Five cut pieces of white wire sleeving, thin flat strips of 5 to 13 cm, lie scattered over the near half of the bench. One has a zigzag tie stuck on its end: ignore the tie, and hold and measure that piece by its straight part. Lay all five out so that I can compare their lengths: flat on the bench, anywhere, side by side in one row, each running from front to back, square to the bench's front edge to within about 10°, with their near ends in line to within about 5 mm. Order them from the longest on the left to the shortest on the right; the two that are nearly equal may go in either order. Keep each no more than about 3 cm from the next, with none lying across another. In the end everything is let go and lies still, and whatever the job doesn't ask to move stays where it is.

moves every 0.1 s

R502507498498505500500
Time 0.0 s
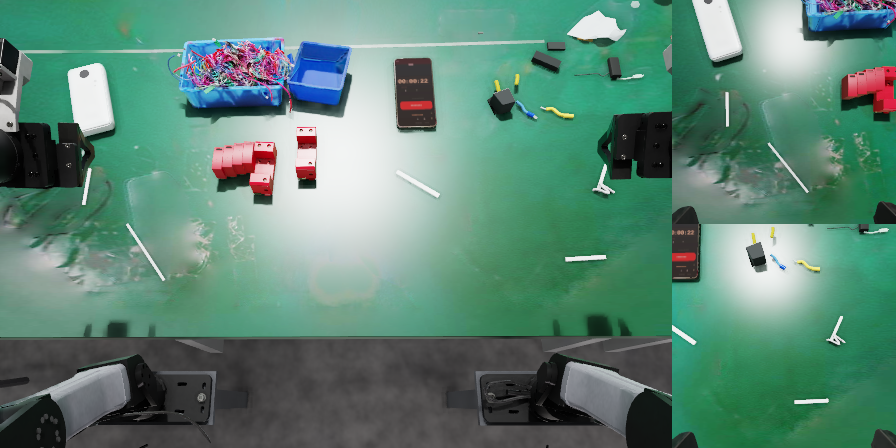C572 R585642319499586551600501500092 L411636318499587550600504495092

R503514496497510500500
R508536491492523501490
R512550486490535501490
R517556483489545501488
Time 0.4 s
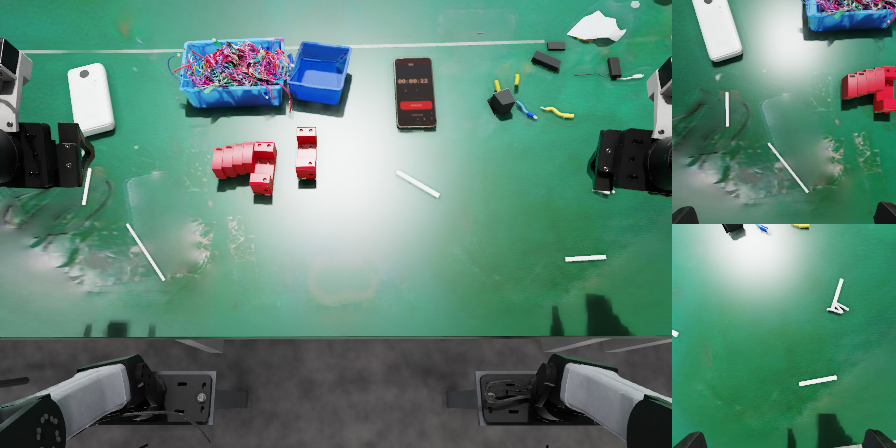C572 R586656315506593537598502481081 L411636318499587550600504495092

R520555484490550501493
R522555485492553502489
R521557485492554503493
R520560486492554506489
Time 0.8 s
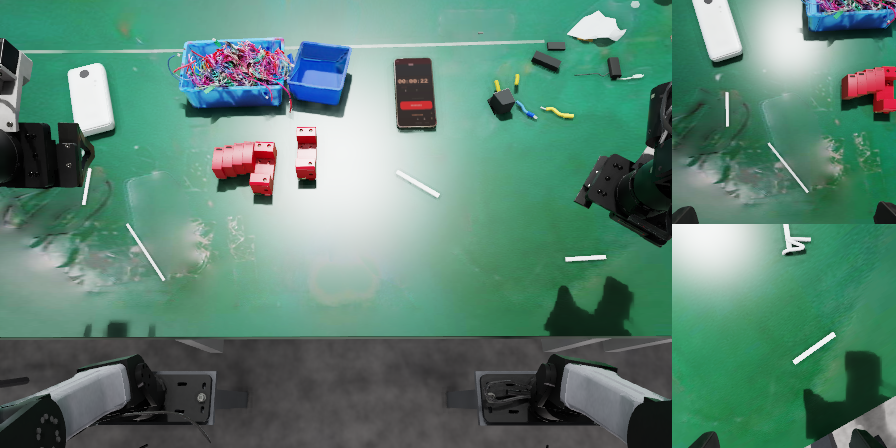C572 R590676310515597518579499439068 L411636318499587550600504495092

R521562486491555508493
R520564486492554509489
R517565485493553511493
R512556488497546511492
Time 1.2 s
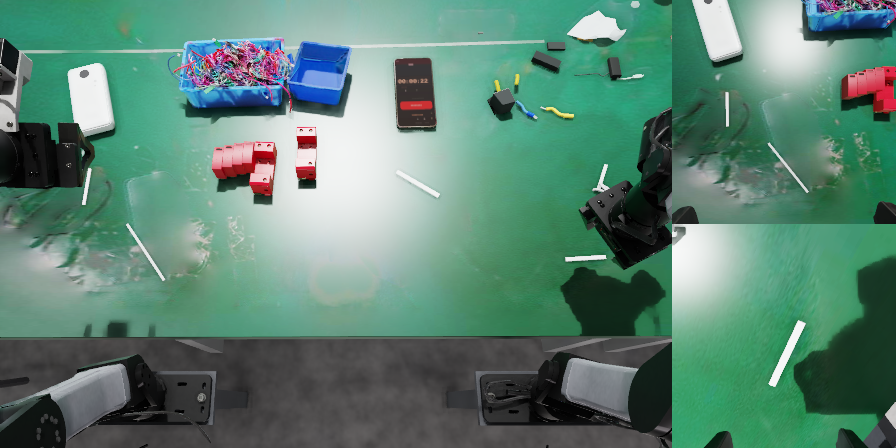C572 R597697305511599499539495408055 L411636318499587550600504495092

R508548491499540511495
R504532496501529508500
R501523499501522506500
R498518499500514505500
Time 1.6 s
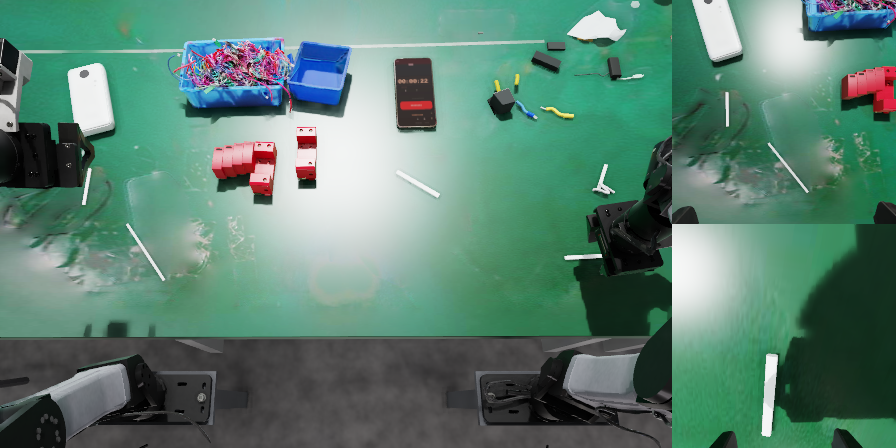C572 R600707304505600498512497401051 L411636318499587550600504495092

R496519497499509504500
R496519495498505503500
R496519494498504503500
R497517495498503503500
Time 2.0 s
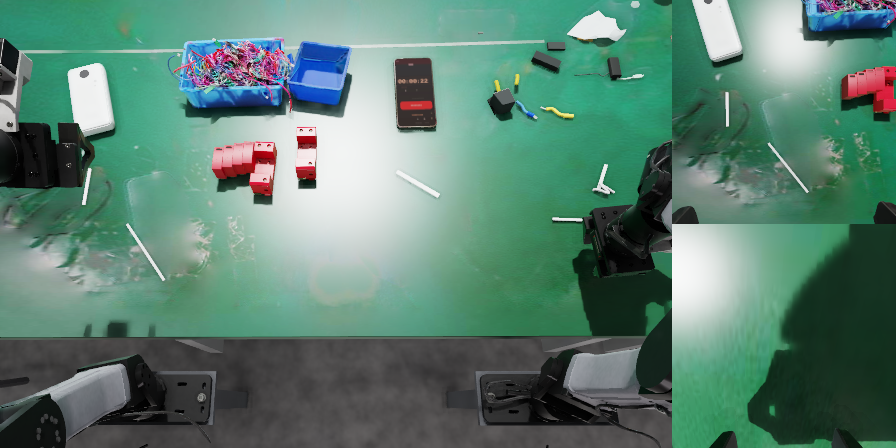C572 R600711304504600498509498400051 L411636318499587550600504495092

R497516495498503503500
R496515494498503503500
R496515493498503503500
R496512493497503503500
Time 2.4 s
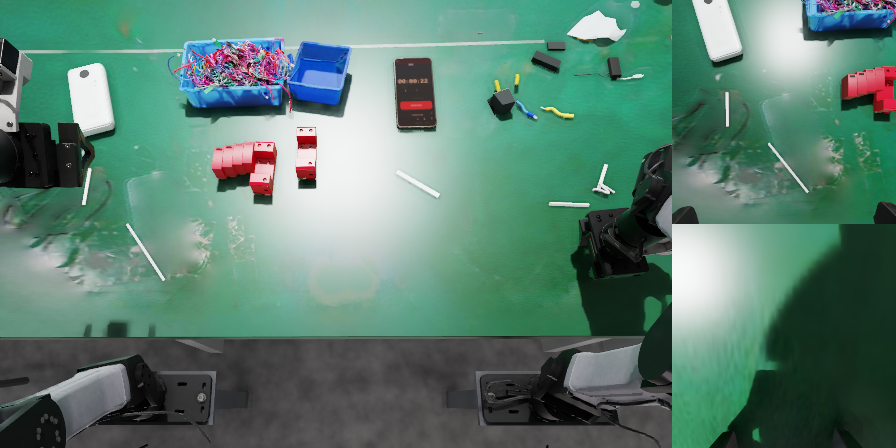C572 R600715305504600499508499400051 L411636318499587550600504495092

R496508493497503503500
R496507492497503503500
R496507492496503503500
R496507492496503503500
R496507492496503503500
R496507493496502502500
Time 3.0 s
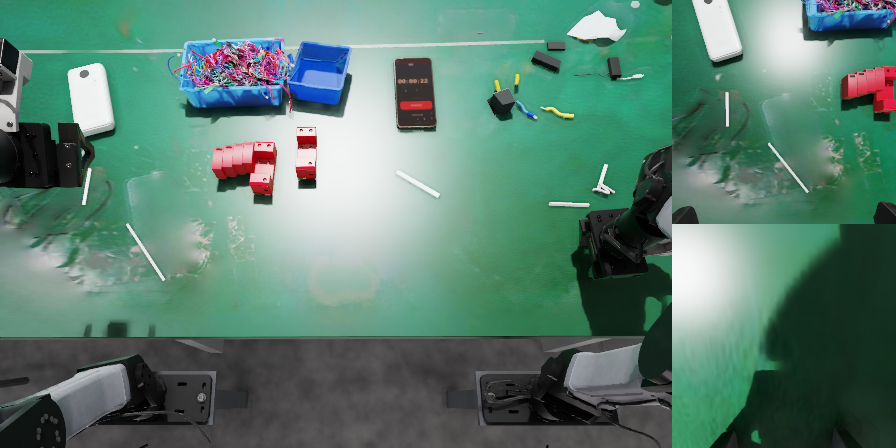C572 R600715305503600499507499400051 L411636318499587550600504495092

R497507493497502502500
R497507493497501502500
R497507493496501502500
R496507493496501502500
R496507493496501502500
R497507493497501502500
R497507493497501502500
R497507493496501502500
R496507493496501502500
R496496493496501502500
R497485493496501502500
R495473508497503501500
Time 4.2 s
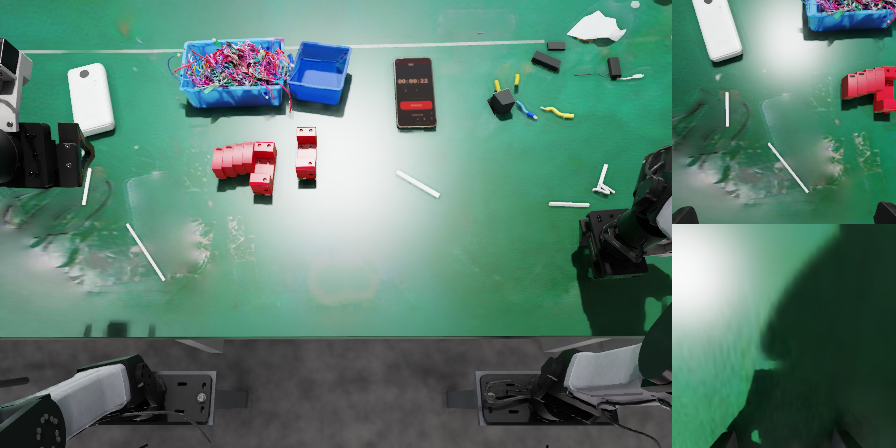C572 R599715305503600499506498400051 L411636318499587550600504495092

R494462523498504501500
R493464549500507500500
R489474562499509501500
R488494549496510502500
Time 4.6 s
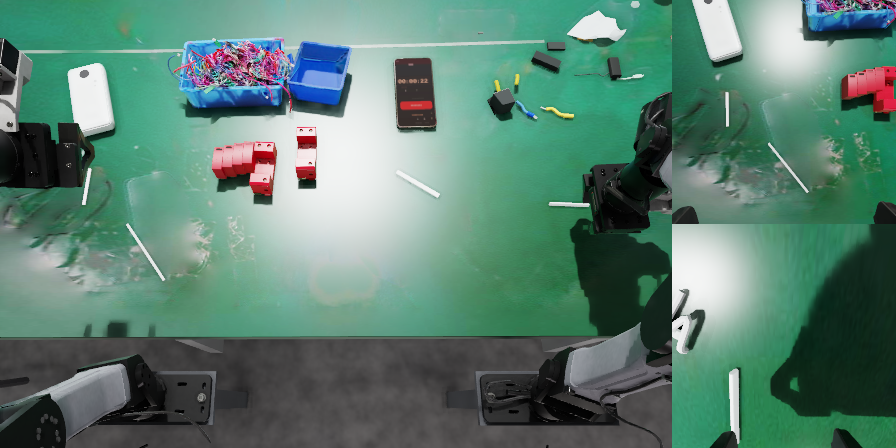C572 R599707324504600503502503400051 L411636318499587550600504495092

R490507532496509502500
R492511509496507502500
R495510502497505501500
R498507503
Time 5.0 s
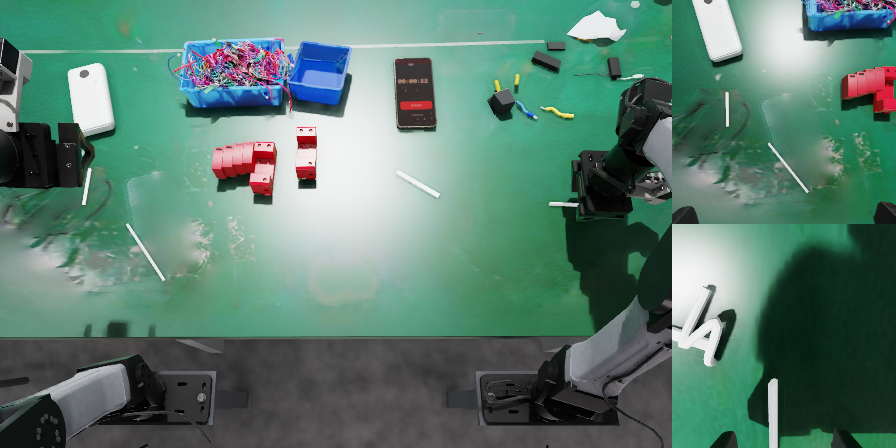C572 R597711328503600499495499400051 L411636318499587550600504495092

R498509503
R497511501
R496512498
R496512498
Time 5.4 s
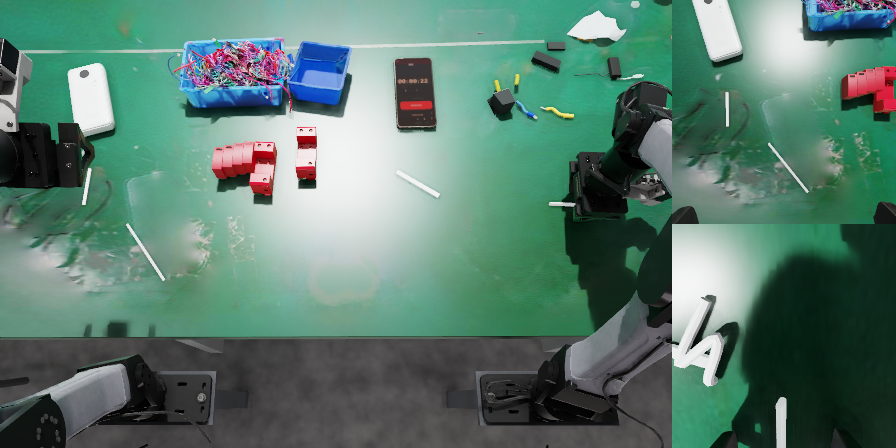C572 R598715329503600499494500400051 L411636318499587550600504495092

R496511498
R496507499
R496507497
R496507497
R496507497
R496507497
R496507497
R496507497
R496507497
R496507497
R496507497
R496507497
R496507497
R496507497
R498504499499500500485
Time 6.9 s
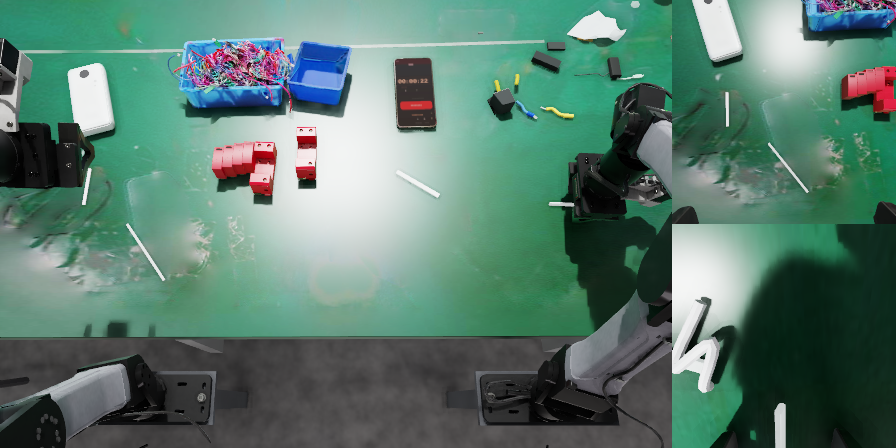C572 R598715329503600499493499400047 L411636318499587550600504495092

R500502500500500500485
R500502501500500500478
R500502502501500500485
R499502502501499500492
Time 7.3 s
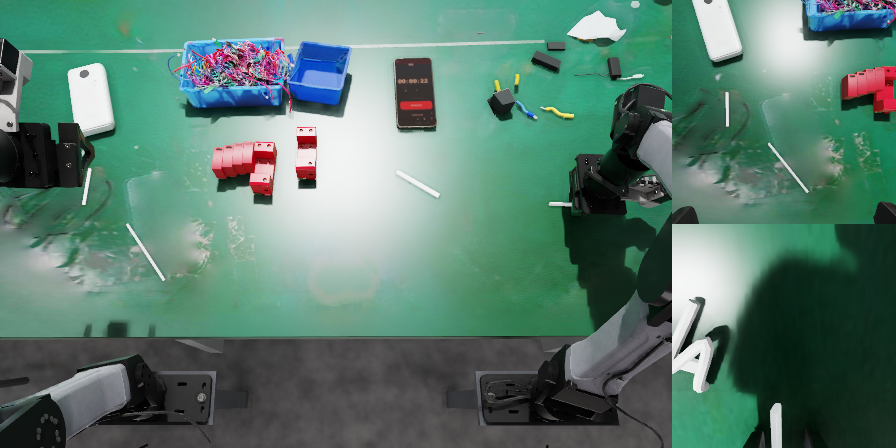C572 R598715328503600499493499400022 L411636318499587550600504495092

R499502502
R499502502
R499502502
R499502502501499500477
R499502502501499500477
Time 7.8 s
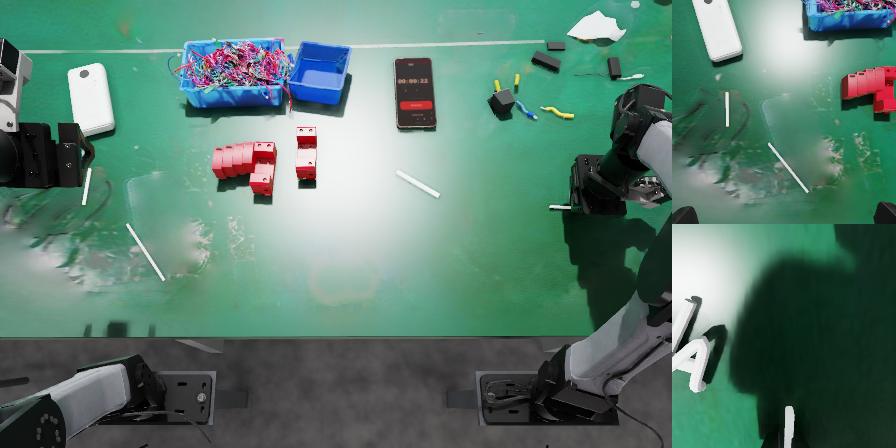C572 R598715328503600498494498400005 L411636318499587550600504495092

R500501503501500500493
R500500503
R500500503
R500500503
R500489502 L497507502498500500500
R500478503 L494515504497500500500
R491466500501496500498 L485536511491500500491
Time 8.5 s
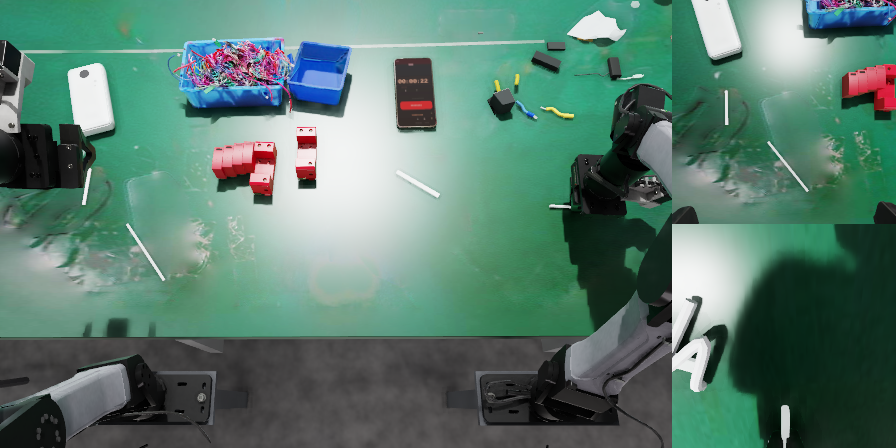C572 R598715328503600498494499400003 L411637318499587549600503495092

R483455499502492500498 L476555518487499500491
R455458487500481500498 L470566524485499500488
R432463477499472500498 L469568526485500501492
R417474468498465500498 L468565527487501502489
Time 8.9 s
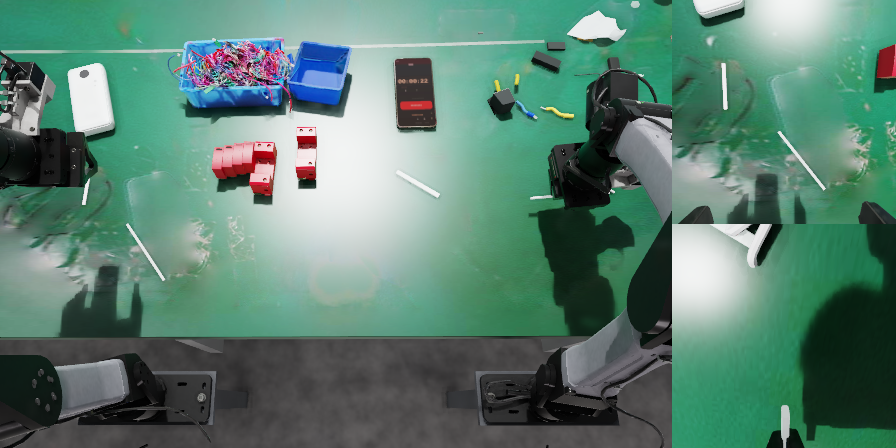C572 R583707329504600505513504401003 L403659324501595530600500497075

R415484459495463500498 L467563526488501502493
R421488458494464500498 L466565524487501502489
R424488461496465499498 L466567522486501503492
R425487463497465499498 L466568521485501503489
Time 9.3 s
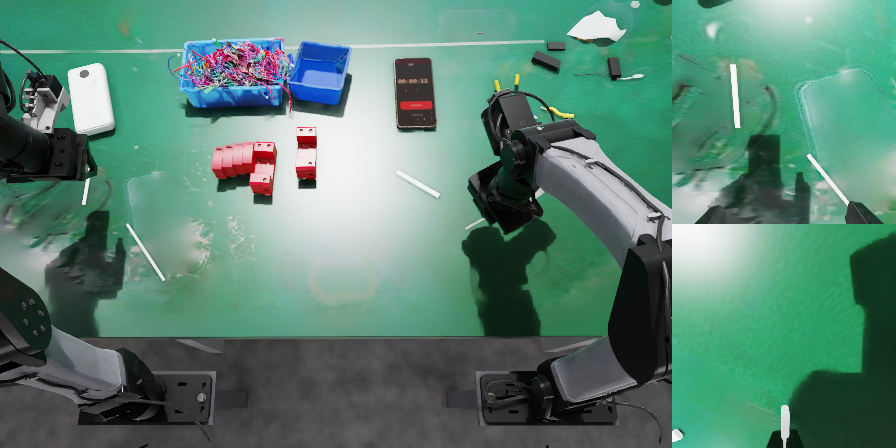C572 R553707319502600504552502415003 L394680332501599515600499497061

R425487463497465499498 L466568519484500502493
R427487465497466498498 L469558517486500502492
R427486468497466498498 L470545517490500503495
R426487472497466498498 L477526513494501503500
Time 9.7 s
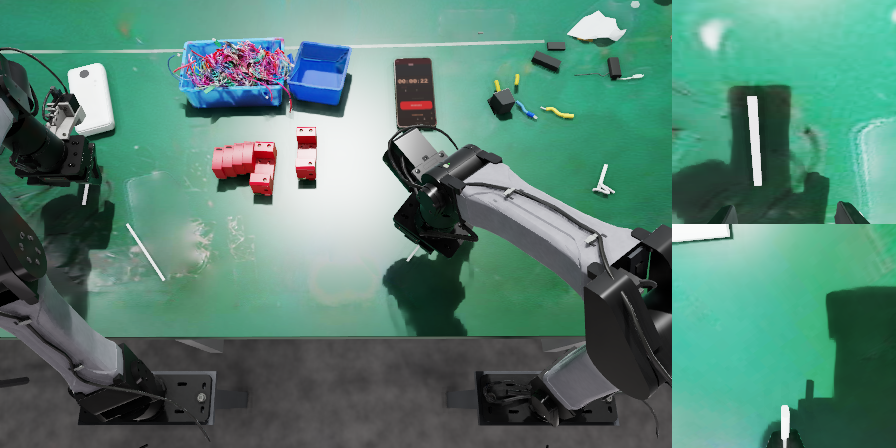C572 R525706309500600505581503441003 L386700338502600501600498498052

R427489473497465497498 L483516508496501503500
R428490471497465496498 L488513502497500502500
R429490471497464496498 L492515499497500501500
R441490474497468495498 L493517497497500501500
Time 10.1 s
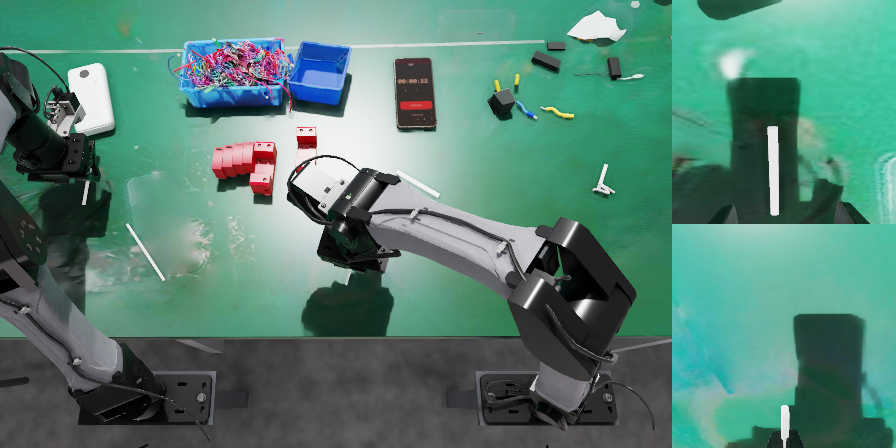C572 R497706300497600506597504476003 L384703341500600501600500498052

R454490477497472495498 L494520495496500500500
R475496483497480494498 L495521493495500500500
R488502487497486494498 L497523490495500500500
R501506491497491494498 L497523488494500500500
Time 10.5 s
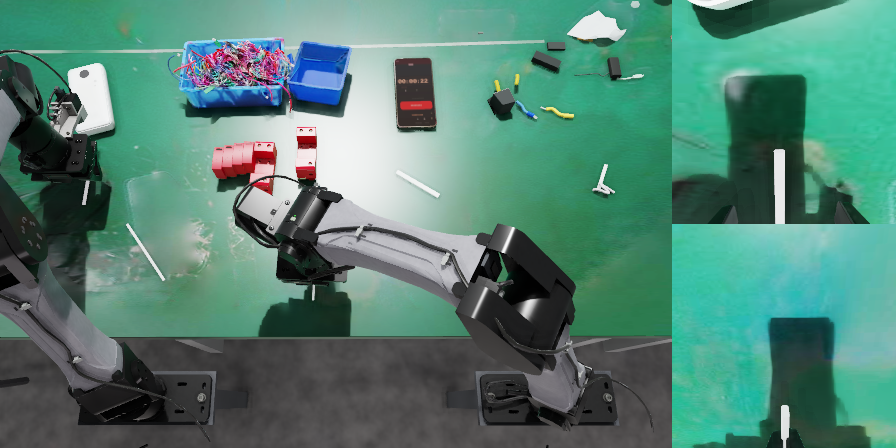C572 R485709295497600505600503495003 L383707342499600502600501498052

R505507493497495495498 L498523488494500500500
R506504495498496496498 L497518490495500500500
R505504496499497497498 L498515490495500499500
R505506495499497497498 L498512490495500499500
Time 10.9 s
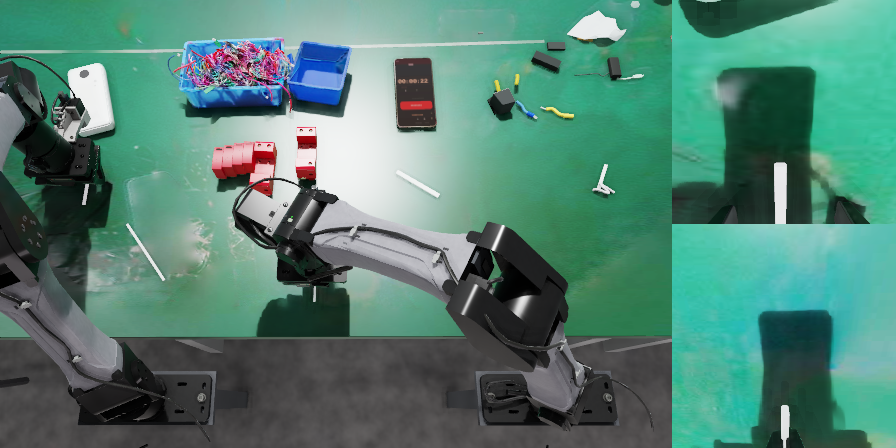C572 R485711295498600504600502497003 L383709342499600502600501497052

R506507495498498497498 L498511489495500499500
R506504495498498496498 L498511489494500499500
R505501496498498497498 L499511488494500499500
R505499496499498497498 L499509489494500499500
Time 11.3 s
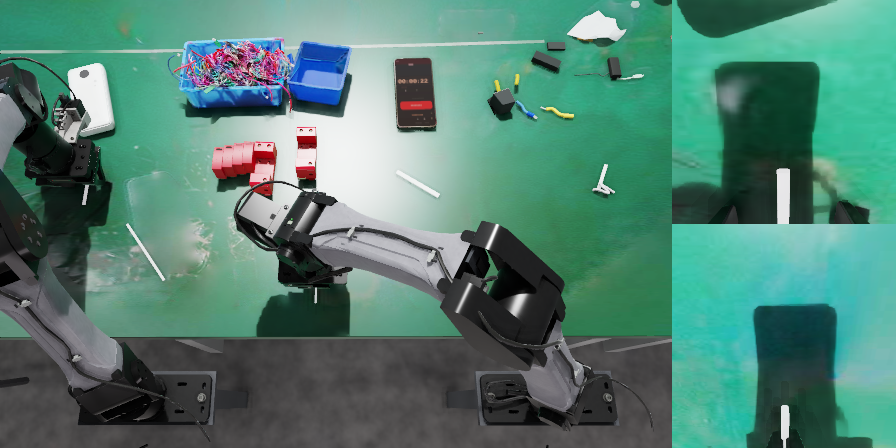C572 R485713295499600504600501497003 L383710342499600501600501497052

R505498496499498497498 L500506490495500499500
R505498496499498497498 L500506490495500499500
R506498495499498497498 L500506490495500499500
R506498495499498497498 L500506490495500499500
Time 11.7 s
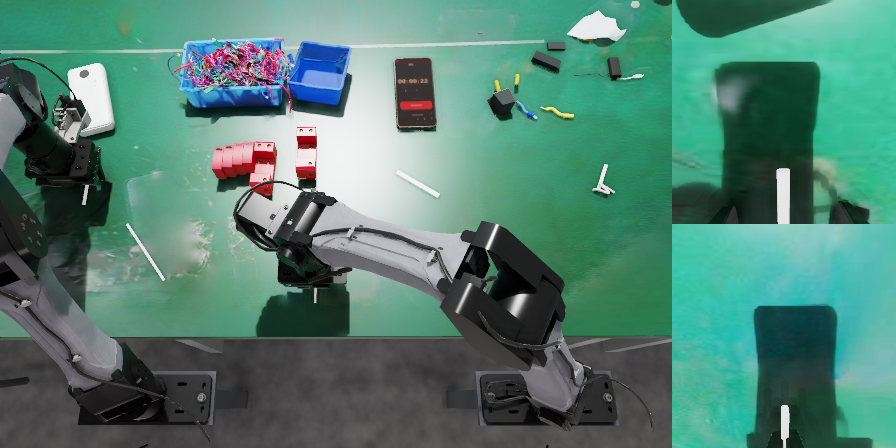C572 R485713295499600504600502498003 L383710342499600501600501497051

R506498496499498497498 L500506490495500499500
R506498497499499497498 L500506490495499499500
R506498498 L500506490495499499500
R504498499 L500506490495499499500
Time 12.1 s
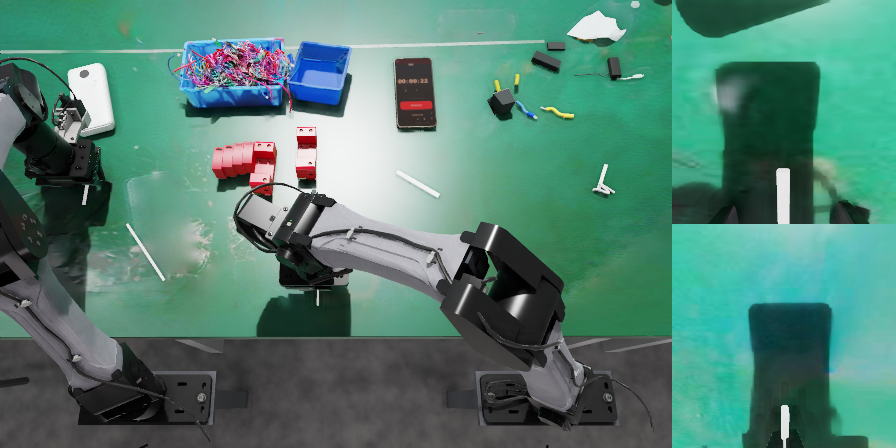C572 R486713294501600503600499499003 L383710342499600501600501497051

R502498500 L500506490495499499500
R500498501 L500506490495499499500
R499498501 L500506490495499499500
R498498502 L500506490495499499500
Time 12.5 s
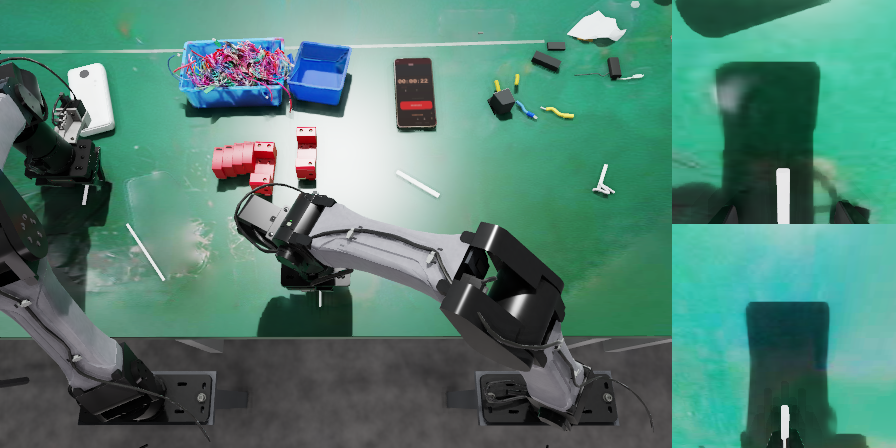C572 R487713294502600502600498499003 L383710342499600501600501497051

R498498502 L500506490495499499500
R498498502 L500506490495499499500
R498498502 L500506490495499499500
R498498502 L500506490495499499500
R498498502 L500506490495499499500
R498498502 L500506490495499499500
R499499501 L500506490495499499500
L500506490495499499500
L500506490495499499500
L500506490495499499500
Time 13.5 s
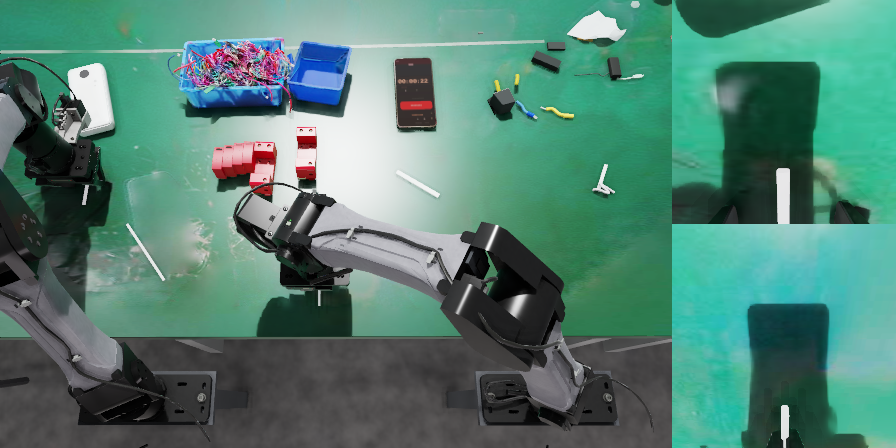C572 R486713294501600503600499499003 L383710342499600501600501497051

R500500500500500500514 L500504495498500500484
R500500500500500500514 L500501500500500500484
R500500500500500500511 L501501500500500500478
L501502500500500500486
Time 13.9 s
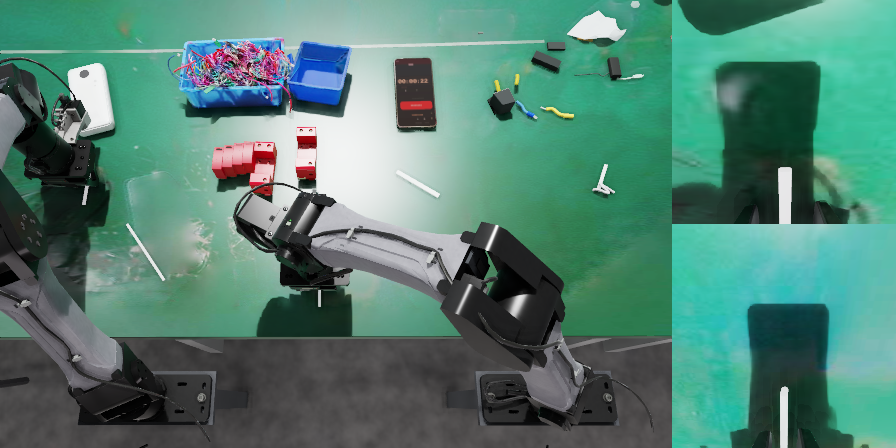C572 R486713294501600503600499499015 L383710342499600501600501497027

L501502500500500500492
hold
hold
hold
L500502500500500500477
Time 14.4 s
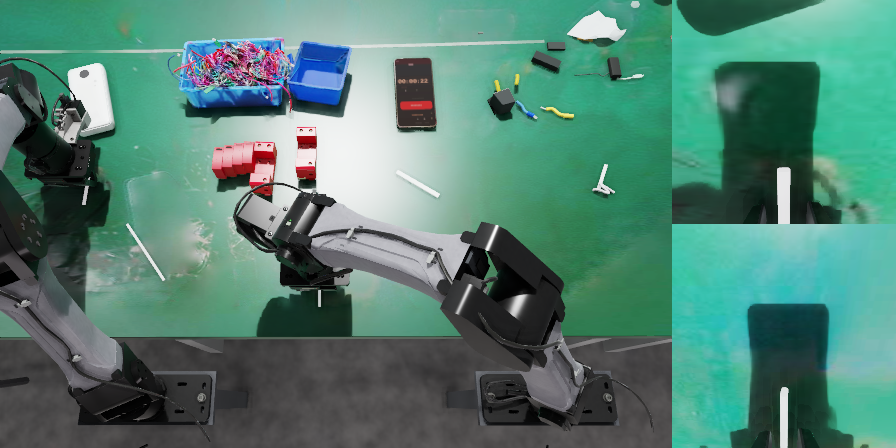C572 R486713294501600503600499499015 L383710342499600501600501497015

L500502500500500500477
L500502499499500500492
hold
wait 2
R500489500 L499490499
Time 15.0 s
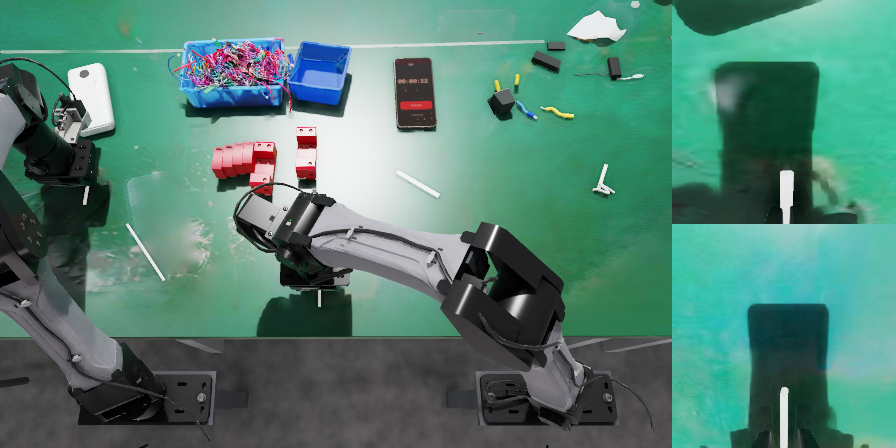C572 R486713294501600503600499499015 L383710342500600501600500497005

R500478500 L499479499
R508472503 L507468496
R517471505500501500500 L516456493
R544477513500504500500 L541459483
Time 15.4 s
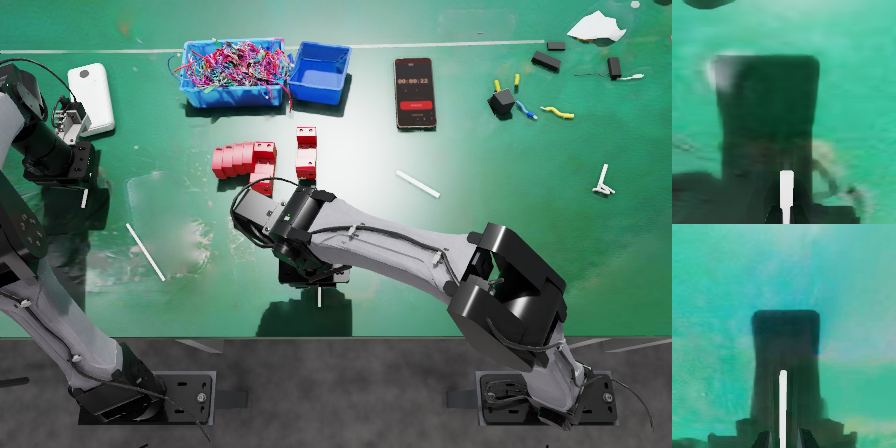C572 R487709294502600502600498500015 L383709340499600498600500497005

R564480521500506501500 L562460475503500501496
R580487527500508501506 L579464468504499500496
R579492530501507502506 L581471470505498500496
R573496528502505503506 L576477474507495500496
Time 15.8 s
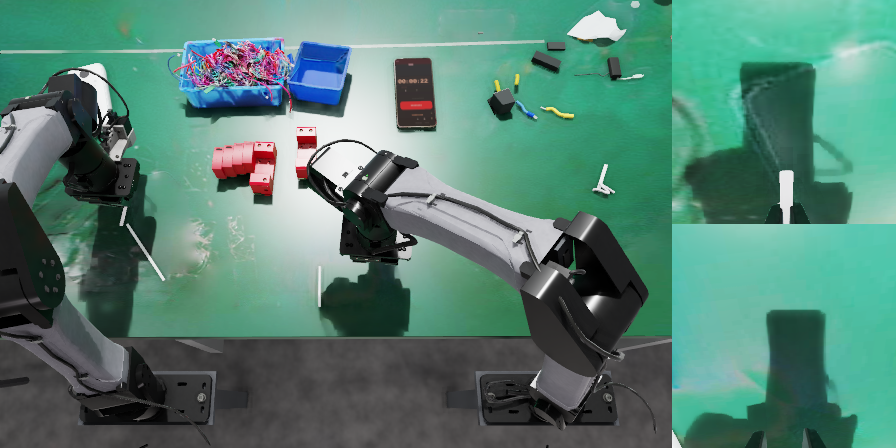C572 R513704303505600500599495488021 L408704328498600494600501491005

R570497529503504503500 L575481474507493500496
R569497530504503504500 L575481475508493499496
R570497530504503504500 L575481475508492499496
R571497529504503503505 L575482475508491498496
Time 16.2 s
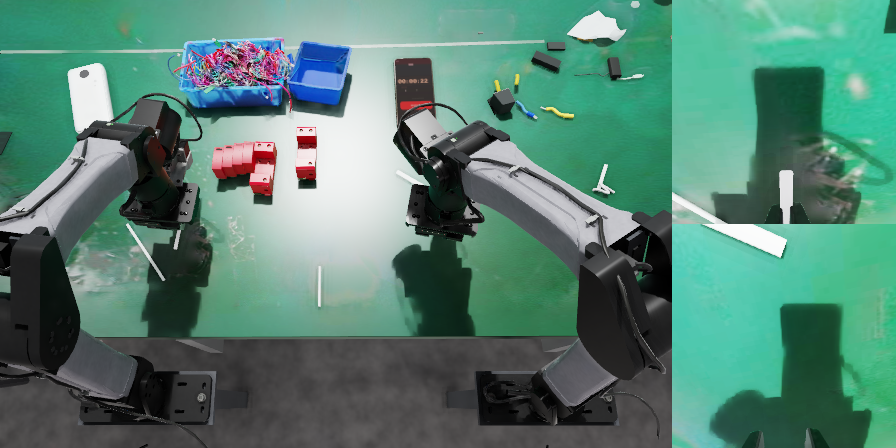C572 R534704311504600499598496479023 L429703318496600495599503489005

R571497529504502503505 L576483473507491498496
R570498528504501502505 L576484472506490497496
R571499528504501502500 L576484471506490497496
R571499528504501501500 L575484470505489496496
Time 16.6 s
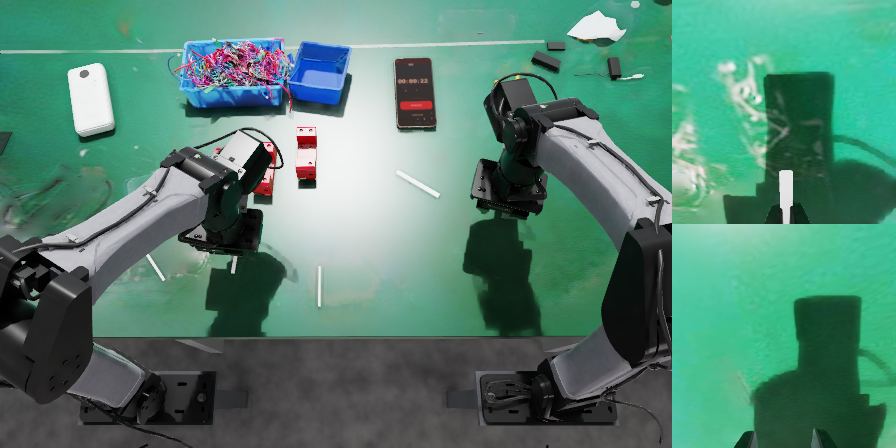C572 R561704321502600498595497469030 L457703306494600497599506487005

R572498531504501501500 L576484470505489496496
R572499534504501501505 L569484477504489495496
R573502533502501501505 L562485482503490496496
R573503529501502500505 L544493489502490496496
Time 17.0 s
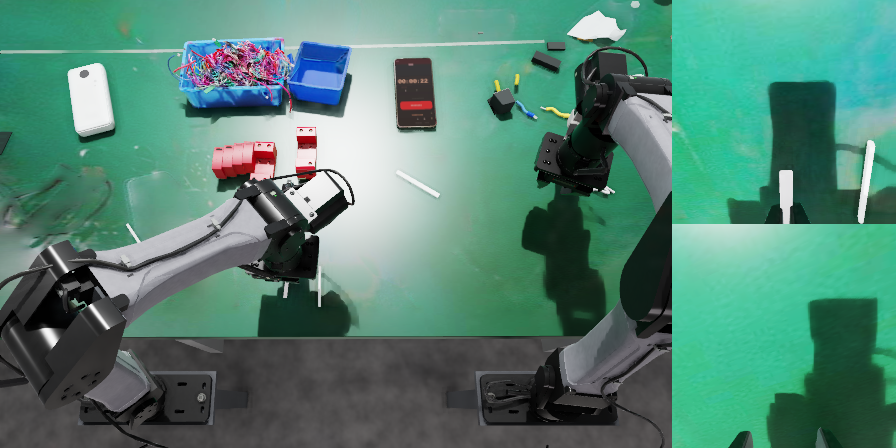C572 R582703331502600502593499463035 L475702298494600499599505489005

R572503527500502501500 L531500493501491496496
R562502521499501501500 L518503497501493496496
R552503516499501501500 L514504499502495496496
R534512507 L512503499501497496496
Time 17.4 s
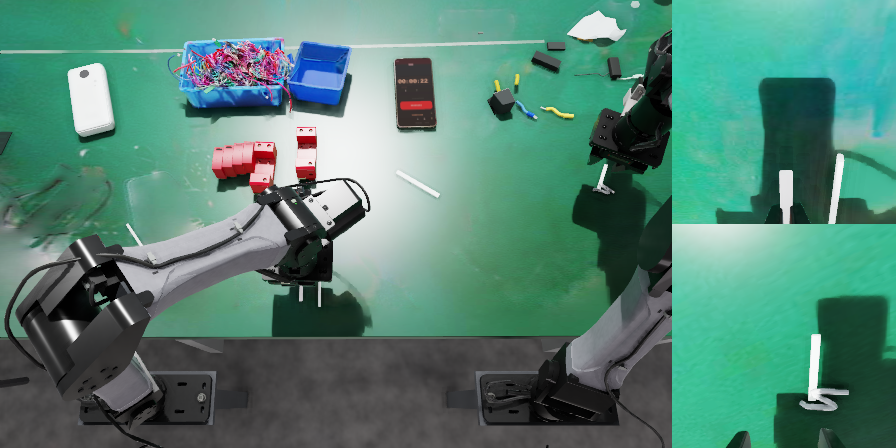C572 R606703341503600504590499457037 L481706297495600500600505495005

R521520503497499502500 L509504497501497497496
R511524500497499502500 L507503498500498497496
R506523501 L507501497500498497496
R505519503 L507498498500499497496
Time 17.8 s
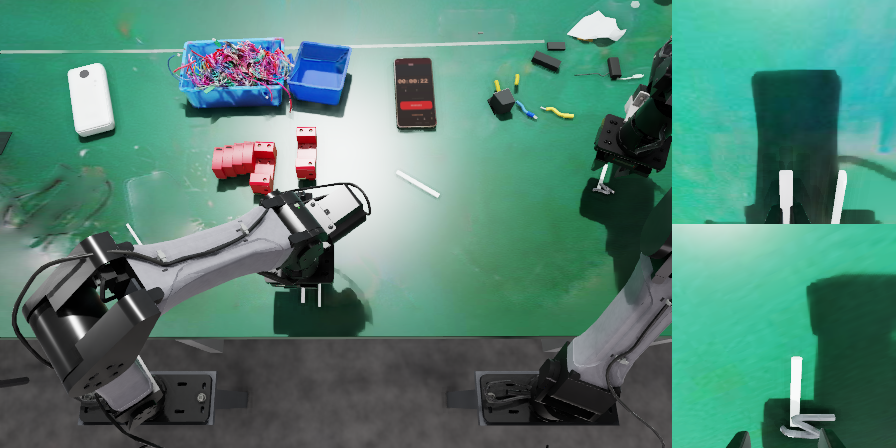C572 R609708341501600500591499458037 L481708297495600500600505496005

R505519504 L507496497500499497496
R505522502 L506495497
R504524500 L505494496
R504523500 L505494496
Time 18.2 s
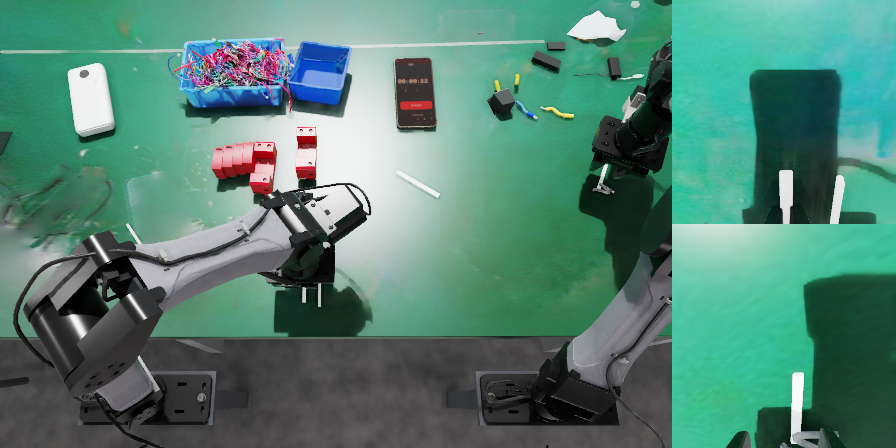C572 R609711341502600501591499459037 L482709297496600500600504496005

R504522500 L505494496
R504518500 L505494496
R504516499 L504494497
R504514499 L504494498
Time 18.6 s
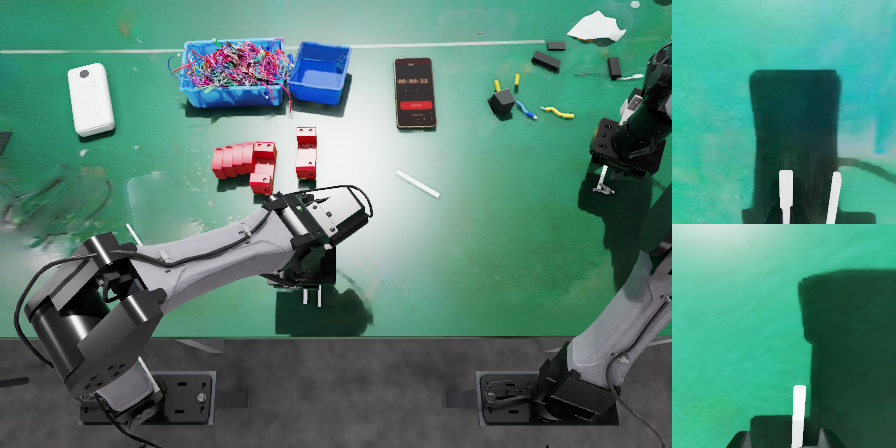C572 R609713342502600501591499459037 L482709296496600500600504496005

R504513499 L503494499
R503513498 L502494500
R503513498 L502494500
R503511498 L502494500
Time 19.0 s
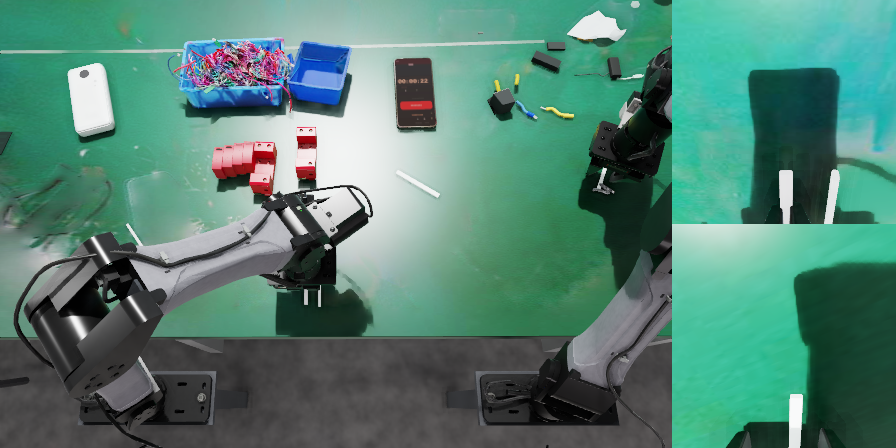C572 R610715341502600501591499458037 L482709296496600500600504497005

R502506500 L502495501
R500503501 L501496501
R500503500 L501497501
R500503500 L500498500
R500502500 L500498501
R500502500
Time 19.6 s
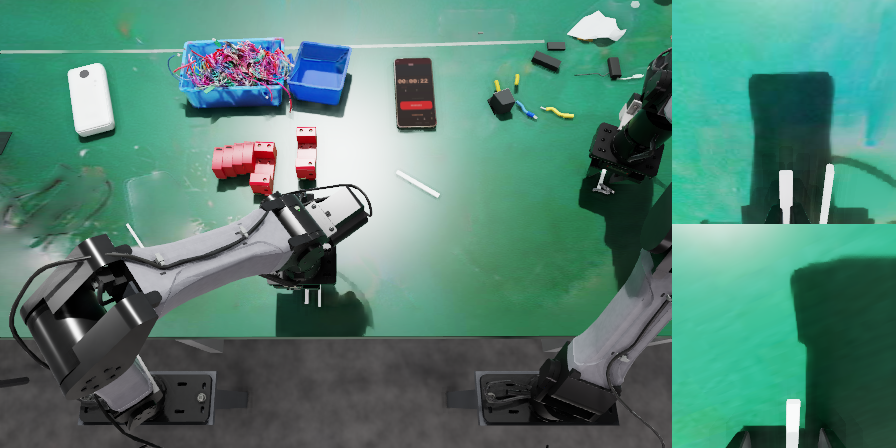C572 R610715341501600501591499459037 L483708296497600500600503497005

R500503500
R500503500
R500502500
R500502500
R500502500
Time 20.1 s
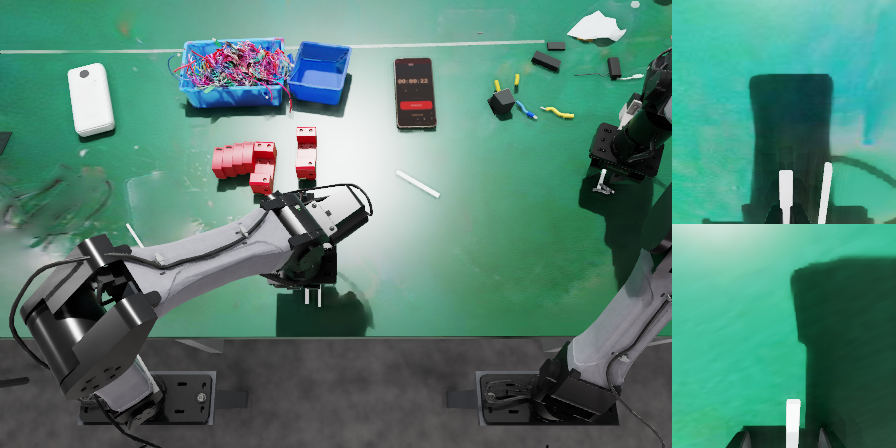C572 R610715341501600501591499459037 L483708296497600500600503497005

R500501500500500500488 L500500500500500500514
R500499500500500500488 L500500500500500500511
R499499499500500500482 L500500500500500500508
R499499499500500500488
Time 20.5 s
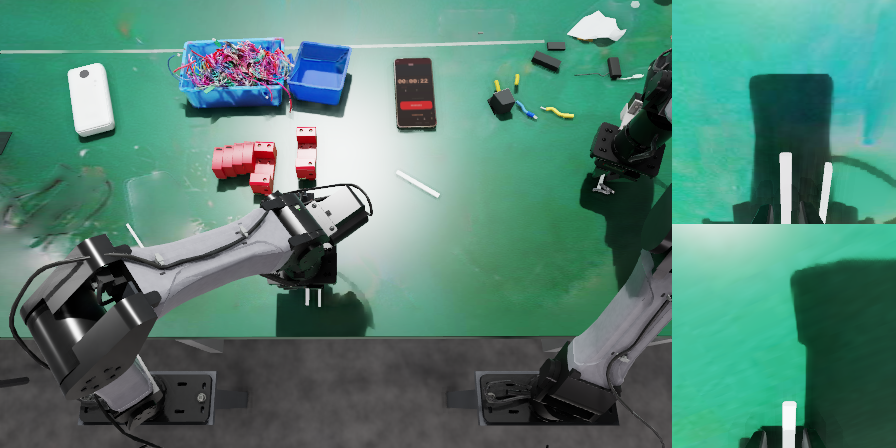C572 R611715341502600501591499458018 L483708296497600500600503497015

R498499499500500500493
R497499500
R497499499
R497499499
R497499499500500501486
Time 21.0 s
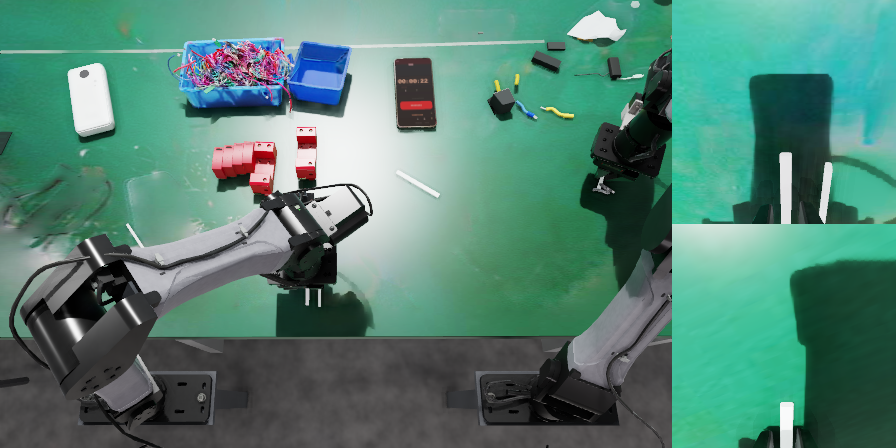C572 R611715341503600501591498458009 L483708296497600500600503497015

R497499500500499501486
R497500500
R497500500
R497500500
R497489500 L500489500
R497478500 L500478500
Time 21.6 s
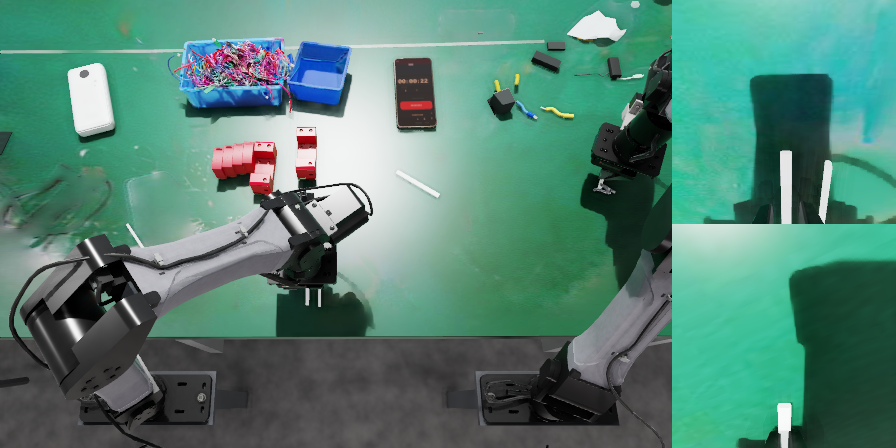C572 R611715341503600501591498458005 L483706296497600500600503497015

R489466496 L492474502501498500500
R481454493500498501496 L483476502500496500500
R458455485502496500496 L457488504499490502505
R437458479504494499496 L437497509498485503505
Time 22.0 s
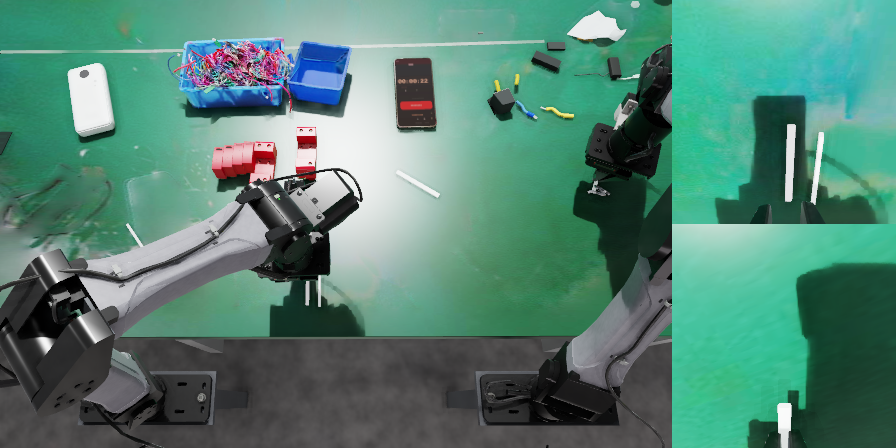C572 R604710337501600499593498462005 L479697298501600502600499503018

R422468469503494499496 L422506510497481504507
R420478470503495500496 L419509508497482504505
R424484473504497500496 L423509508497484503507
R427486476505498499496 L424509508497485503505
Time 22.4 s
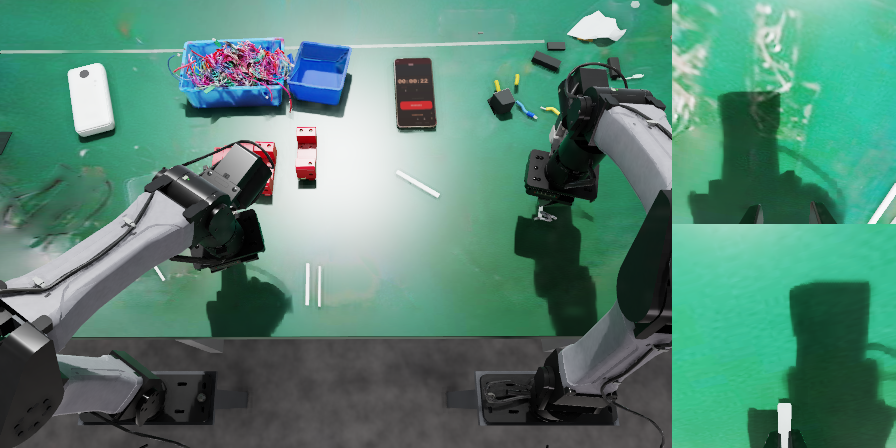C572 R576707324501600496597498475005 L453697304500600502596500528027

R427485478507498499496 L425509508497485503507
R426484479507499500496 L426509506497486502505
R425485478507500500496 L426509505497487502506
R425486477506501501496 L427509504497487502500
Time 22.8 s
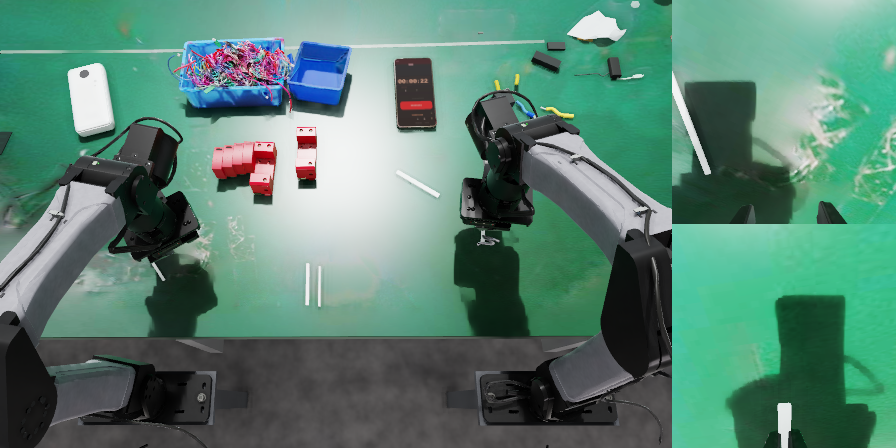C572 R551707313503600497599497487005 L429697309499600502587500549035

R424487476506501501496 L438510502496490501505
R424487475506502502496 L449512502496493501500
R424487476505502502496 L466519501496497501500
R422486479505502503496 L477527503496499501500
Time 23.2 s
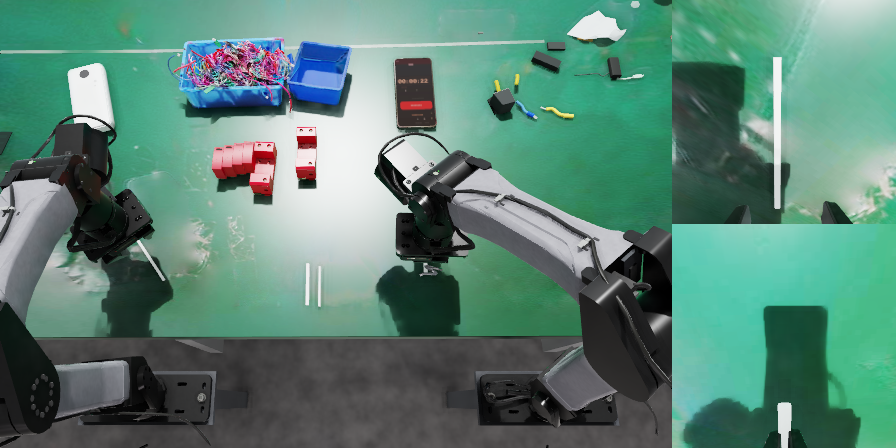C572 R530706302504600499600496495005 L414698309499600501580501559038

R419487481504502503496 L487529504
R418489479503501502496 L492530504
R430490480502502501496 L495530501
R442490482501502500496 L496530500
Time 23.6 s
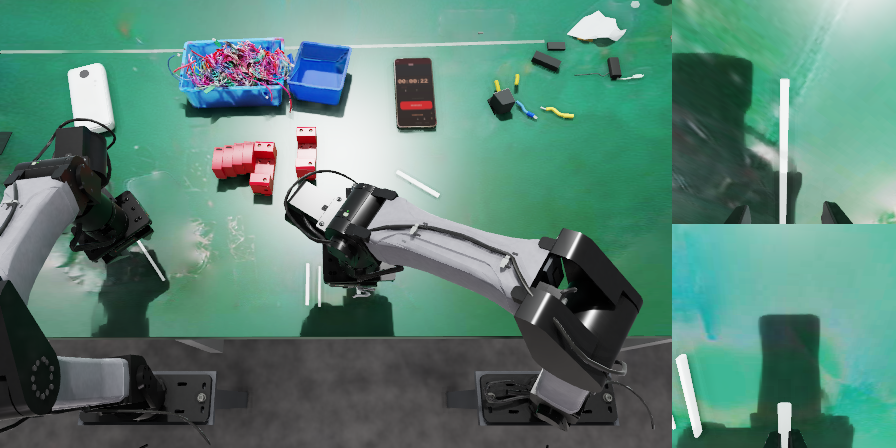C572 R502706294500600502600500503005 L411702310499600500581501559038

R465497488501504499496 L496528500
R479503493500505498496 L496527500
R491507498500505498496 L496526499
R493508502501504499496 L496525498
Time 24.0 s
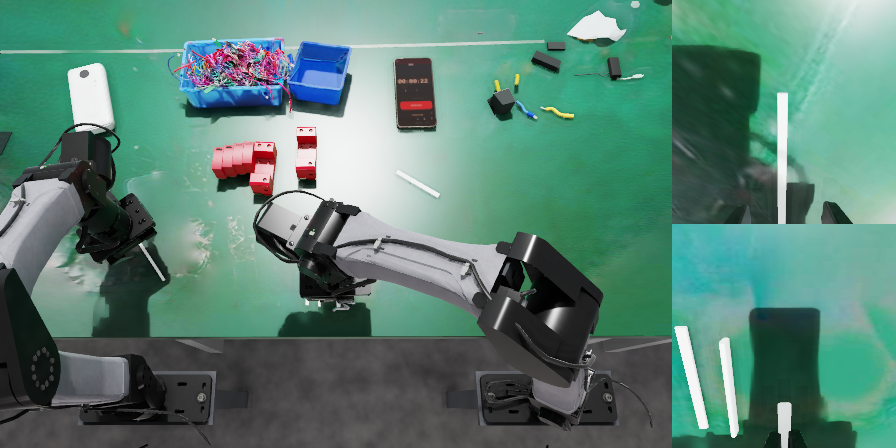C572 R494710289502600501600498502005 L411706310499600500581501559038

R493505504502503501496 L496522497
R493505504503503502496 L496519497
R495505503502502501496 L496517497
R496506502 L496516496
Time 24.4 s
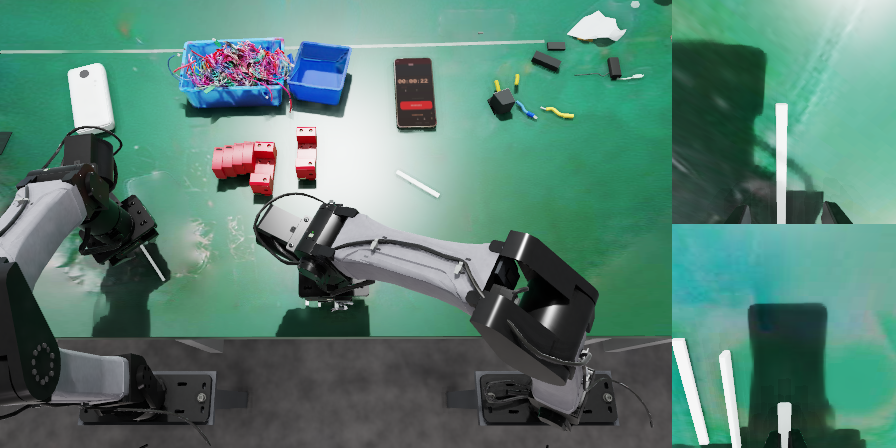C572 R493712289501600501600499501005 L411709310499600500581501559038

R496503503 L497513496
R497501502 L497507499
R497499502 L498505499
R497498502 L498505499
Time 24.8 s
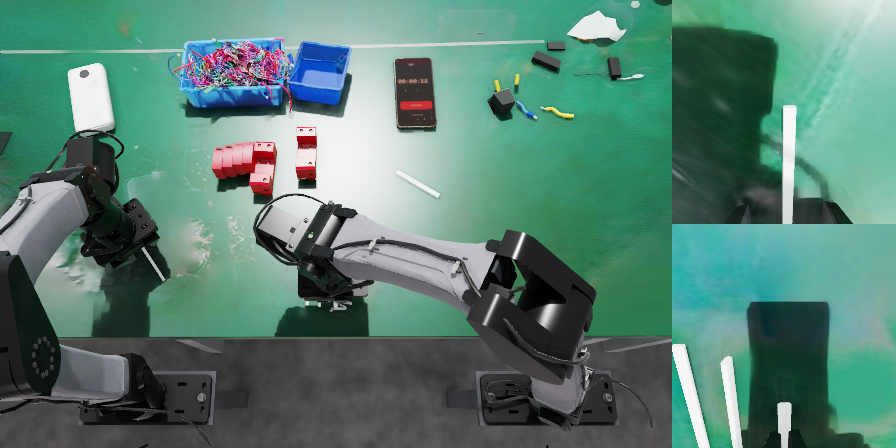C572 R493713289501600502600499501005 L411710310499600499581502559038

R497498502 L498505499
R498498502 L498505499
R497498502 L498505499
R497497502 L498505499
R498497503 L498505499
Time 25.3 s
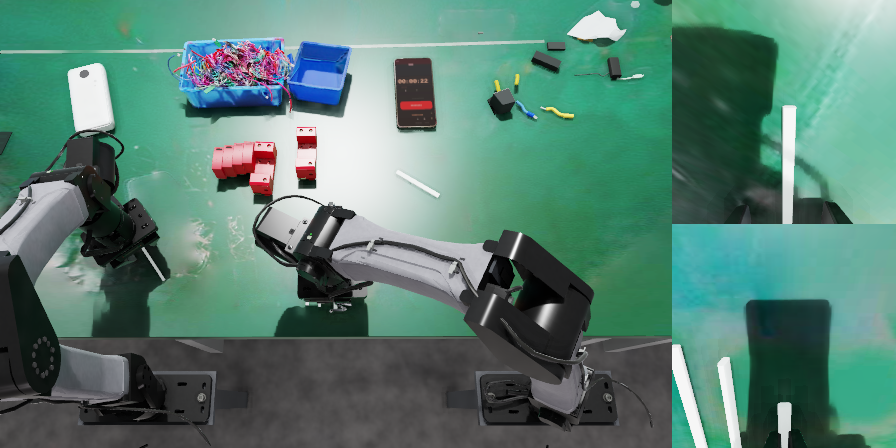C572 R493713289502600501600498500005 L411710310499600499581502559038

R498496503 L498505499
R498496504 L498505499
R499497503 L498505499
R500498502 L498505499
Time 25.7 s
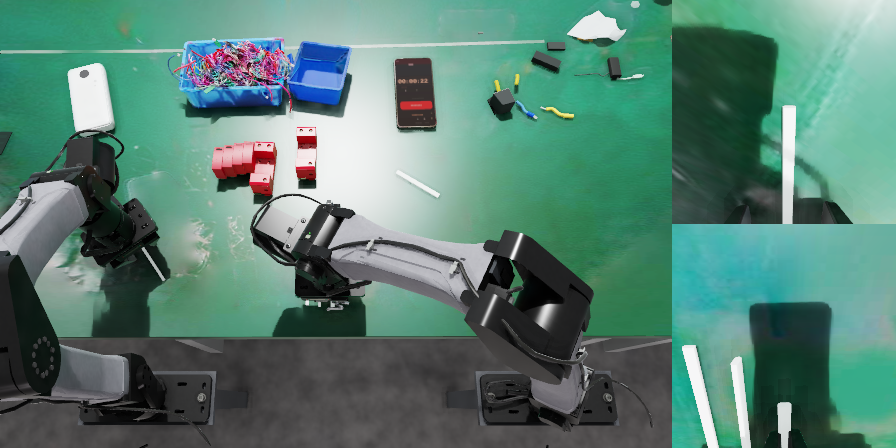C572 R492713290500600502600500499005 L411710310499600499581502559038

R502499501 L498505499
L498505499
L498505499
L498505499
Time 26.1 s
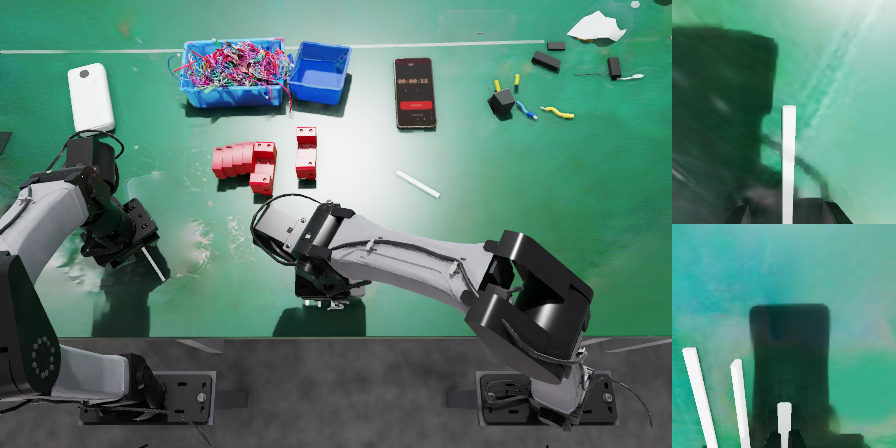C572 R492713290501600503600499499005 L411710310499600499581502558038

L498505499
R502501502 L498505499
R503502504 L498505499
R503502504 L498505499
R502502503 L498505499
R502502503 L498505499
R502502503 L498505499
R502502502 L498505499
R502502502 L498505499
R502502502 L498505499
R502502502 L498505499
L498505499
L498505499
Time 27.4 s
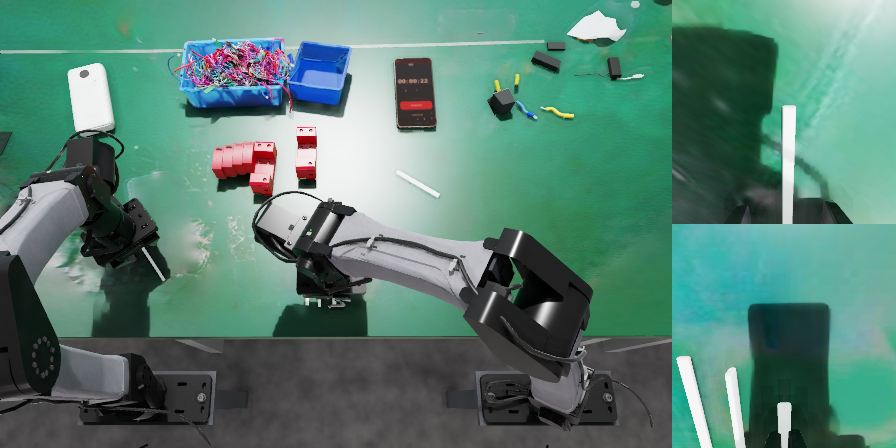C572 R492713291501600503600499500005 L411710310499600499581502558038

L498505499
L498505499
L498505499
R500500499500500500514 L499503499500500500487
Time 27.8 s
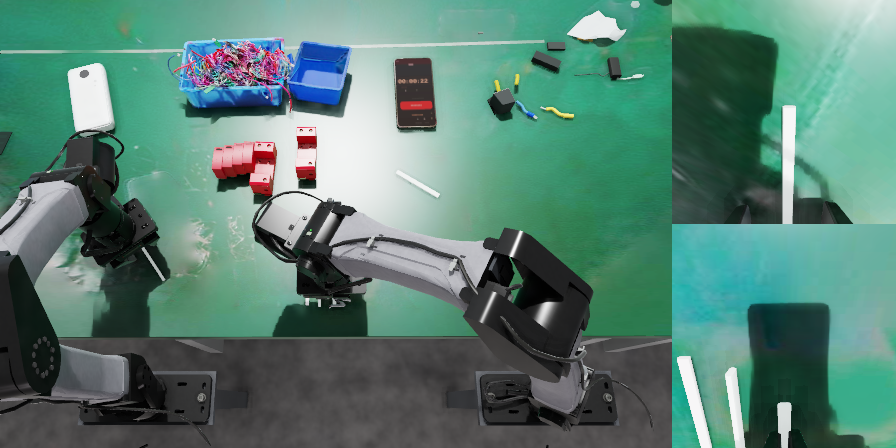C572 R492713291501600503600499500006 L411710310499600499581502558036

R500501499500500500511 L500501500500500500487
R500501499500500500508 L500501500500500500480
L500502499500500500487
L500502499500500500493
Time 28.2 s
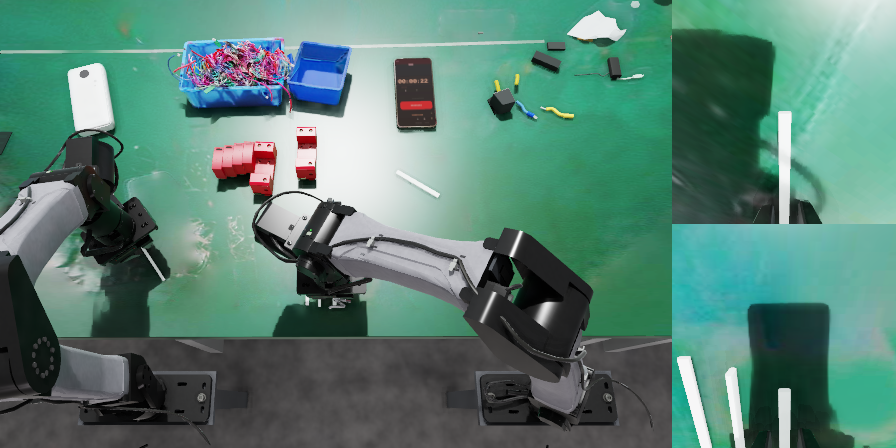C572 R492713291501600503600499500016 L411710310499600500581501558014

L500502498
L500502498
L500502498
L500502498499500500486
L500502498499500500486
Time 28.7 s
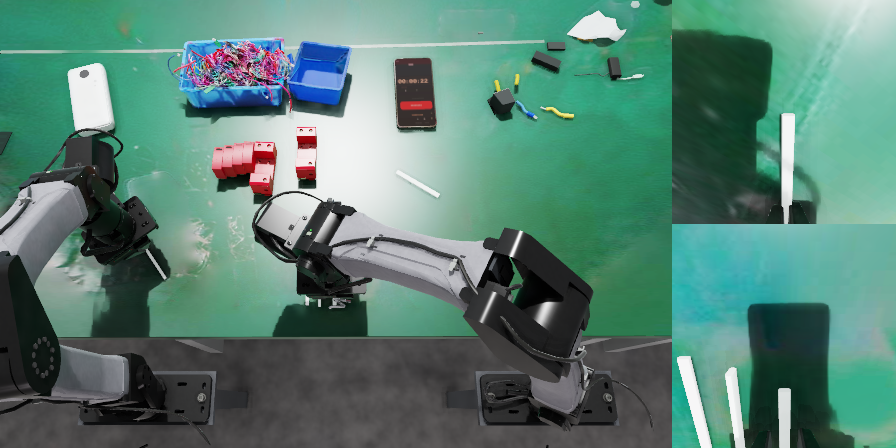C572 R492713291501600503600499500016 L411710311500600501581499558004

L499501496
L498502496
L498501496
R500489500 L499490496
R500478500 L499479496
R506471508500496500500 L506468495498502501497
R511465516500491501500 L514456496499505501497
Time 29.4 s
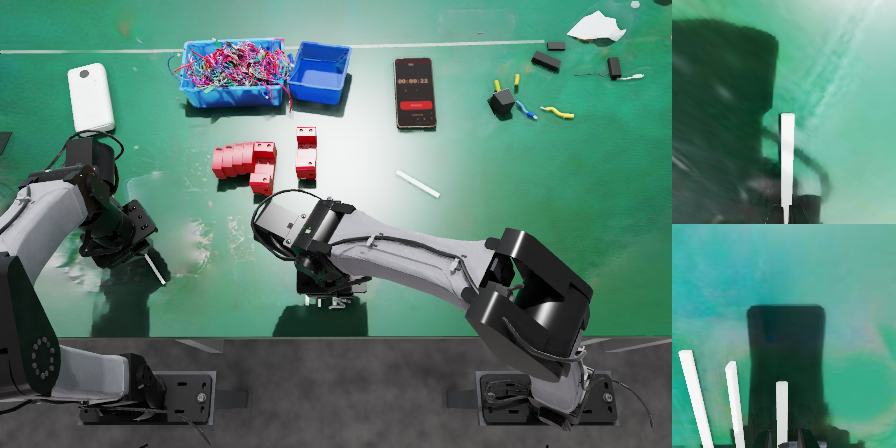C572 R493712291502600502600498501016 L411710309500600497581502558004

R526469536500478501507 L537458500502512501497
R541473554501467502507 L557467498503518501497
R549475565501458503510 L570479491502520500497
R550476568502451503507 L571484490501518499497
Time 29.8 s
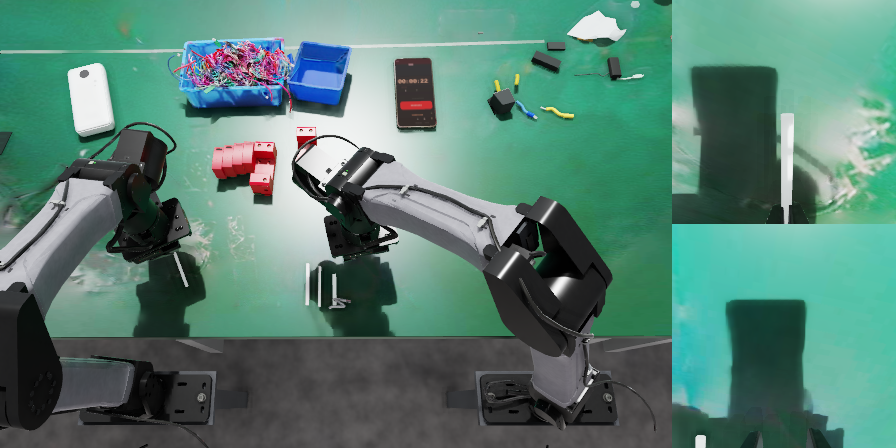C572 R507710308503600500597497525026 L430703307498600497593503537004

R547476567502446504510 L569485491502517499497
R544478566502444503507 L569485492502516499497
R539484557501449502507 L572485495502516499497
R534493546499454500500 L573487496502516499497
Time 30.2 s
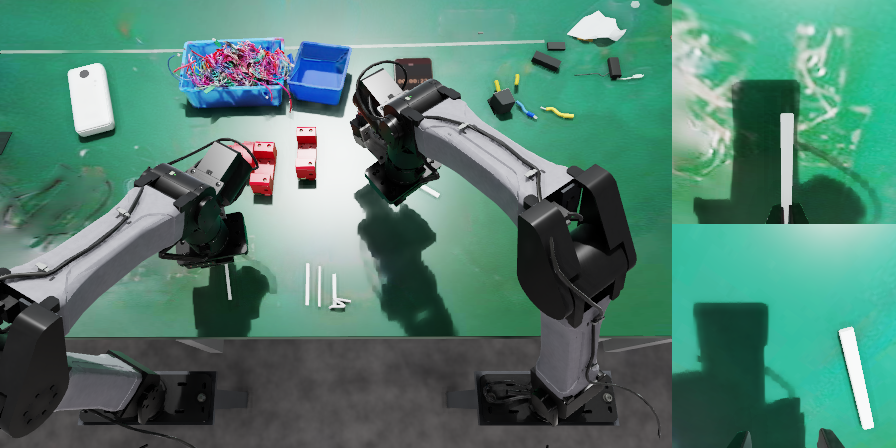C572 R522705330498600504577499564037 L452702304497600499599503512004

R523505527498464499500 L564489496501514499497
R514511517498472499500 L554488496501511499497
R506513508498482500500 L538494499501506499497
R501513506500489501500 L528501500501503499497
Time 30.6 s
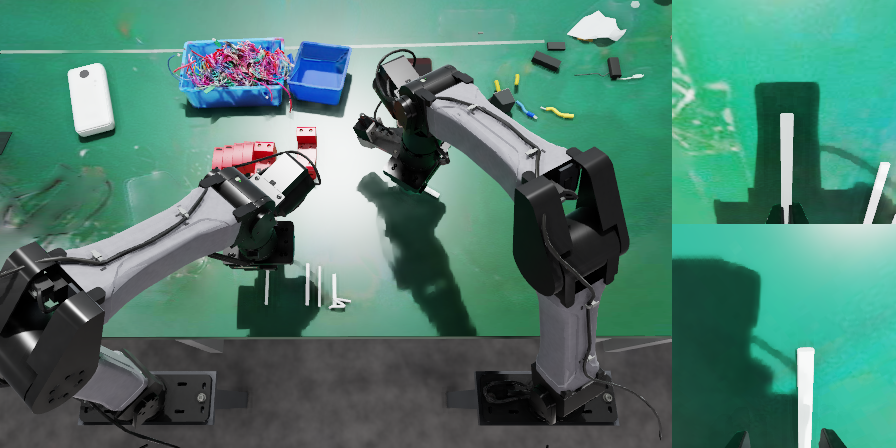C572 R528709335500600500558500581038 L467703302496600499600504497004

R499512506501495502500 L517506501
R498513506502497502500 L514507504502499498497
R499513506 L512505506503499497497
R499513505 L510506504503499497497
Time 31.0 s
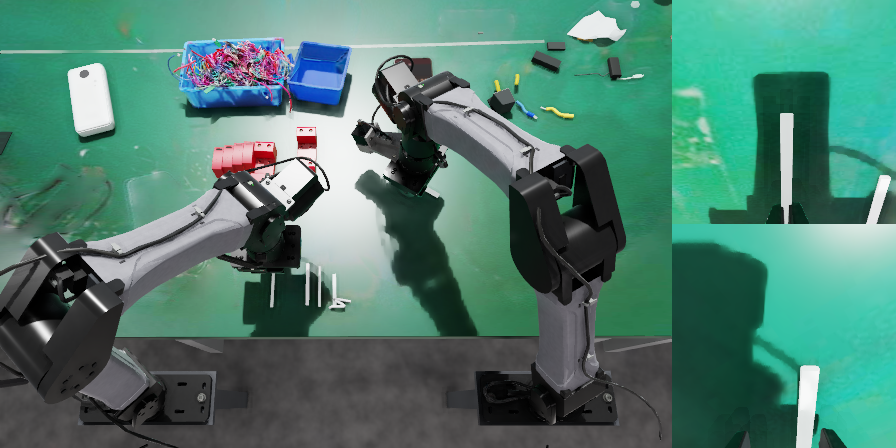C572 R528713335500600500555500583038 L469706302496600498600504496004

R499511505 L509506503502499498497
R499510505 L509504503502499498497
R499507505 L509501503502499498497
R499505504 L509499503502499498497
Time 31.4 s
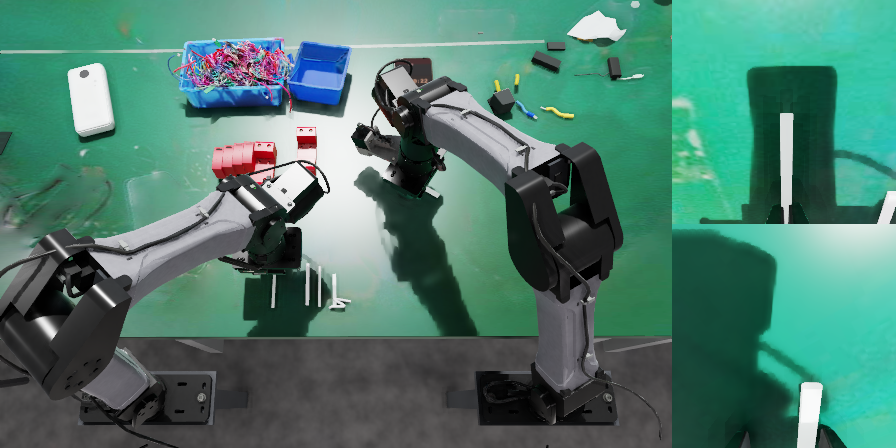C572 R528715335500600501555500584038 L469708302496600498600504496004

R500503504 L508497502502499498497
R500503504 L508497502
R500503504 L508497502
R499503504 L508497502
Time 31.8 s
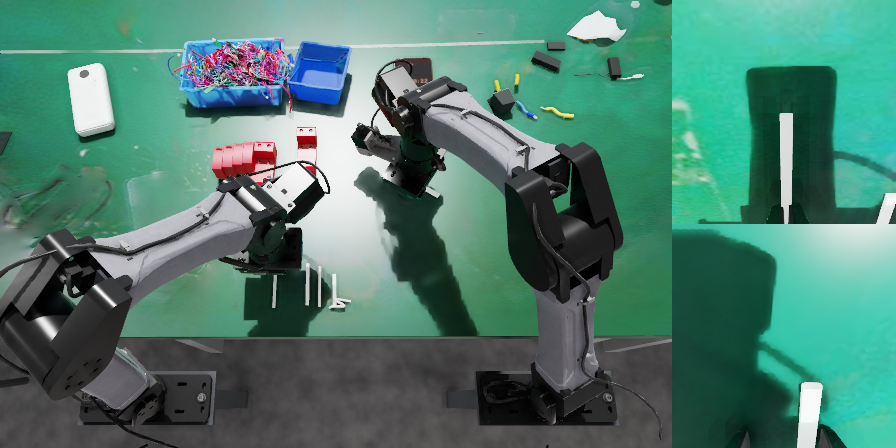C572 R528715335500600501555500584038 L469709302496600499600504496004

R499503504 L507496502
R500503504 L506496502
R500503504 L505496503
R499503504 L504497503
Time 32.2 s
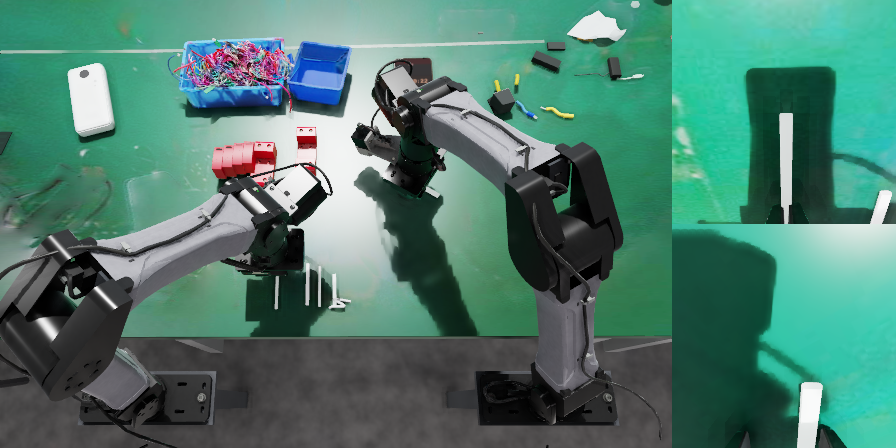C572 R528715335500600501555500584038 L470709301497600499600503497004

R499503504 L504497504
R500503503 L503497503
R500503502 L503497503
R500503502 L501498501
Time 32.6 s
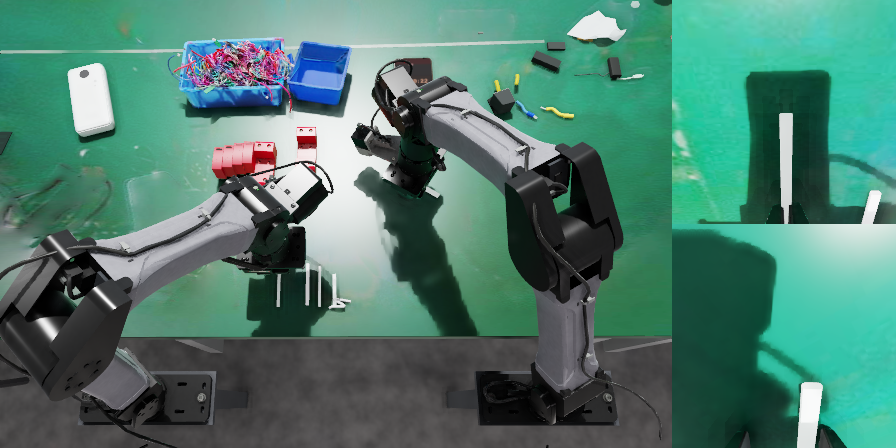C572 R528715335500600501555500584038 L471708302498600500600502497004

R500503502
R500503502
R500503502
R500503502 L498501502
R500503502 L496502505
R500503502 L496502504
R500503502 L498502503
R500503502 L497502503
R500503502 L497502503
R500503502 L497502503
R500503502 L497502503
R500503502 L497502502
R500503502 L498501501
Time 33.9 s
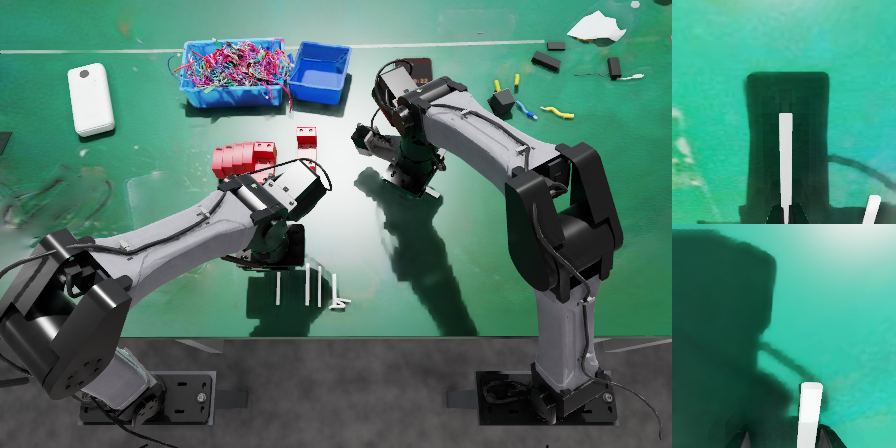C572 R528715335500600501554500584038 L471708303498600500600502497004

R500503502
R500503502
R500503502
R500503502
R500503502
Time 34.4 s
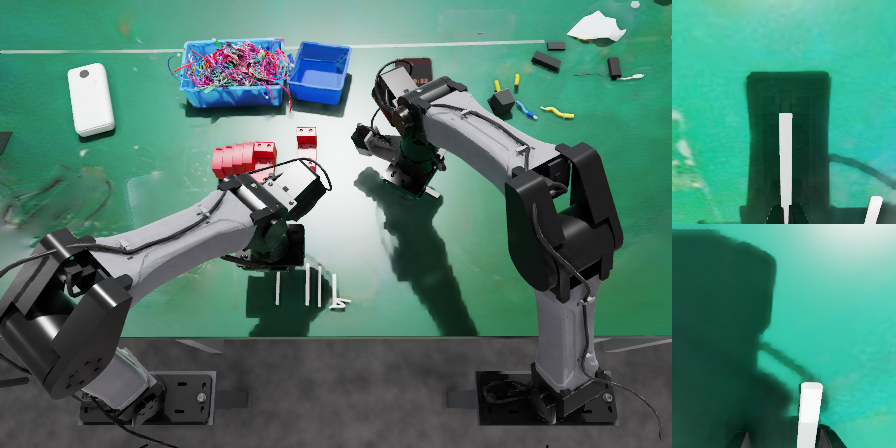C572 R528715335500600501554500584038 L471708303498600500600502496004

R500502501500501501488 L500501499500500500514
R500500500500500500488 L500501499500500500511
R499500498500500500484 L500501499500500500508
R498500498499499500490
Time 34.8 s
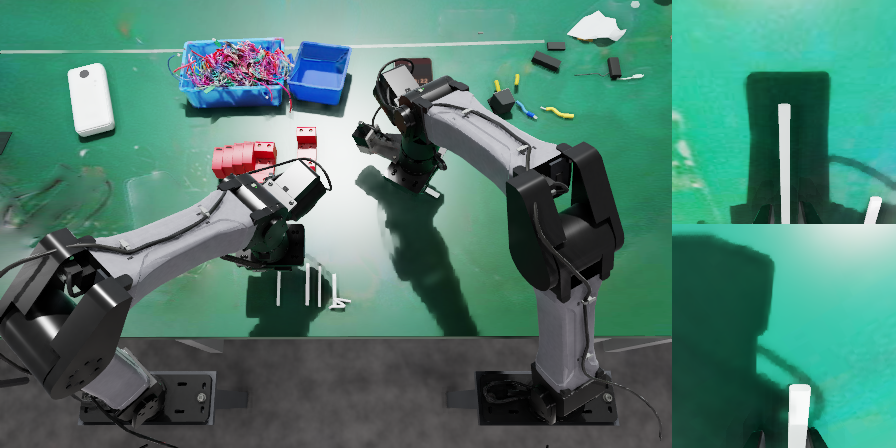C572 R528715336500600502555499584020 L471708303498600500600502496014

R498500497499499500495
R498500497
R498500497
R498500497
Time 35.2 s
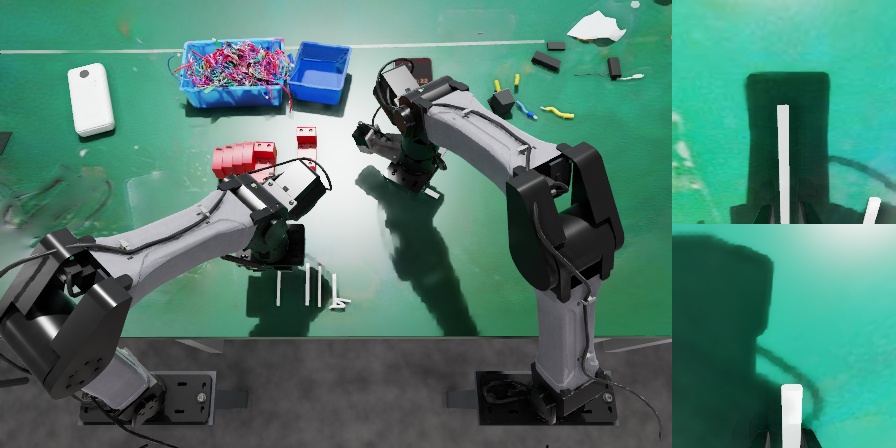C572 R528715336500600502555498584017 L471708303498600501600502496014

R498500497499500500482
R498500497499500500482
R499500497499500500493
R500500497499500500493
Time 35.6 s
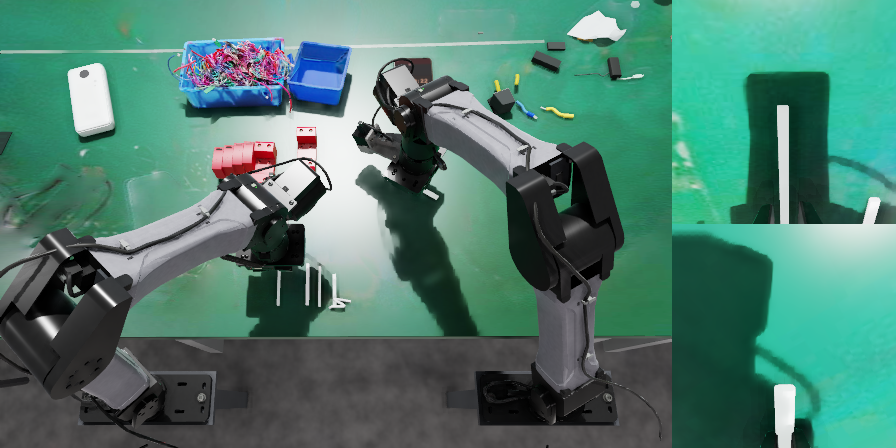C572 R529715337500600502555498584008 L471708303498600501600502496014

R500500497499500500493
R500489497 L499489499
R500478497 L499478499
R493466492499504500493 L491467499
R485455490500508501493 L483456501
R464460477502518502493 L460448502
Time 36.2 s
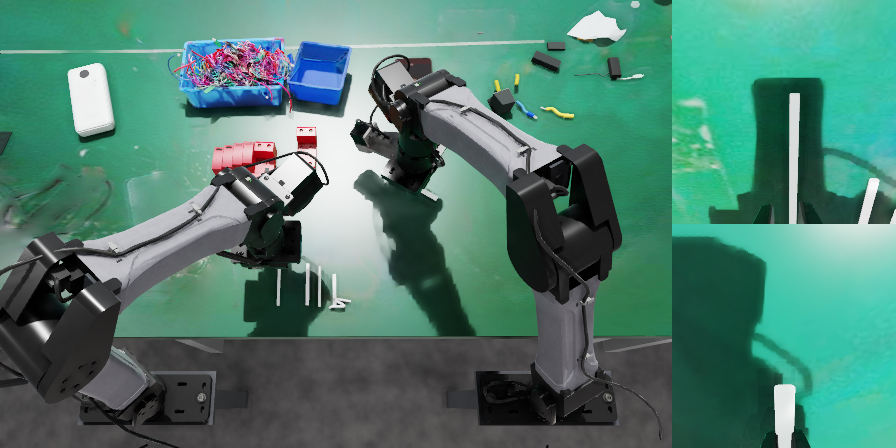C572 R526711334502600500557499582008 L468703304497600500600502497014

R449468463502528502493 L440443502
R440474452502536502493 L426451500
R437474451503541503493 L421462495498504501500
R439474453504545504493 L422478491497506502500
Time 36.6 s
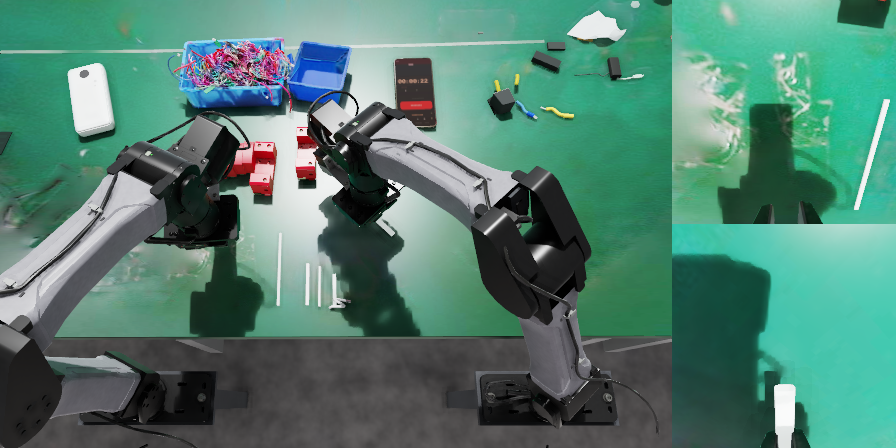C572 R510710321504600499572498569008 L449690308500600504600500503014

R439474457504548504493 L422490488496507502500
R438475459505548504493 L434495487496508502500
R437479458504548504493 L446495489497509501500
R448489461501544502493 L466493491498510500500
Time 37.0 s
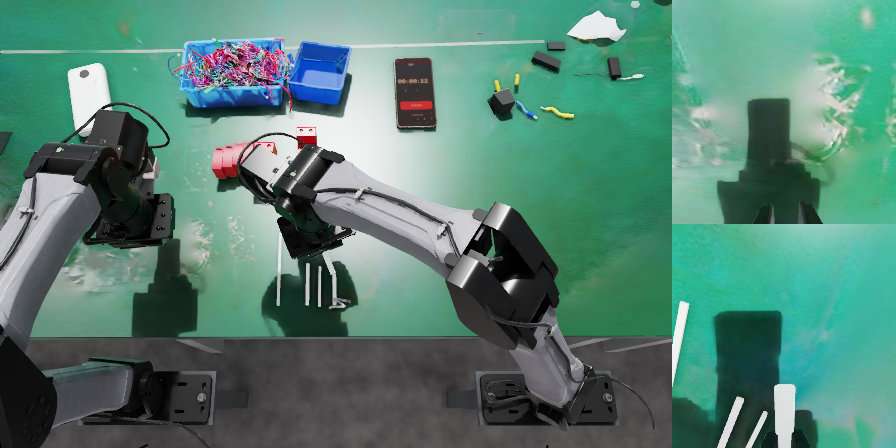C572 R485705304500600504594498533008 L424689308498600501600502504014

R459494466499540500493 L477493491499509500500
R474500478499532500493 L489493490499508500500
R483504487500525500493 L495493491499506500500
R493506495500517500493 L498493491499504500500
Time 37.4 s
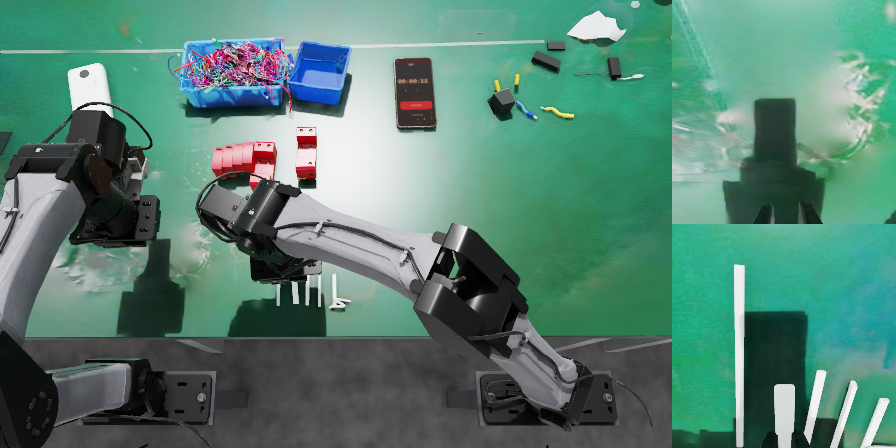C572 R476708296503600502600497507008 L421689308498600501600502498014

R495507499500511501493 L499493491
R495507501501506502493 L499493491
R495507502501504503493 L499493491
R495507502501503503493 L499494493
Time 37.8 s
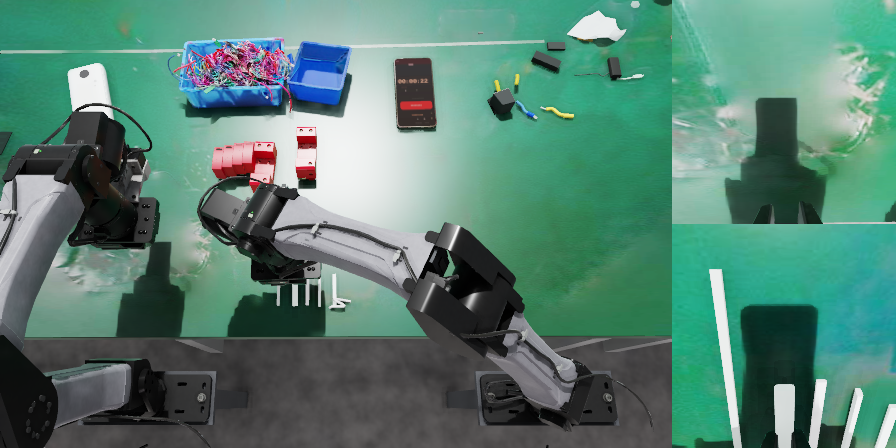C572 R476711296504600502600496502008 L421688307498600500600502496014

R495506502501503503493 L499496495
R494503502501503503493 L499498498
R495502502501502502493
R495500502501502502493
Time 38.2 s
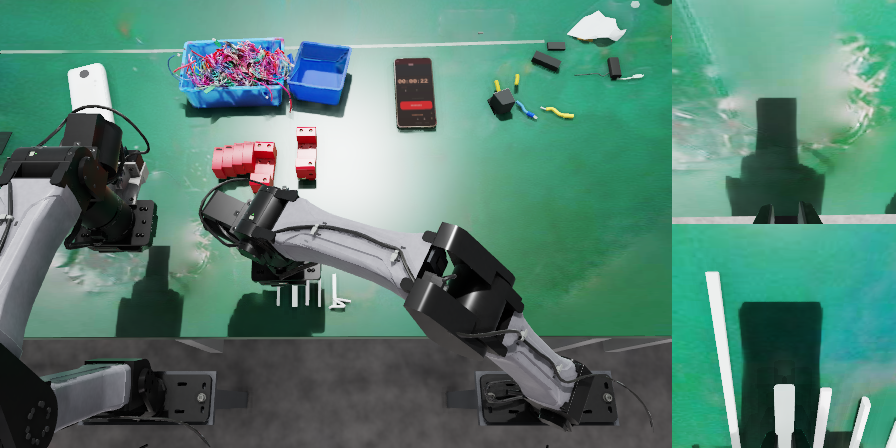C572 R476713296503600502600497501008 L420688305498600500600502496014

R496499502501502502493
R496498502501502502493
R496498502501502502493
R496498502501502502493
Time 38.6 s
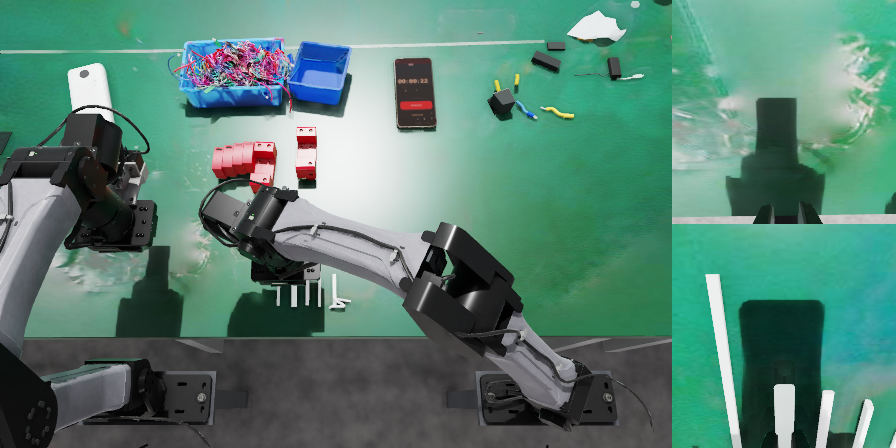C572 R476713296503600502600497500008 L420688305498600500600502496014

R497498501
R498498501
R499498500
R499498500
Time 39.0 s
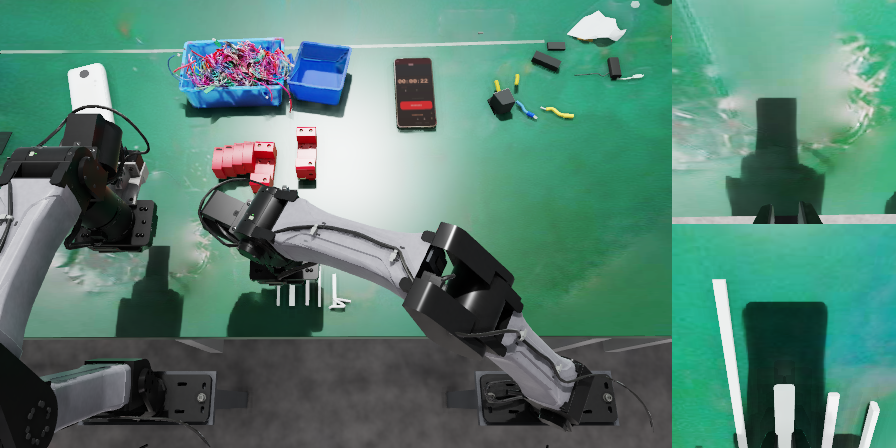C572 R475713296502600502600498499008 L420688305498600500600502496014

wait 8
R500498500500500500514
R500498500500500500511
R500498500500500500509
hold
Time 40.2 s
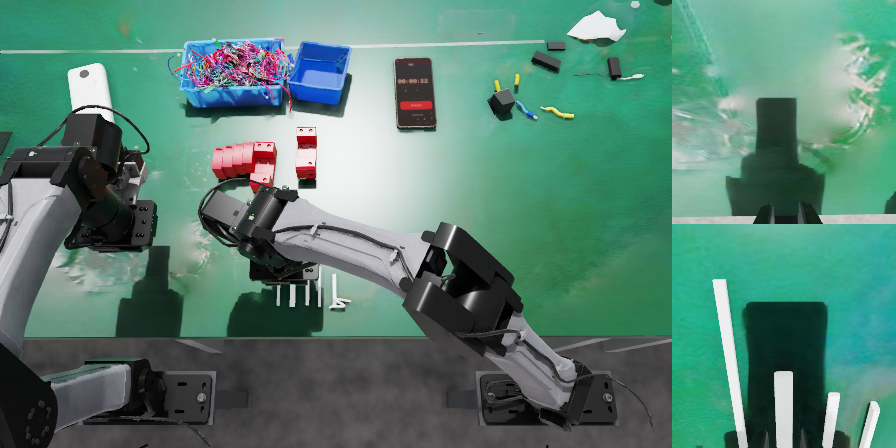C572 R475713296502600502600498499019 L420688305498600500600502496014

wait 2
R500488500
R500476500
R500465497
R502460494
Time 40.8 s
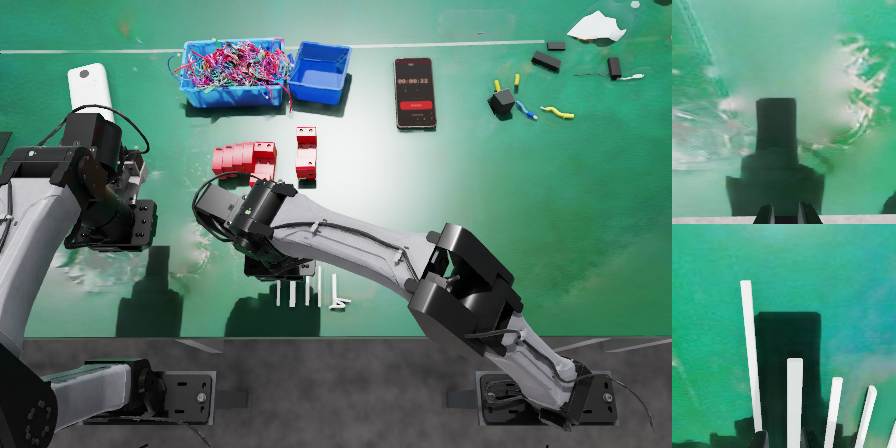C572 R473708297500600503600500499019 L420688306498600500600502496014

R506457488499500499517
R508453484499500498517
R508453485499500499513
R507452488500500500505
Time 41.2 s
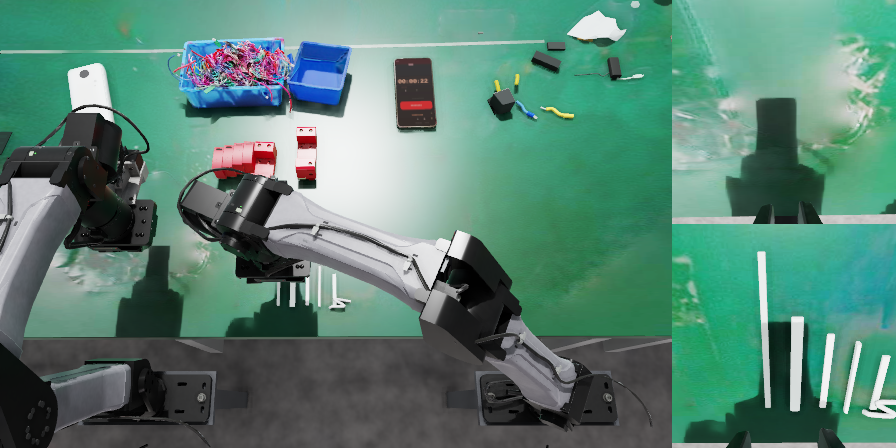C572 R472698294501600503600499500038 L420688306498600500600502496014

R509464492
R510475494
R510483495
R507485497
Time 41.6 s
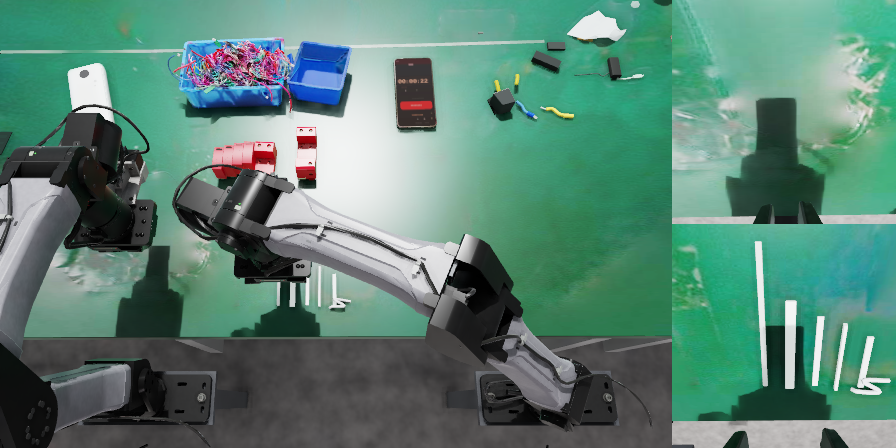C572 R474694293502600502600498500039 L420688306498600500600502496014

R505485498
R504485498
R503486499
R501488499
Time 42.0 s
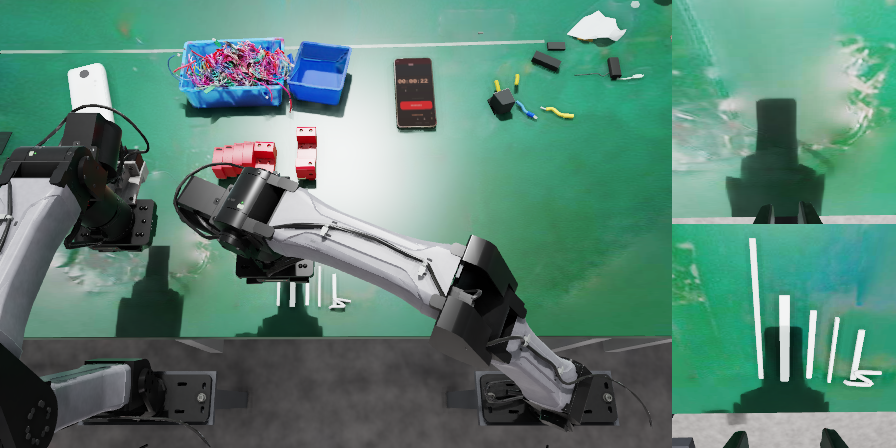C572 R475691292501600502600499499039 L420688306498600500600502496014

R500493500
hold
R500503500
R500504500
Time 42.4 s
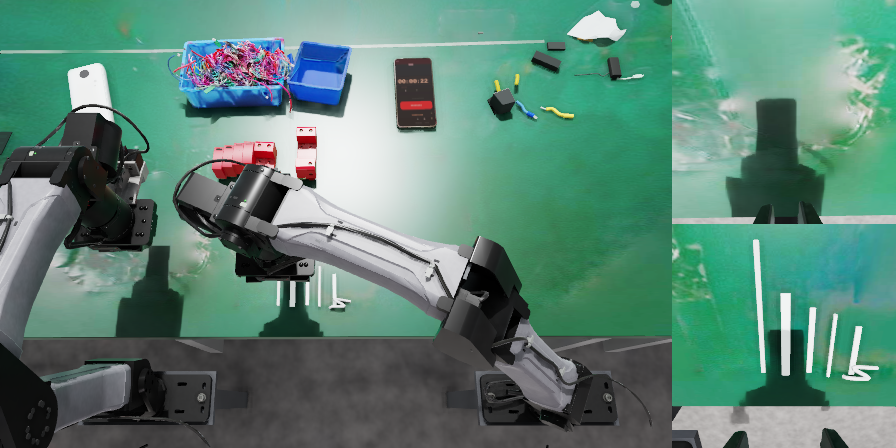C572 R475689292500600503600500499039 L420688306498600500600502496014

R500504500
R500504500
R500504500
R500504500
R500504500
R500504500
R500504500
R505509501
R510515501
R523529502500500500506
R530535506502500504506
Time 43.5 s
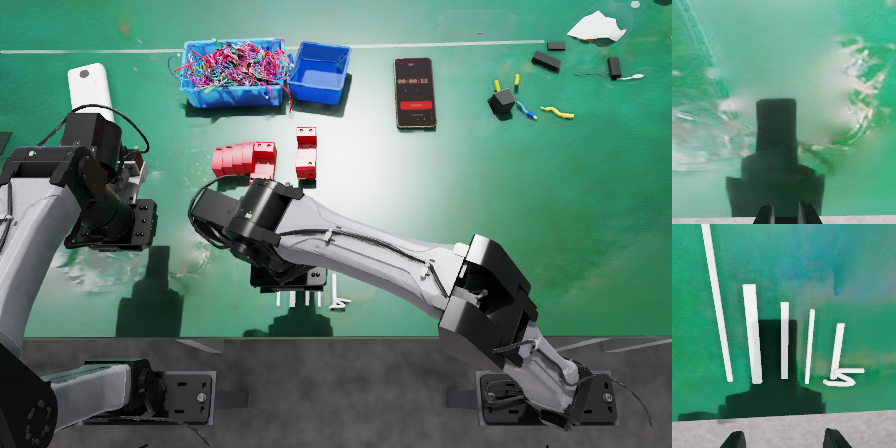C572 R483698289508600499600492500044 L420688306498600500600502496014

R528532510504500507505
R518528517505500509500
R503518518506499510500
R498512515505498509500
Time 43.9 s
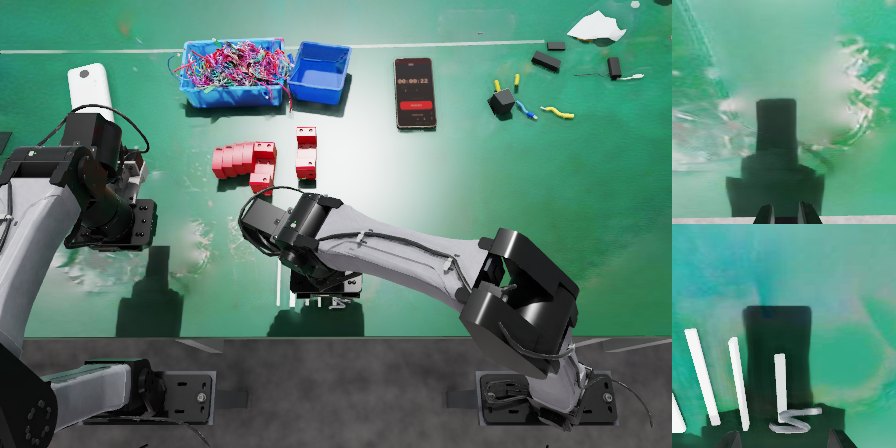C572 R493708289508600499600492498047 L420688306498600500600502496014

R494509513505497508500
R494508512504498507500
R494508511504498506500
R495508510503499505500
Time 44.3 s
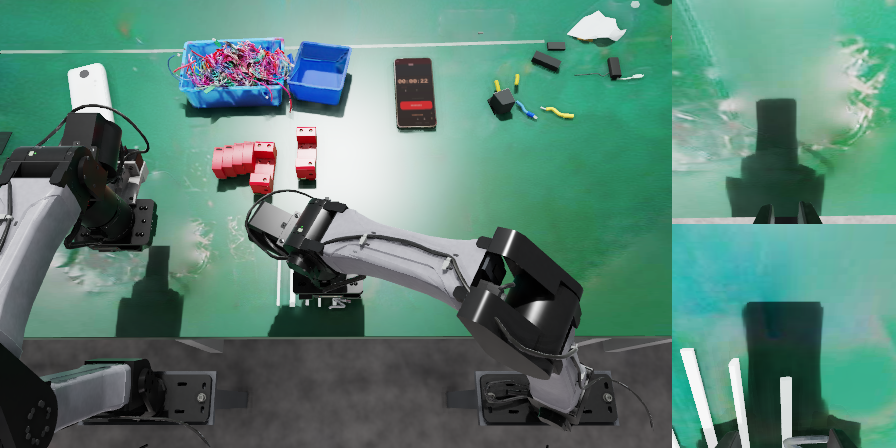C572 R492712290504600500600496499047 L420688306498600500600502496014

R496507509503499504500
R496506509502499503500
R497504509502499503500
R498503508
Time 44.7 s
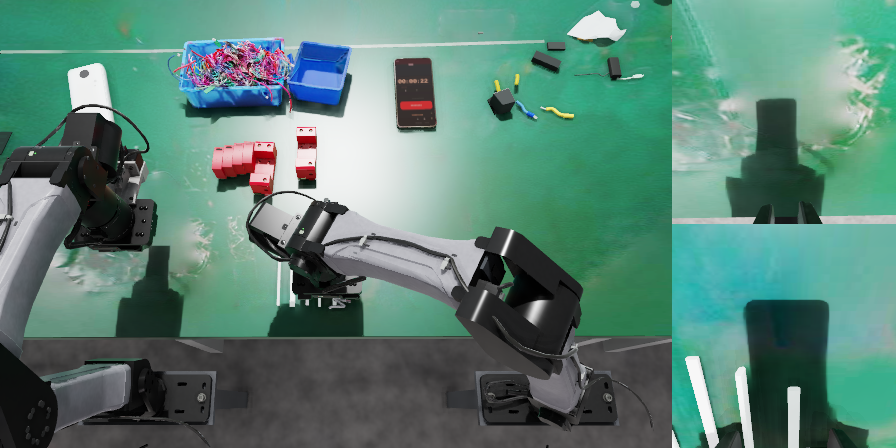C572 R491713291503600501600498499047 L420688306498600500600502496014

R499503507
R500503507
R500502507
R500502507
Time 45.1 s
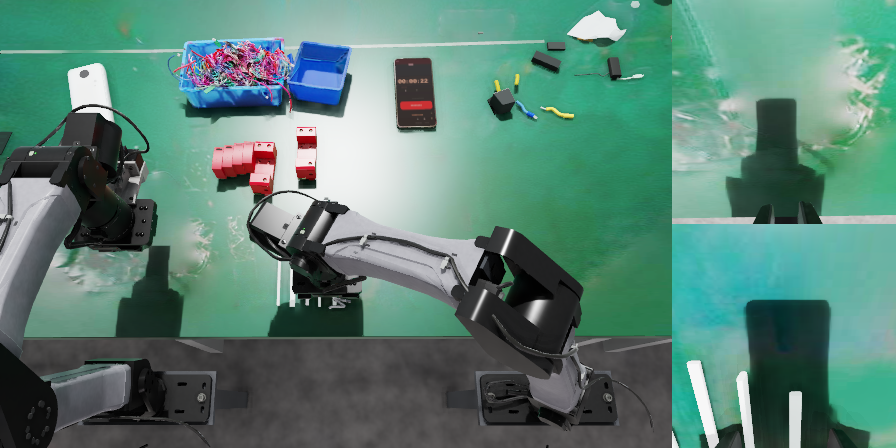C572 R491713291502600502600498499047 L420688306498600500600502496014

R500501506
R499501503
hold
hold
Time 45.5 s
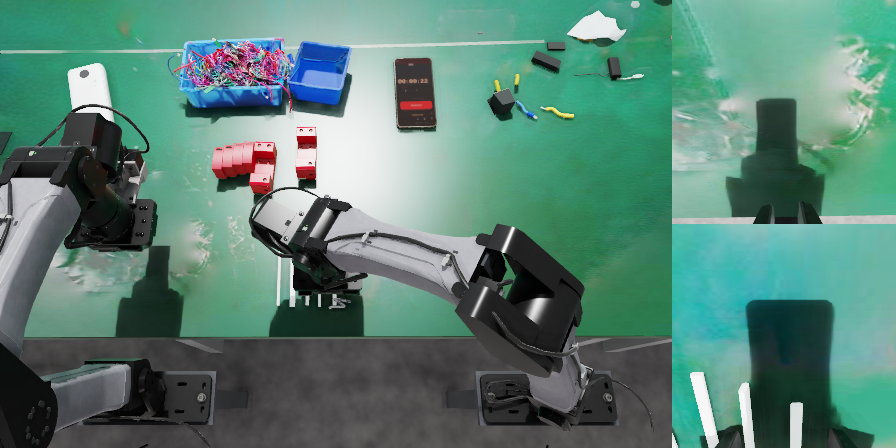C572 R491714292501600502600499500047 L420688306498600500600502496014

hold
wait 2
R500501500500500499495
R500501500500500499495
R500501500500500499491
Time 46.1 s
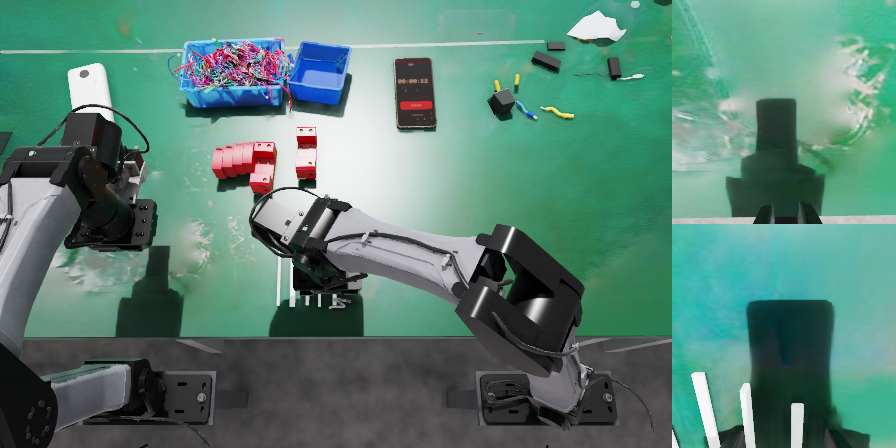C572 R491714293501600502600499500042 L420688306498600500600502496014

R500501500500500499493
hold
hold
hold
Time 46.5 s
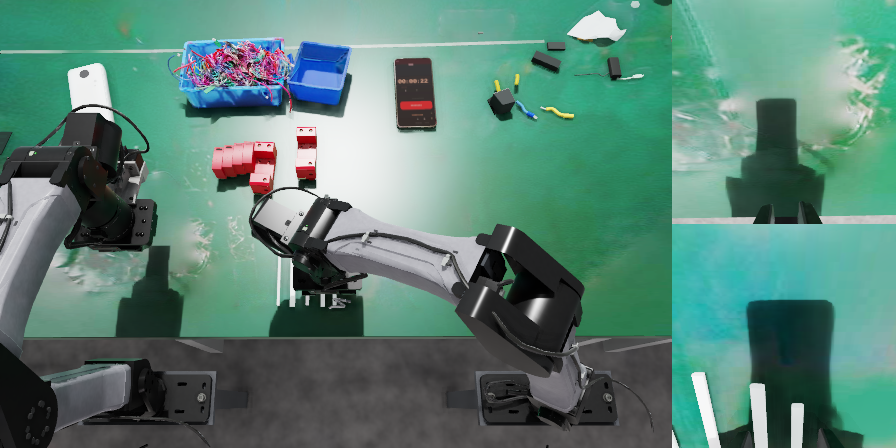C572 R491714293501600502600499500036 L420688306498600500600502496014

hold
R501501501500500499494
R501501500500500499494
hold
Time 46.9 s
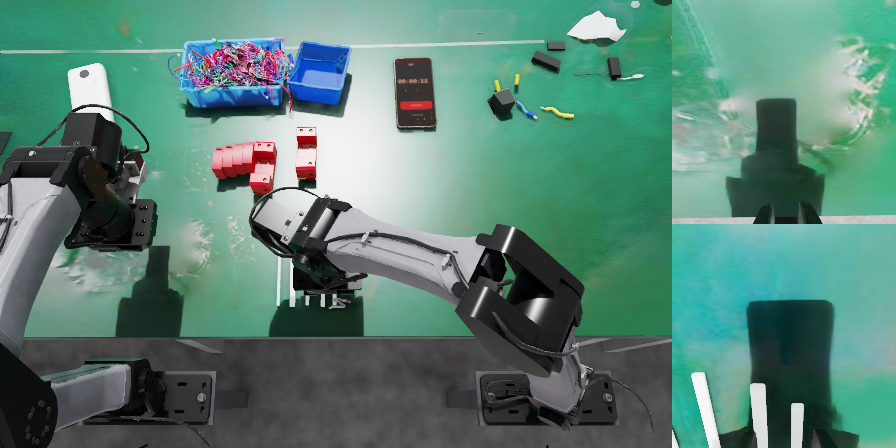C572 R491714293501600502600499500030 L420688306498600500600502496014

hold
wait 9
R500489500
R500478500
R497468500
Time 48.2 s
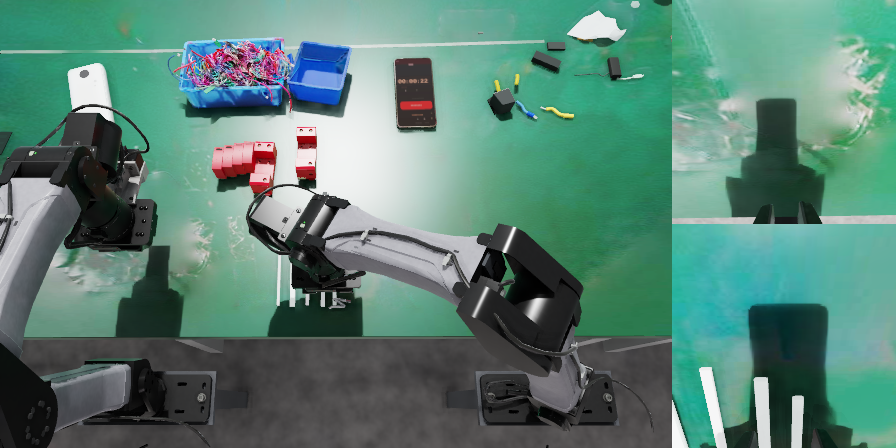C572 R490711293501600502600499500030 L420688306498600500600502496014

R497462498
R496457497500500500508
R495455494500500500508
R497455492500501499506
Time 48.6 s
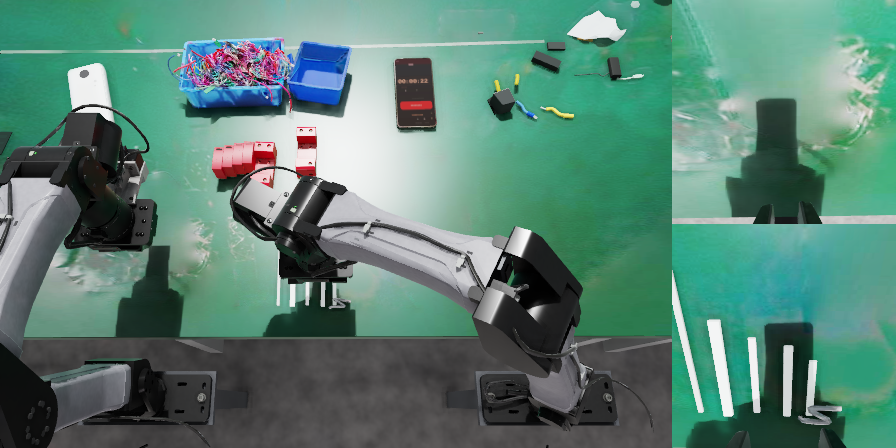C572 R486699294499600504600501500038 L420688306498600500600502496014

R500457492
R505472492498502498500
R508487493498502497500
R509498493498501497500
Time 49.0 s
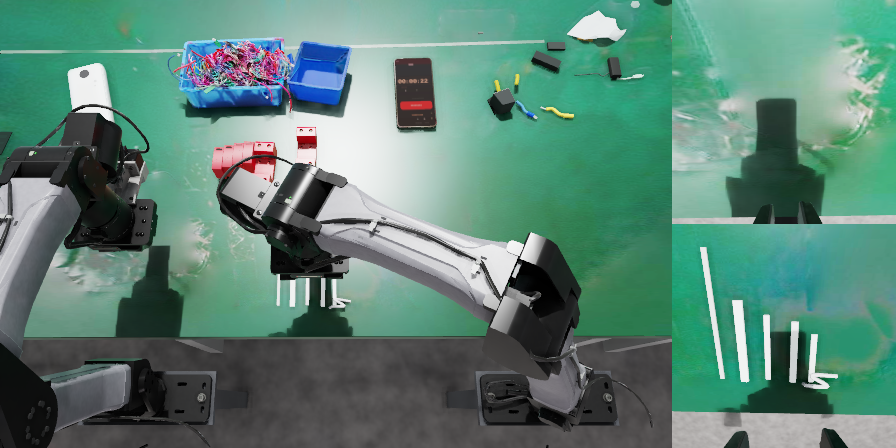C572 R486690294499600504600501501039 L420688306498600500600502496014

R506499495
R503499497
R502499497
R502499497
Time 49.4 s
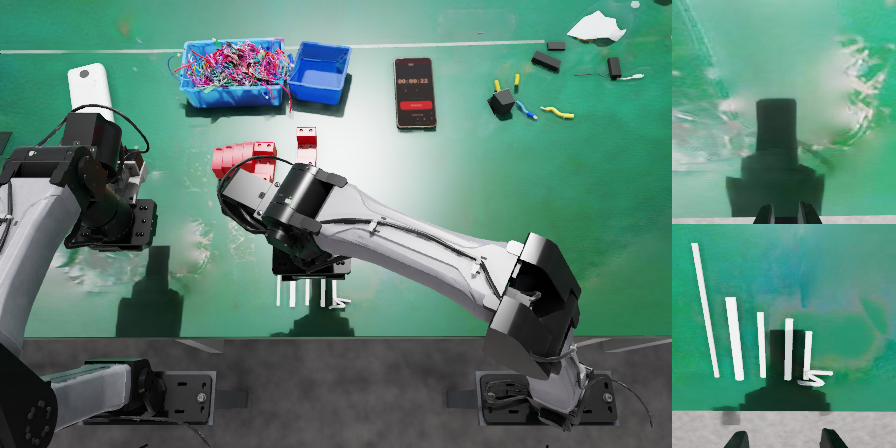C572 R487690293501600503600499500039 L420688306498600500600502496014

R502499497
R502499497
R502499498
R501498498
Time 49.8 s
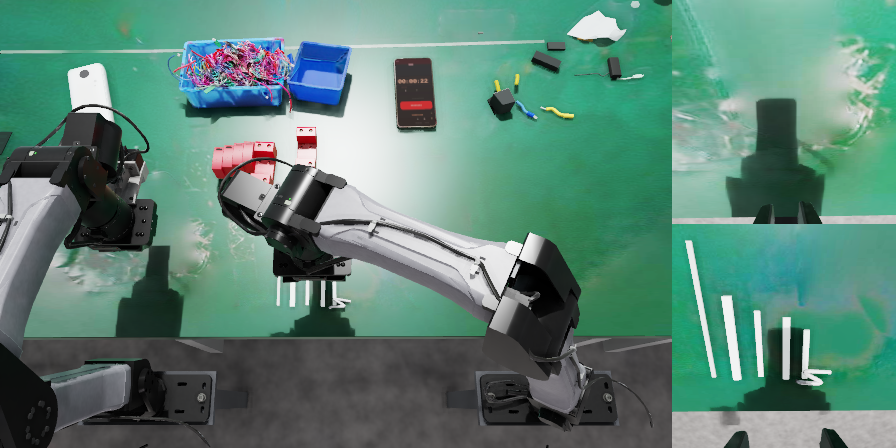C572 R487691293502600503600498500039 L420688306498600500600502496014

R500497499
R500497499
R500497500
R500497500
R499496500
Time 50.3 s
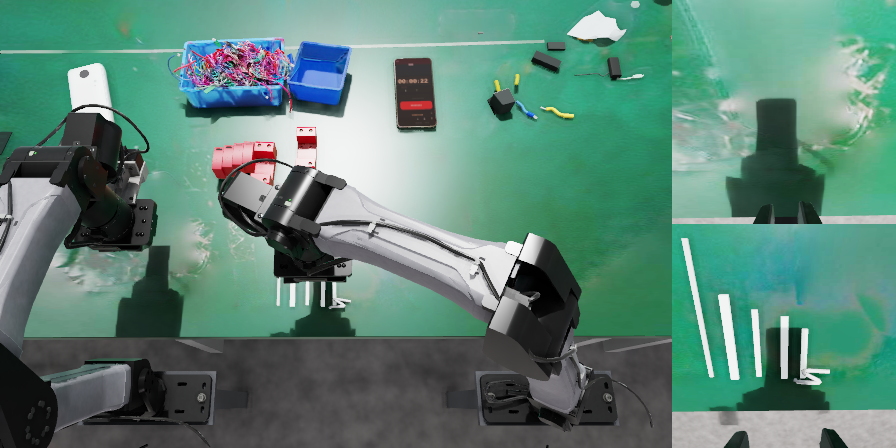C572 R487691292502600502600498500039 L420688306498600500600502496014

R499497500
R499498501
hold
hold
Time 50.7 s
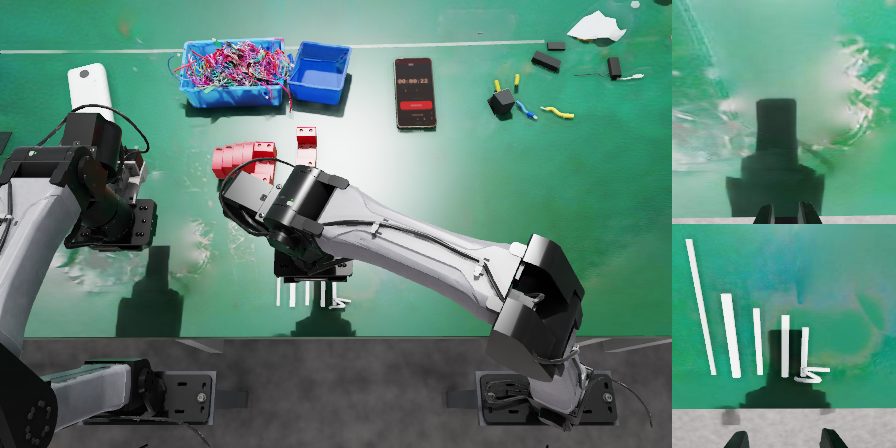C572 R487690292501600503600499500039 L420688306498600500600502496014

hold
hold
hold
hold
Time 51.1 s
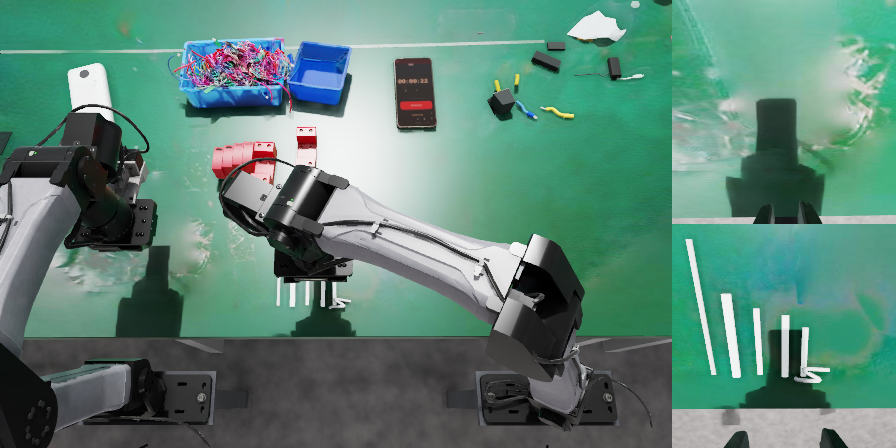C572 R487690292501600503600499500039 L420688306498600500600502496014

hold
hold
hold
hold
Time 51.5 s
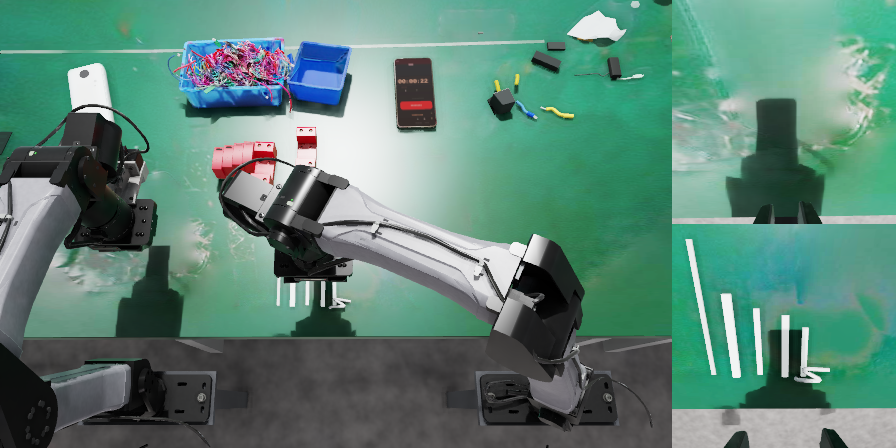C572 R487690292501600503600499500039 L420688306498600500600502496014

hold
hold
hold
hold
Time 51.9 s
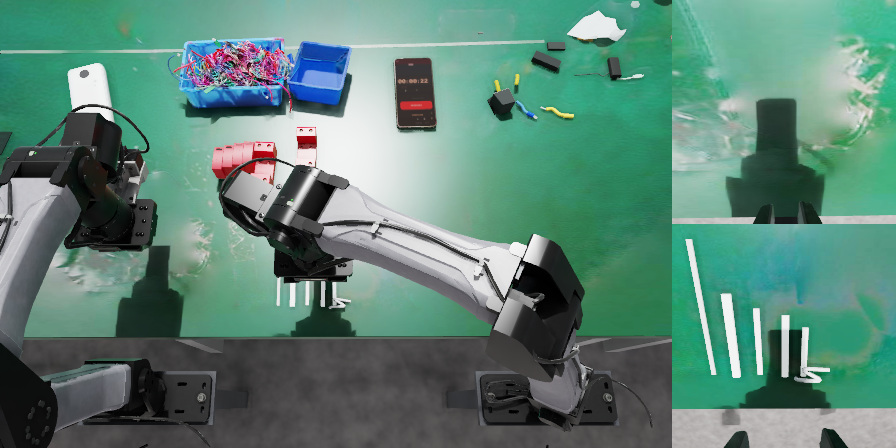C572 R487690292501600503600499500039 L420688306498600500600502496014

done
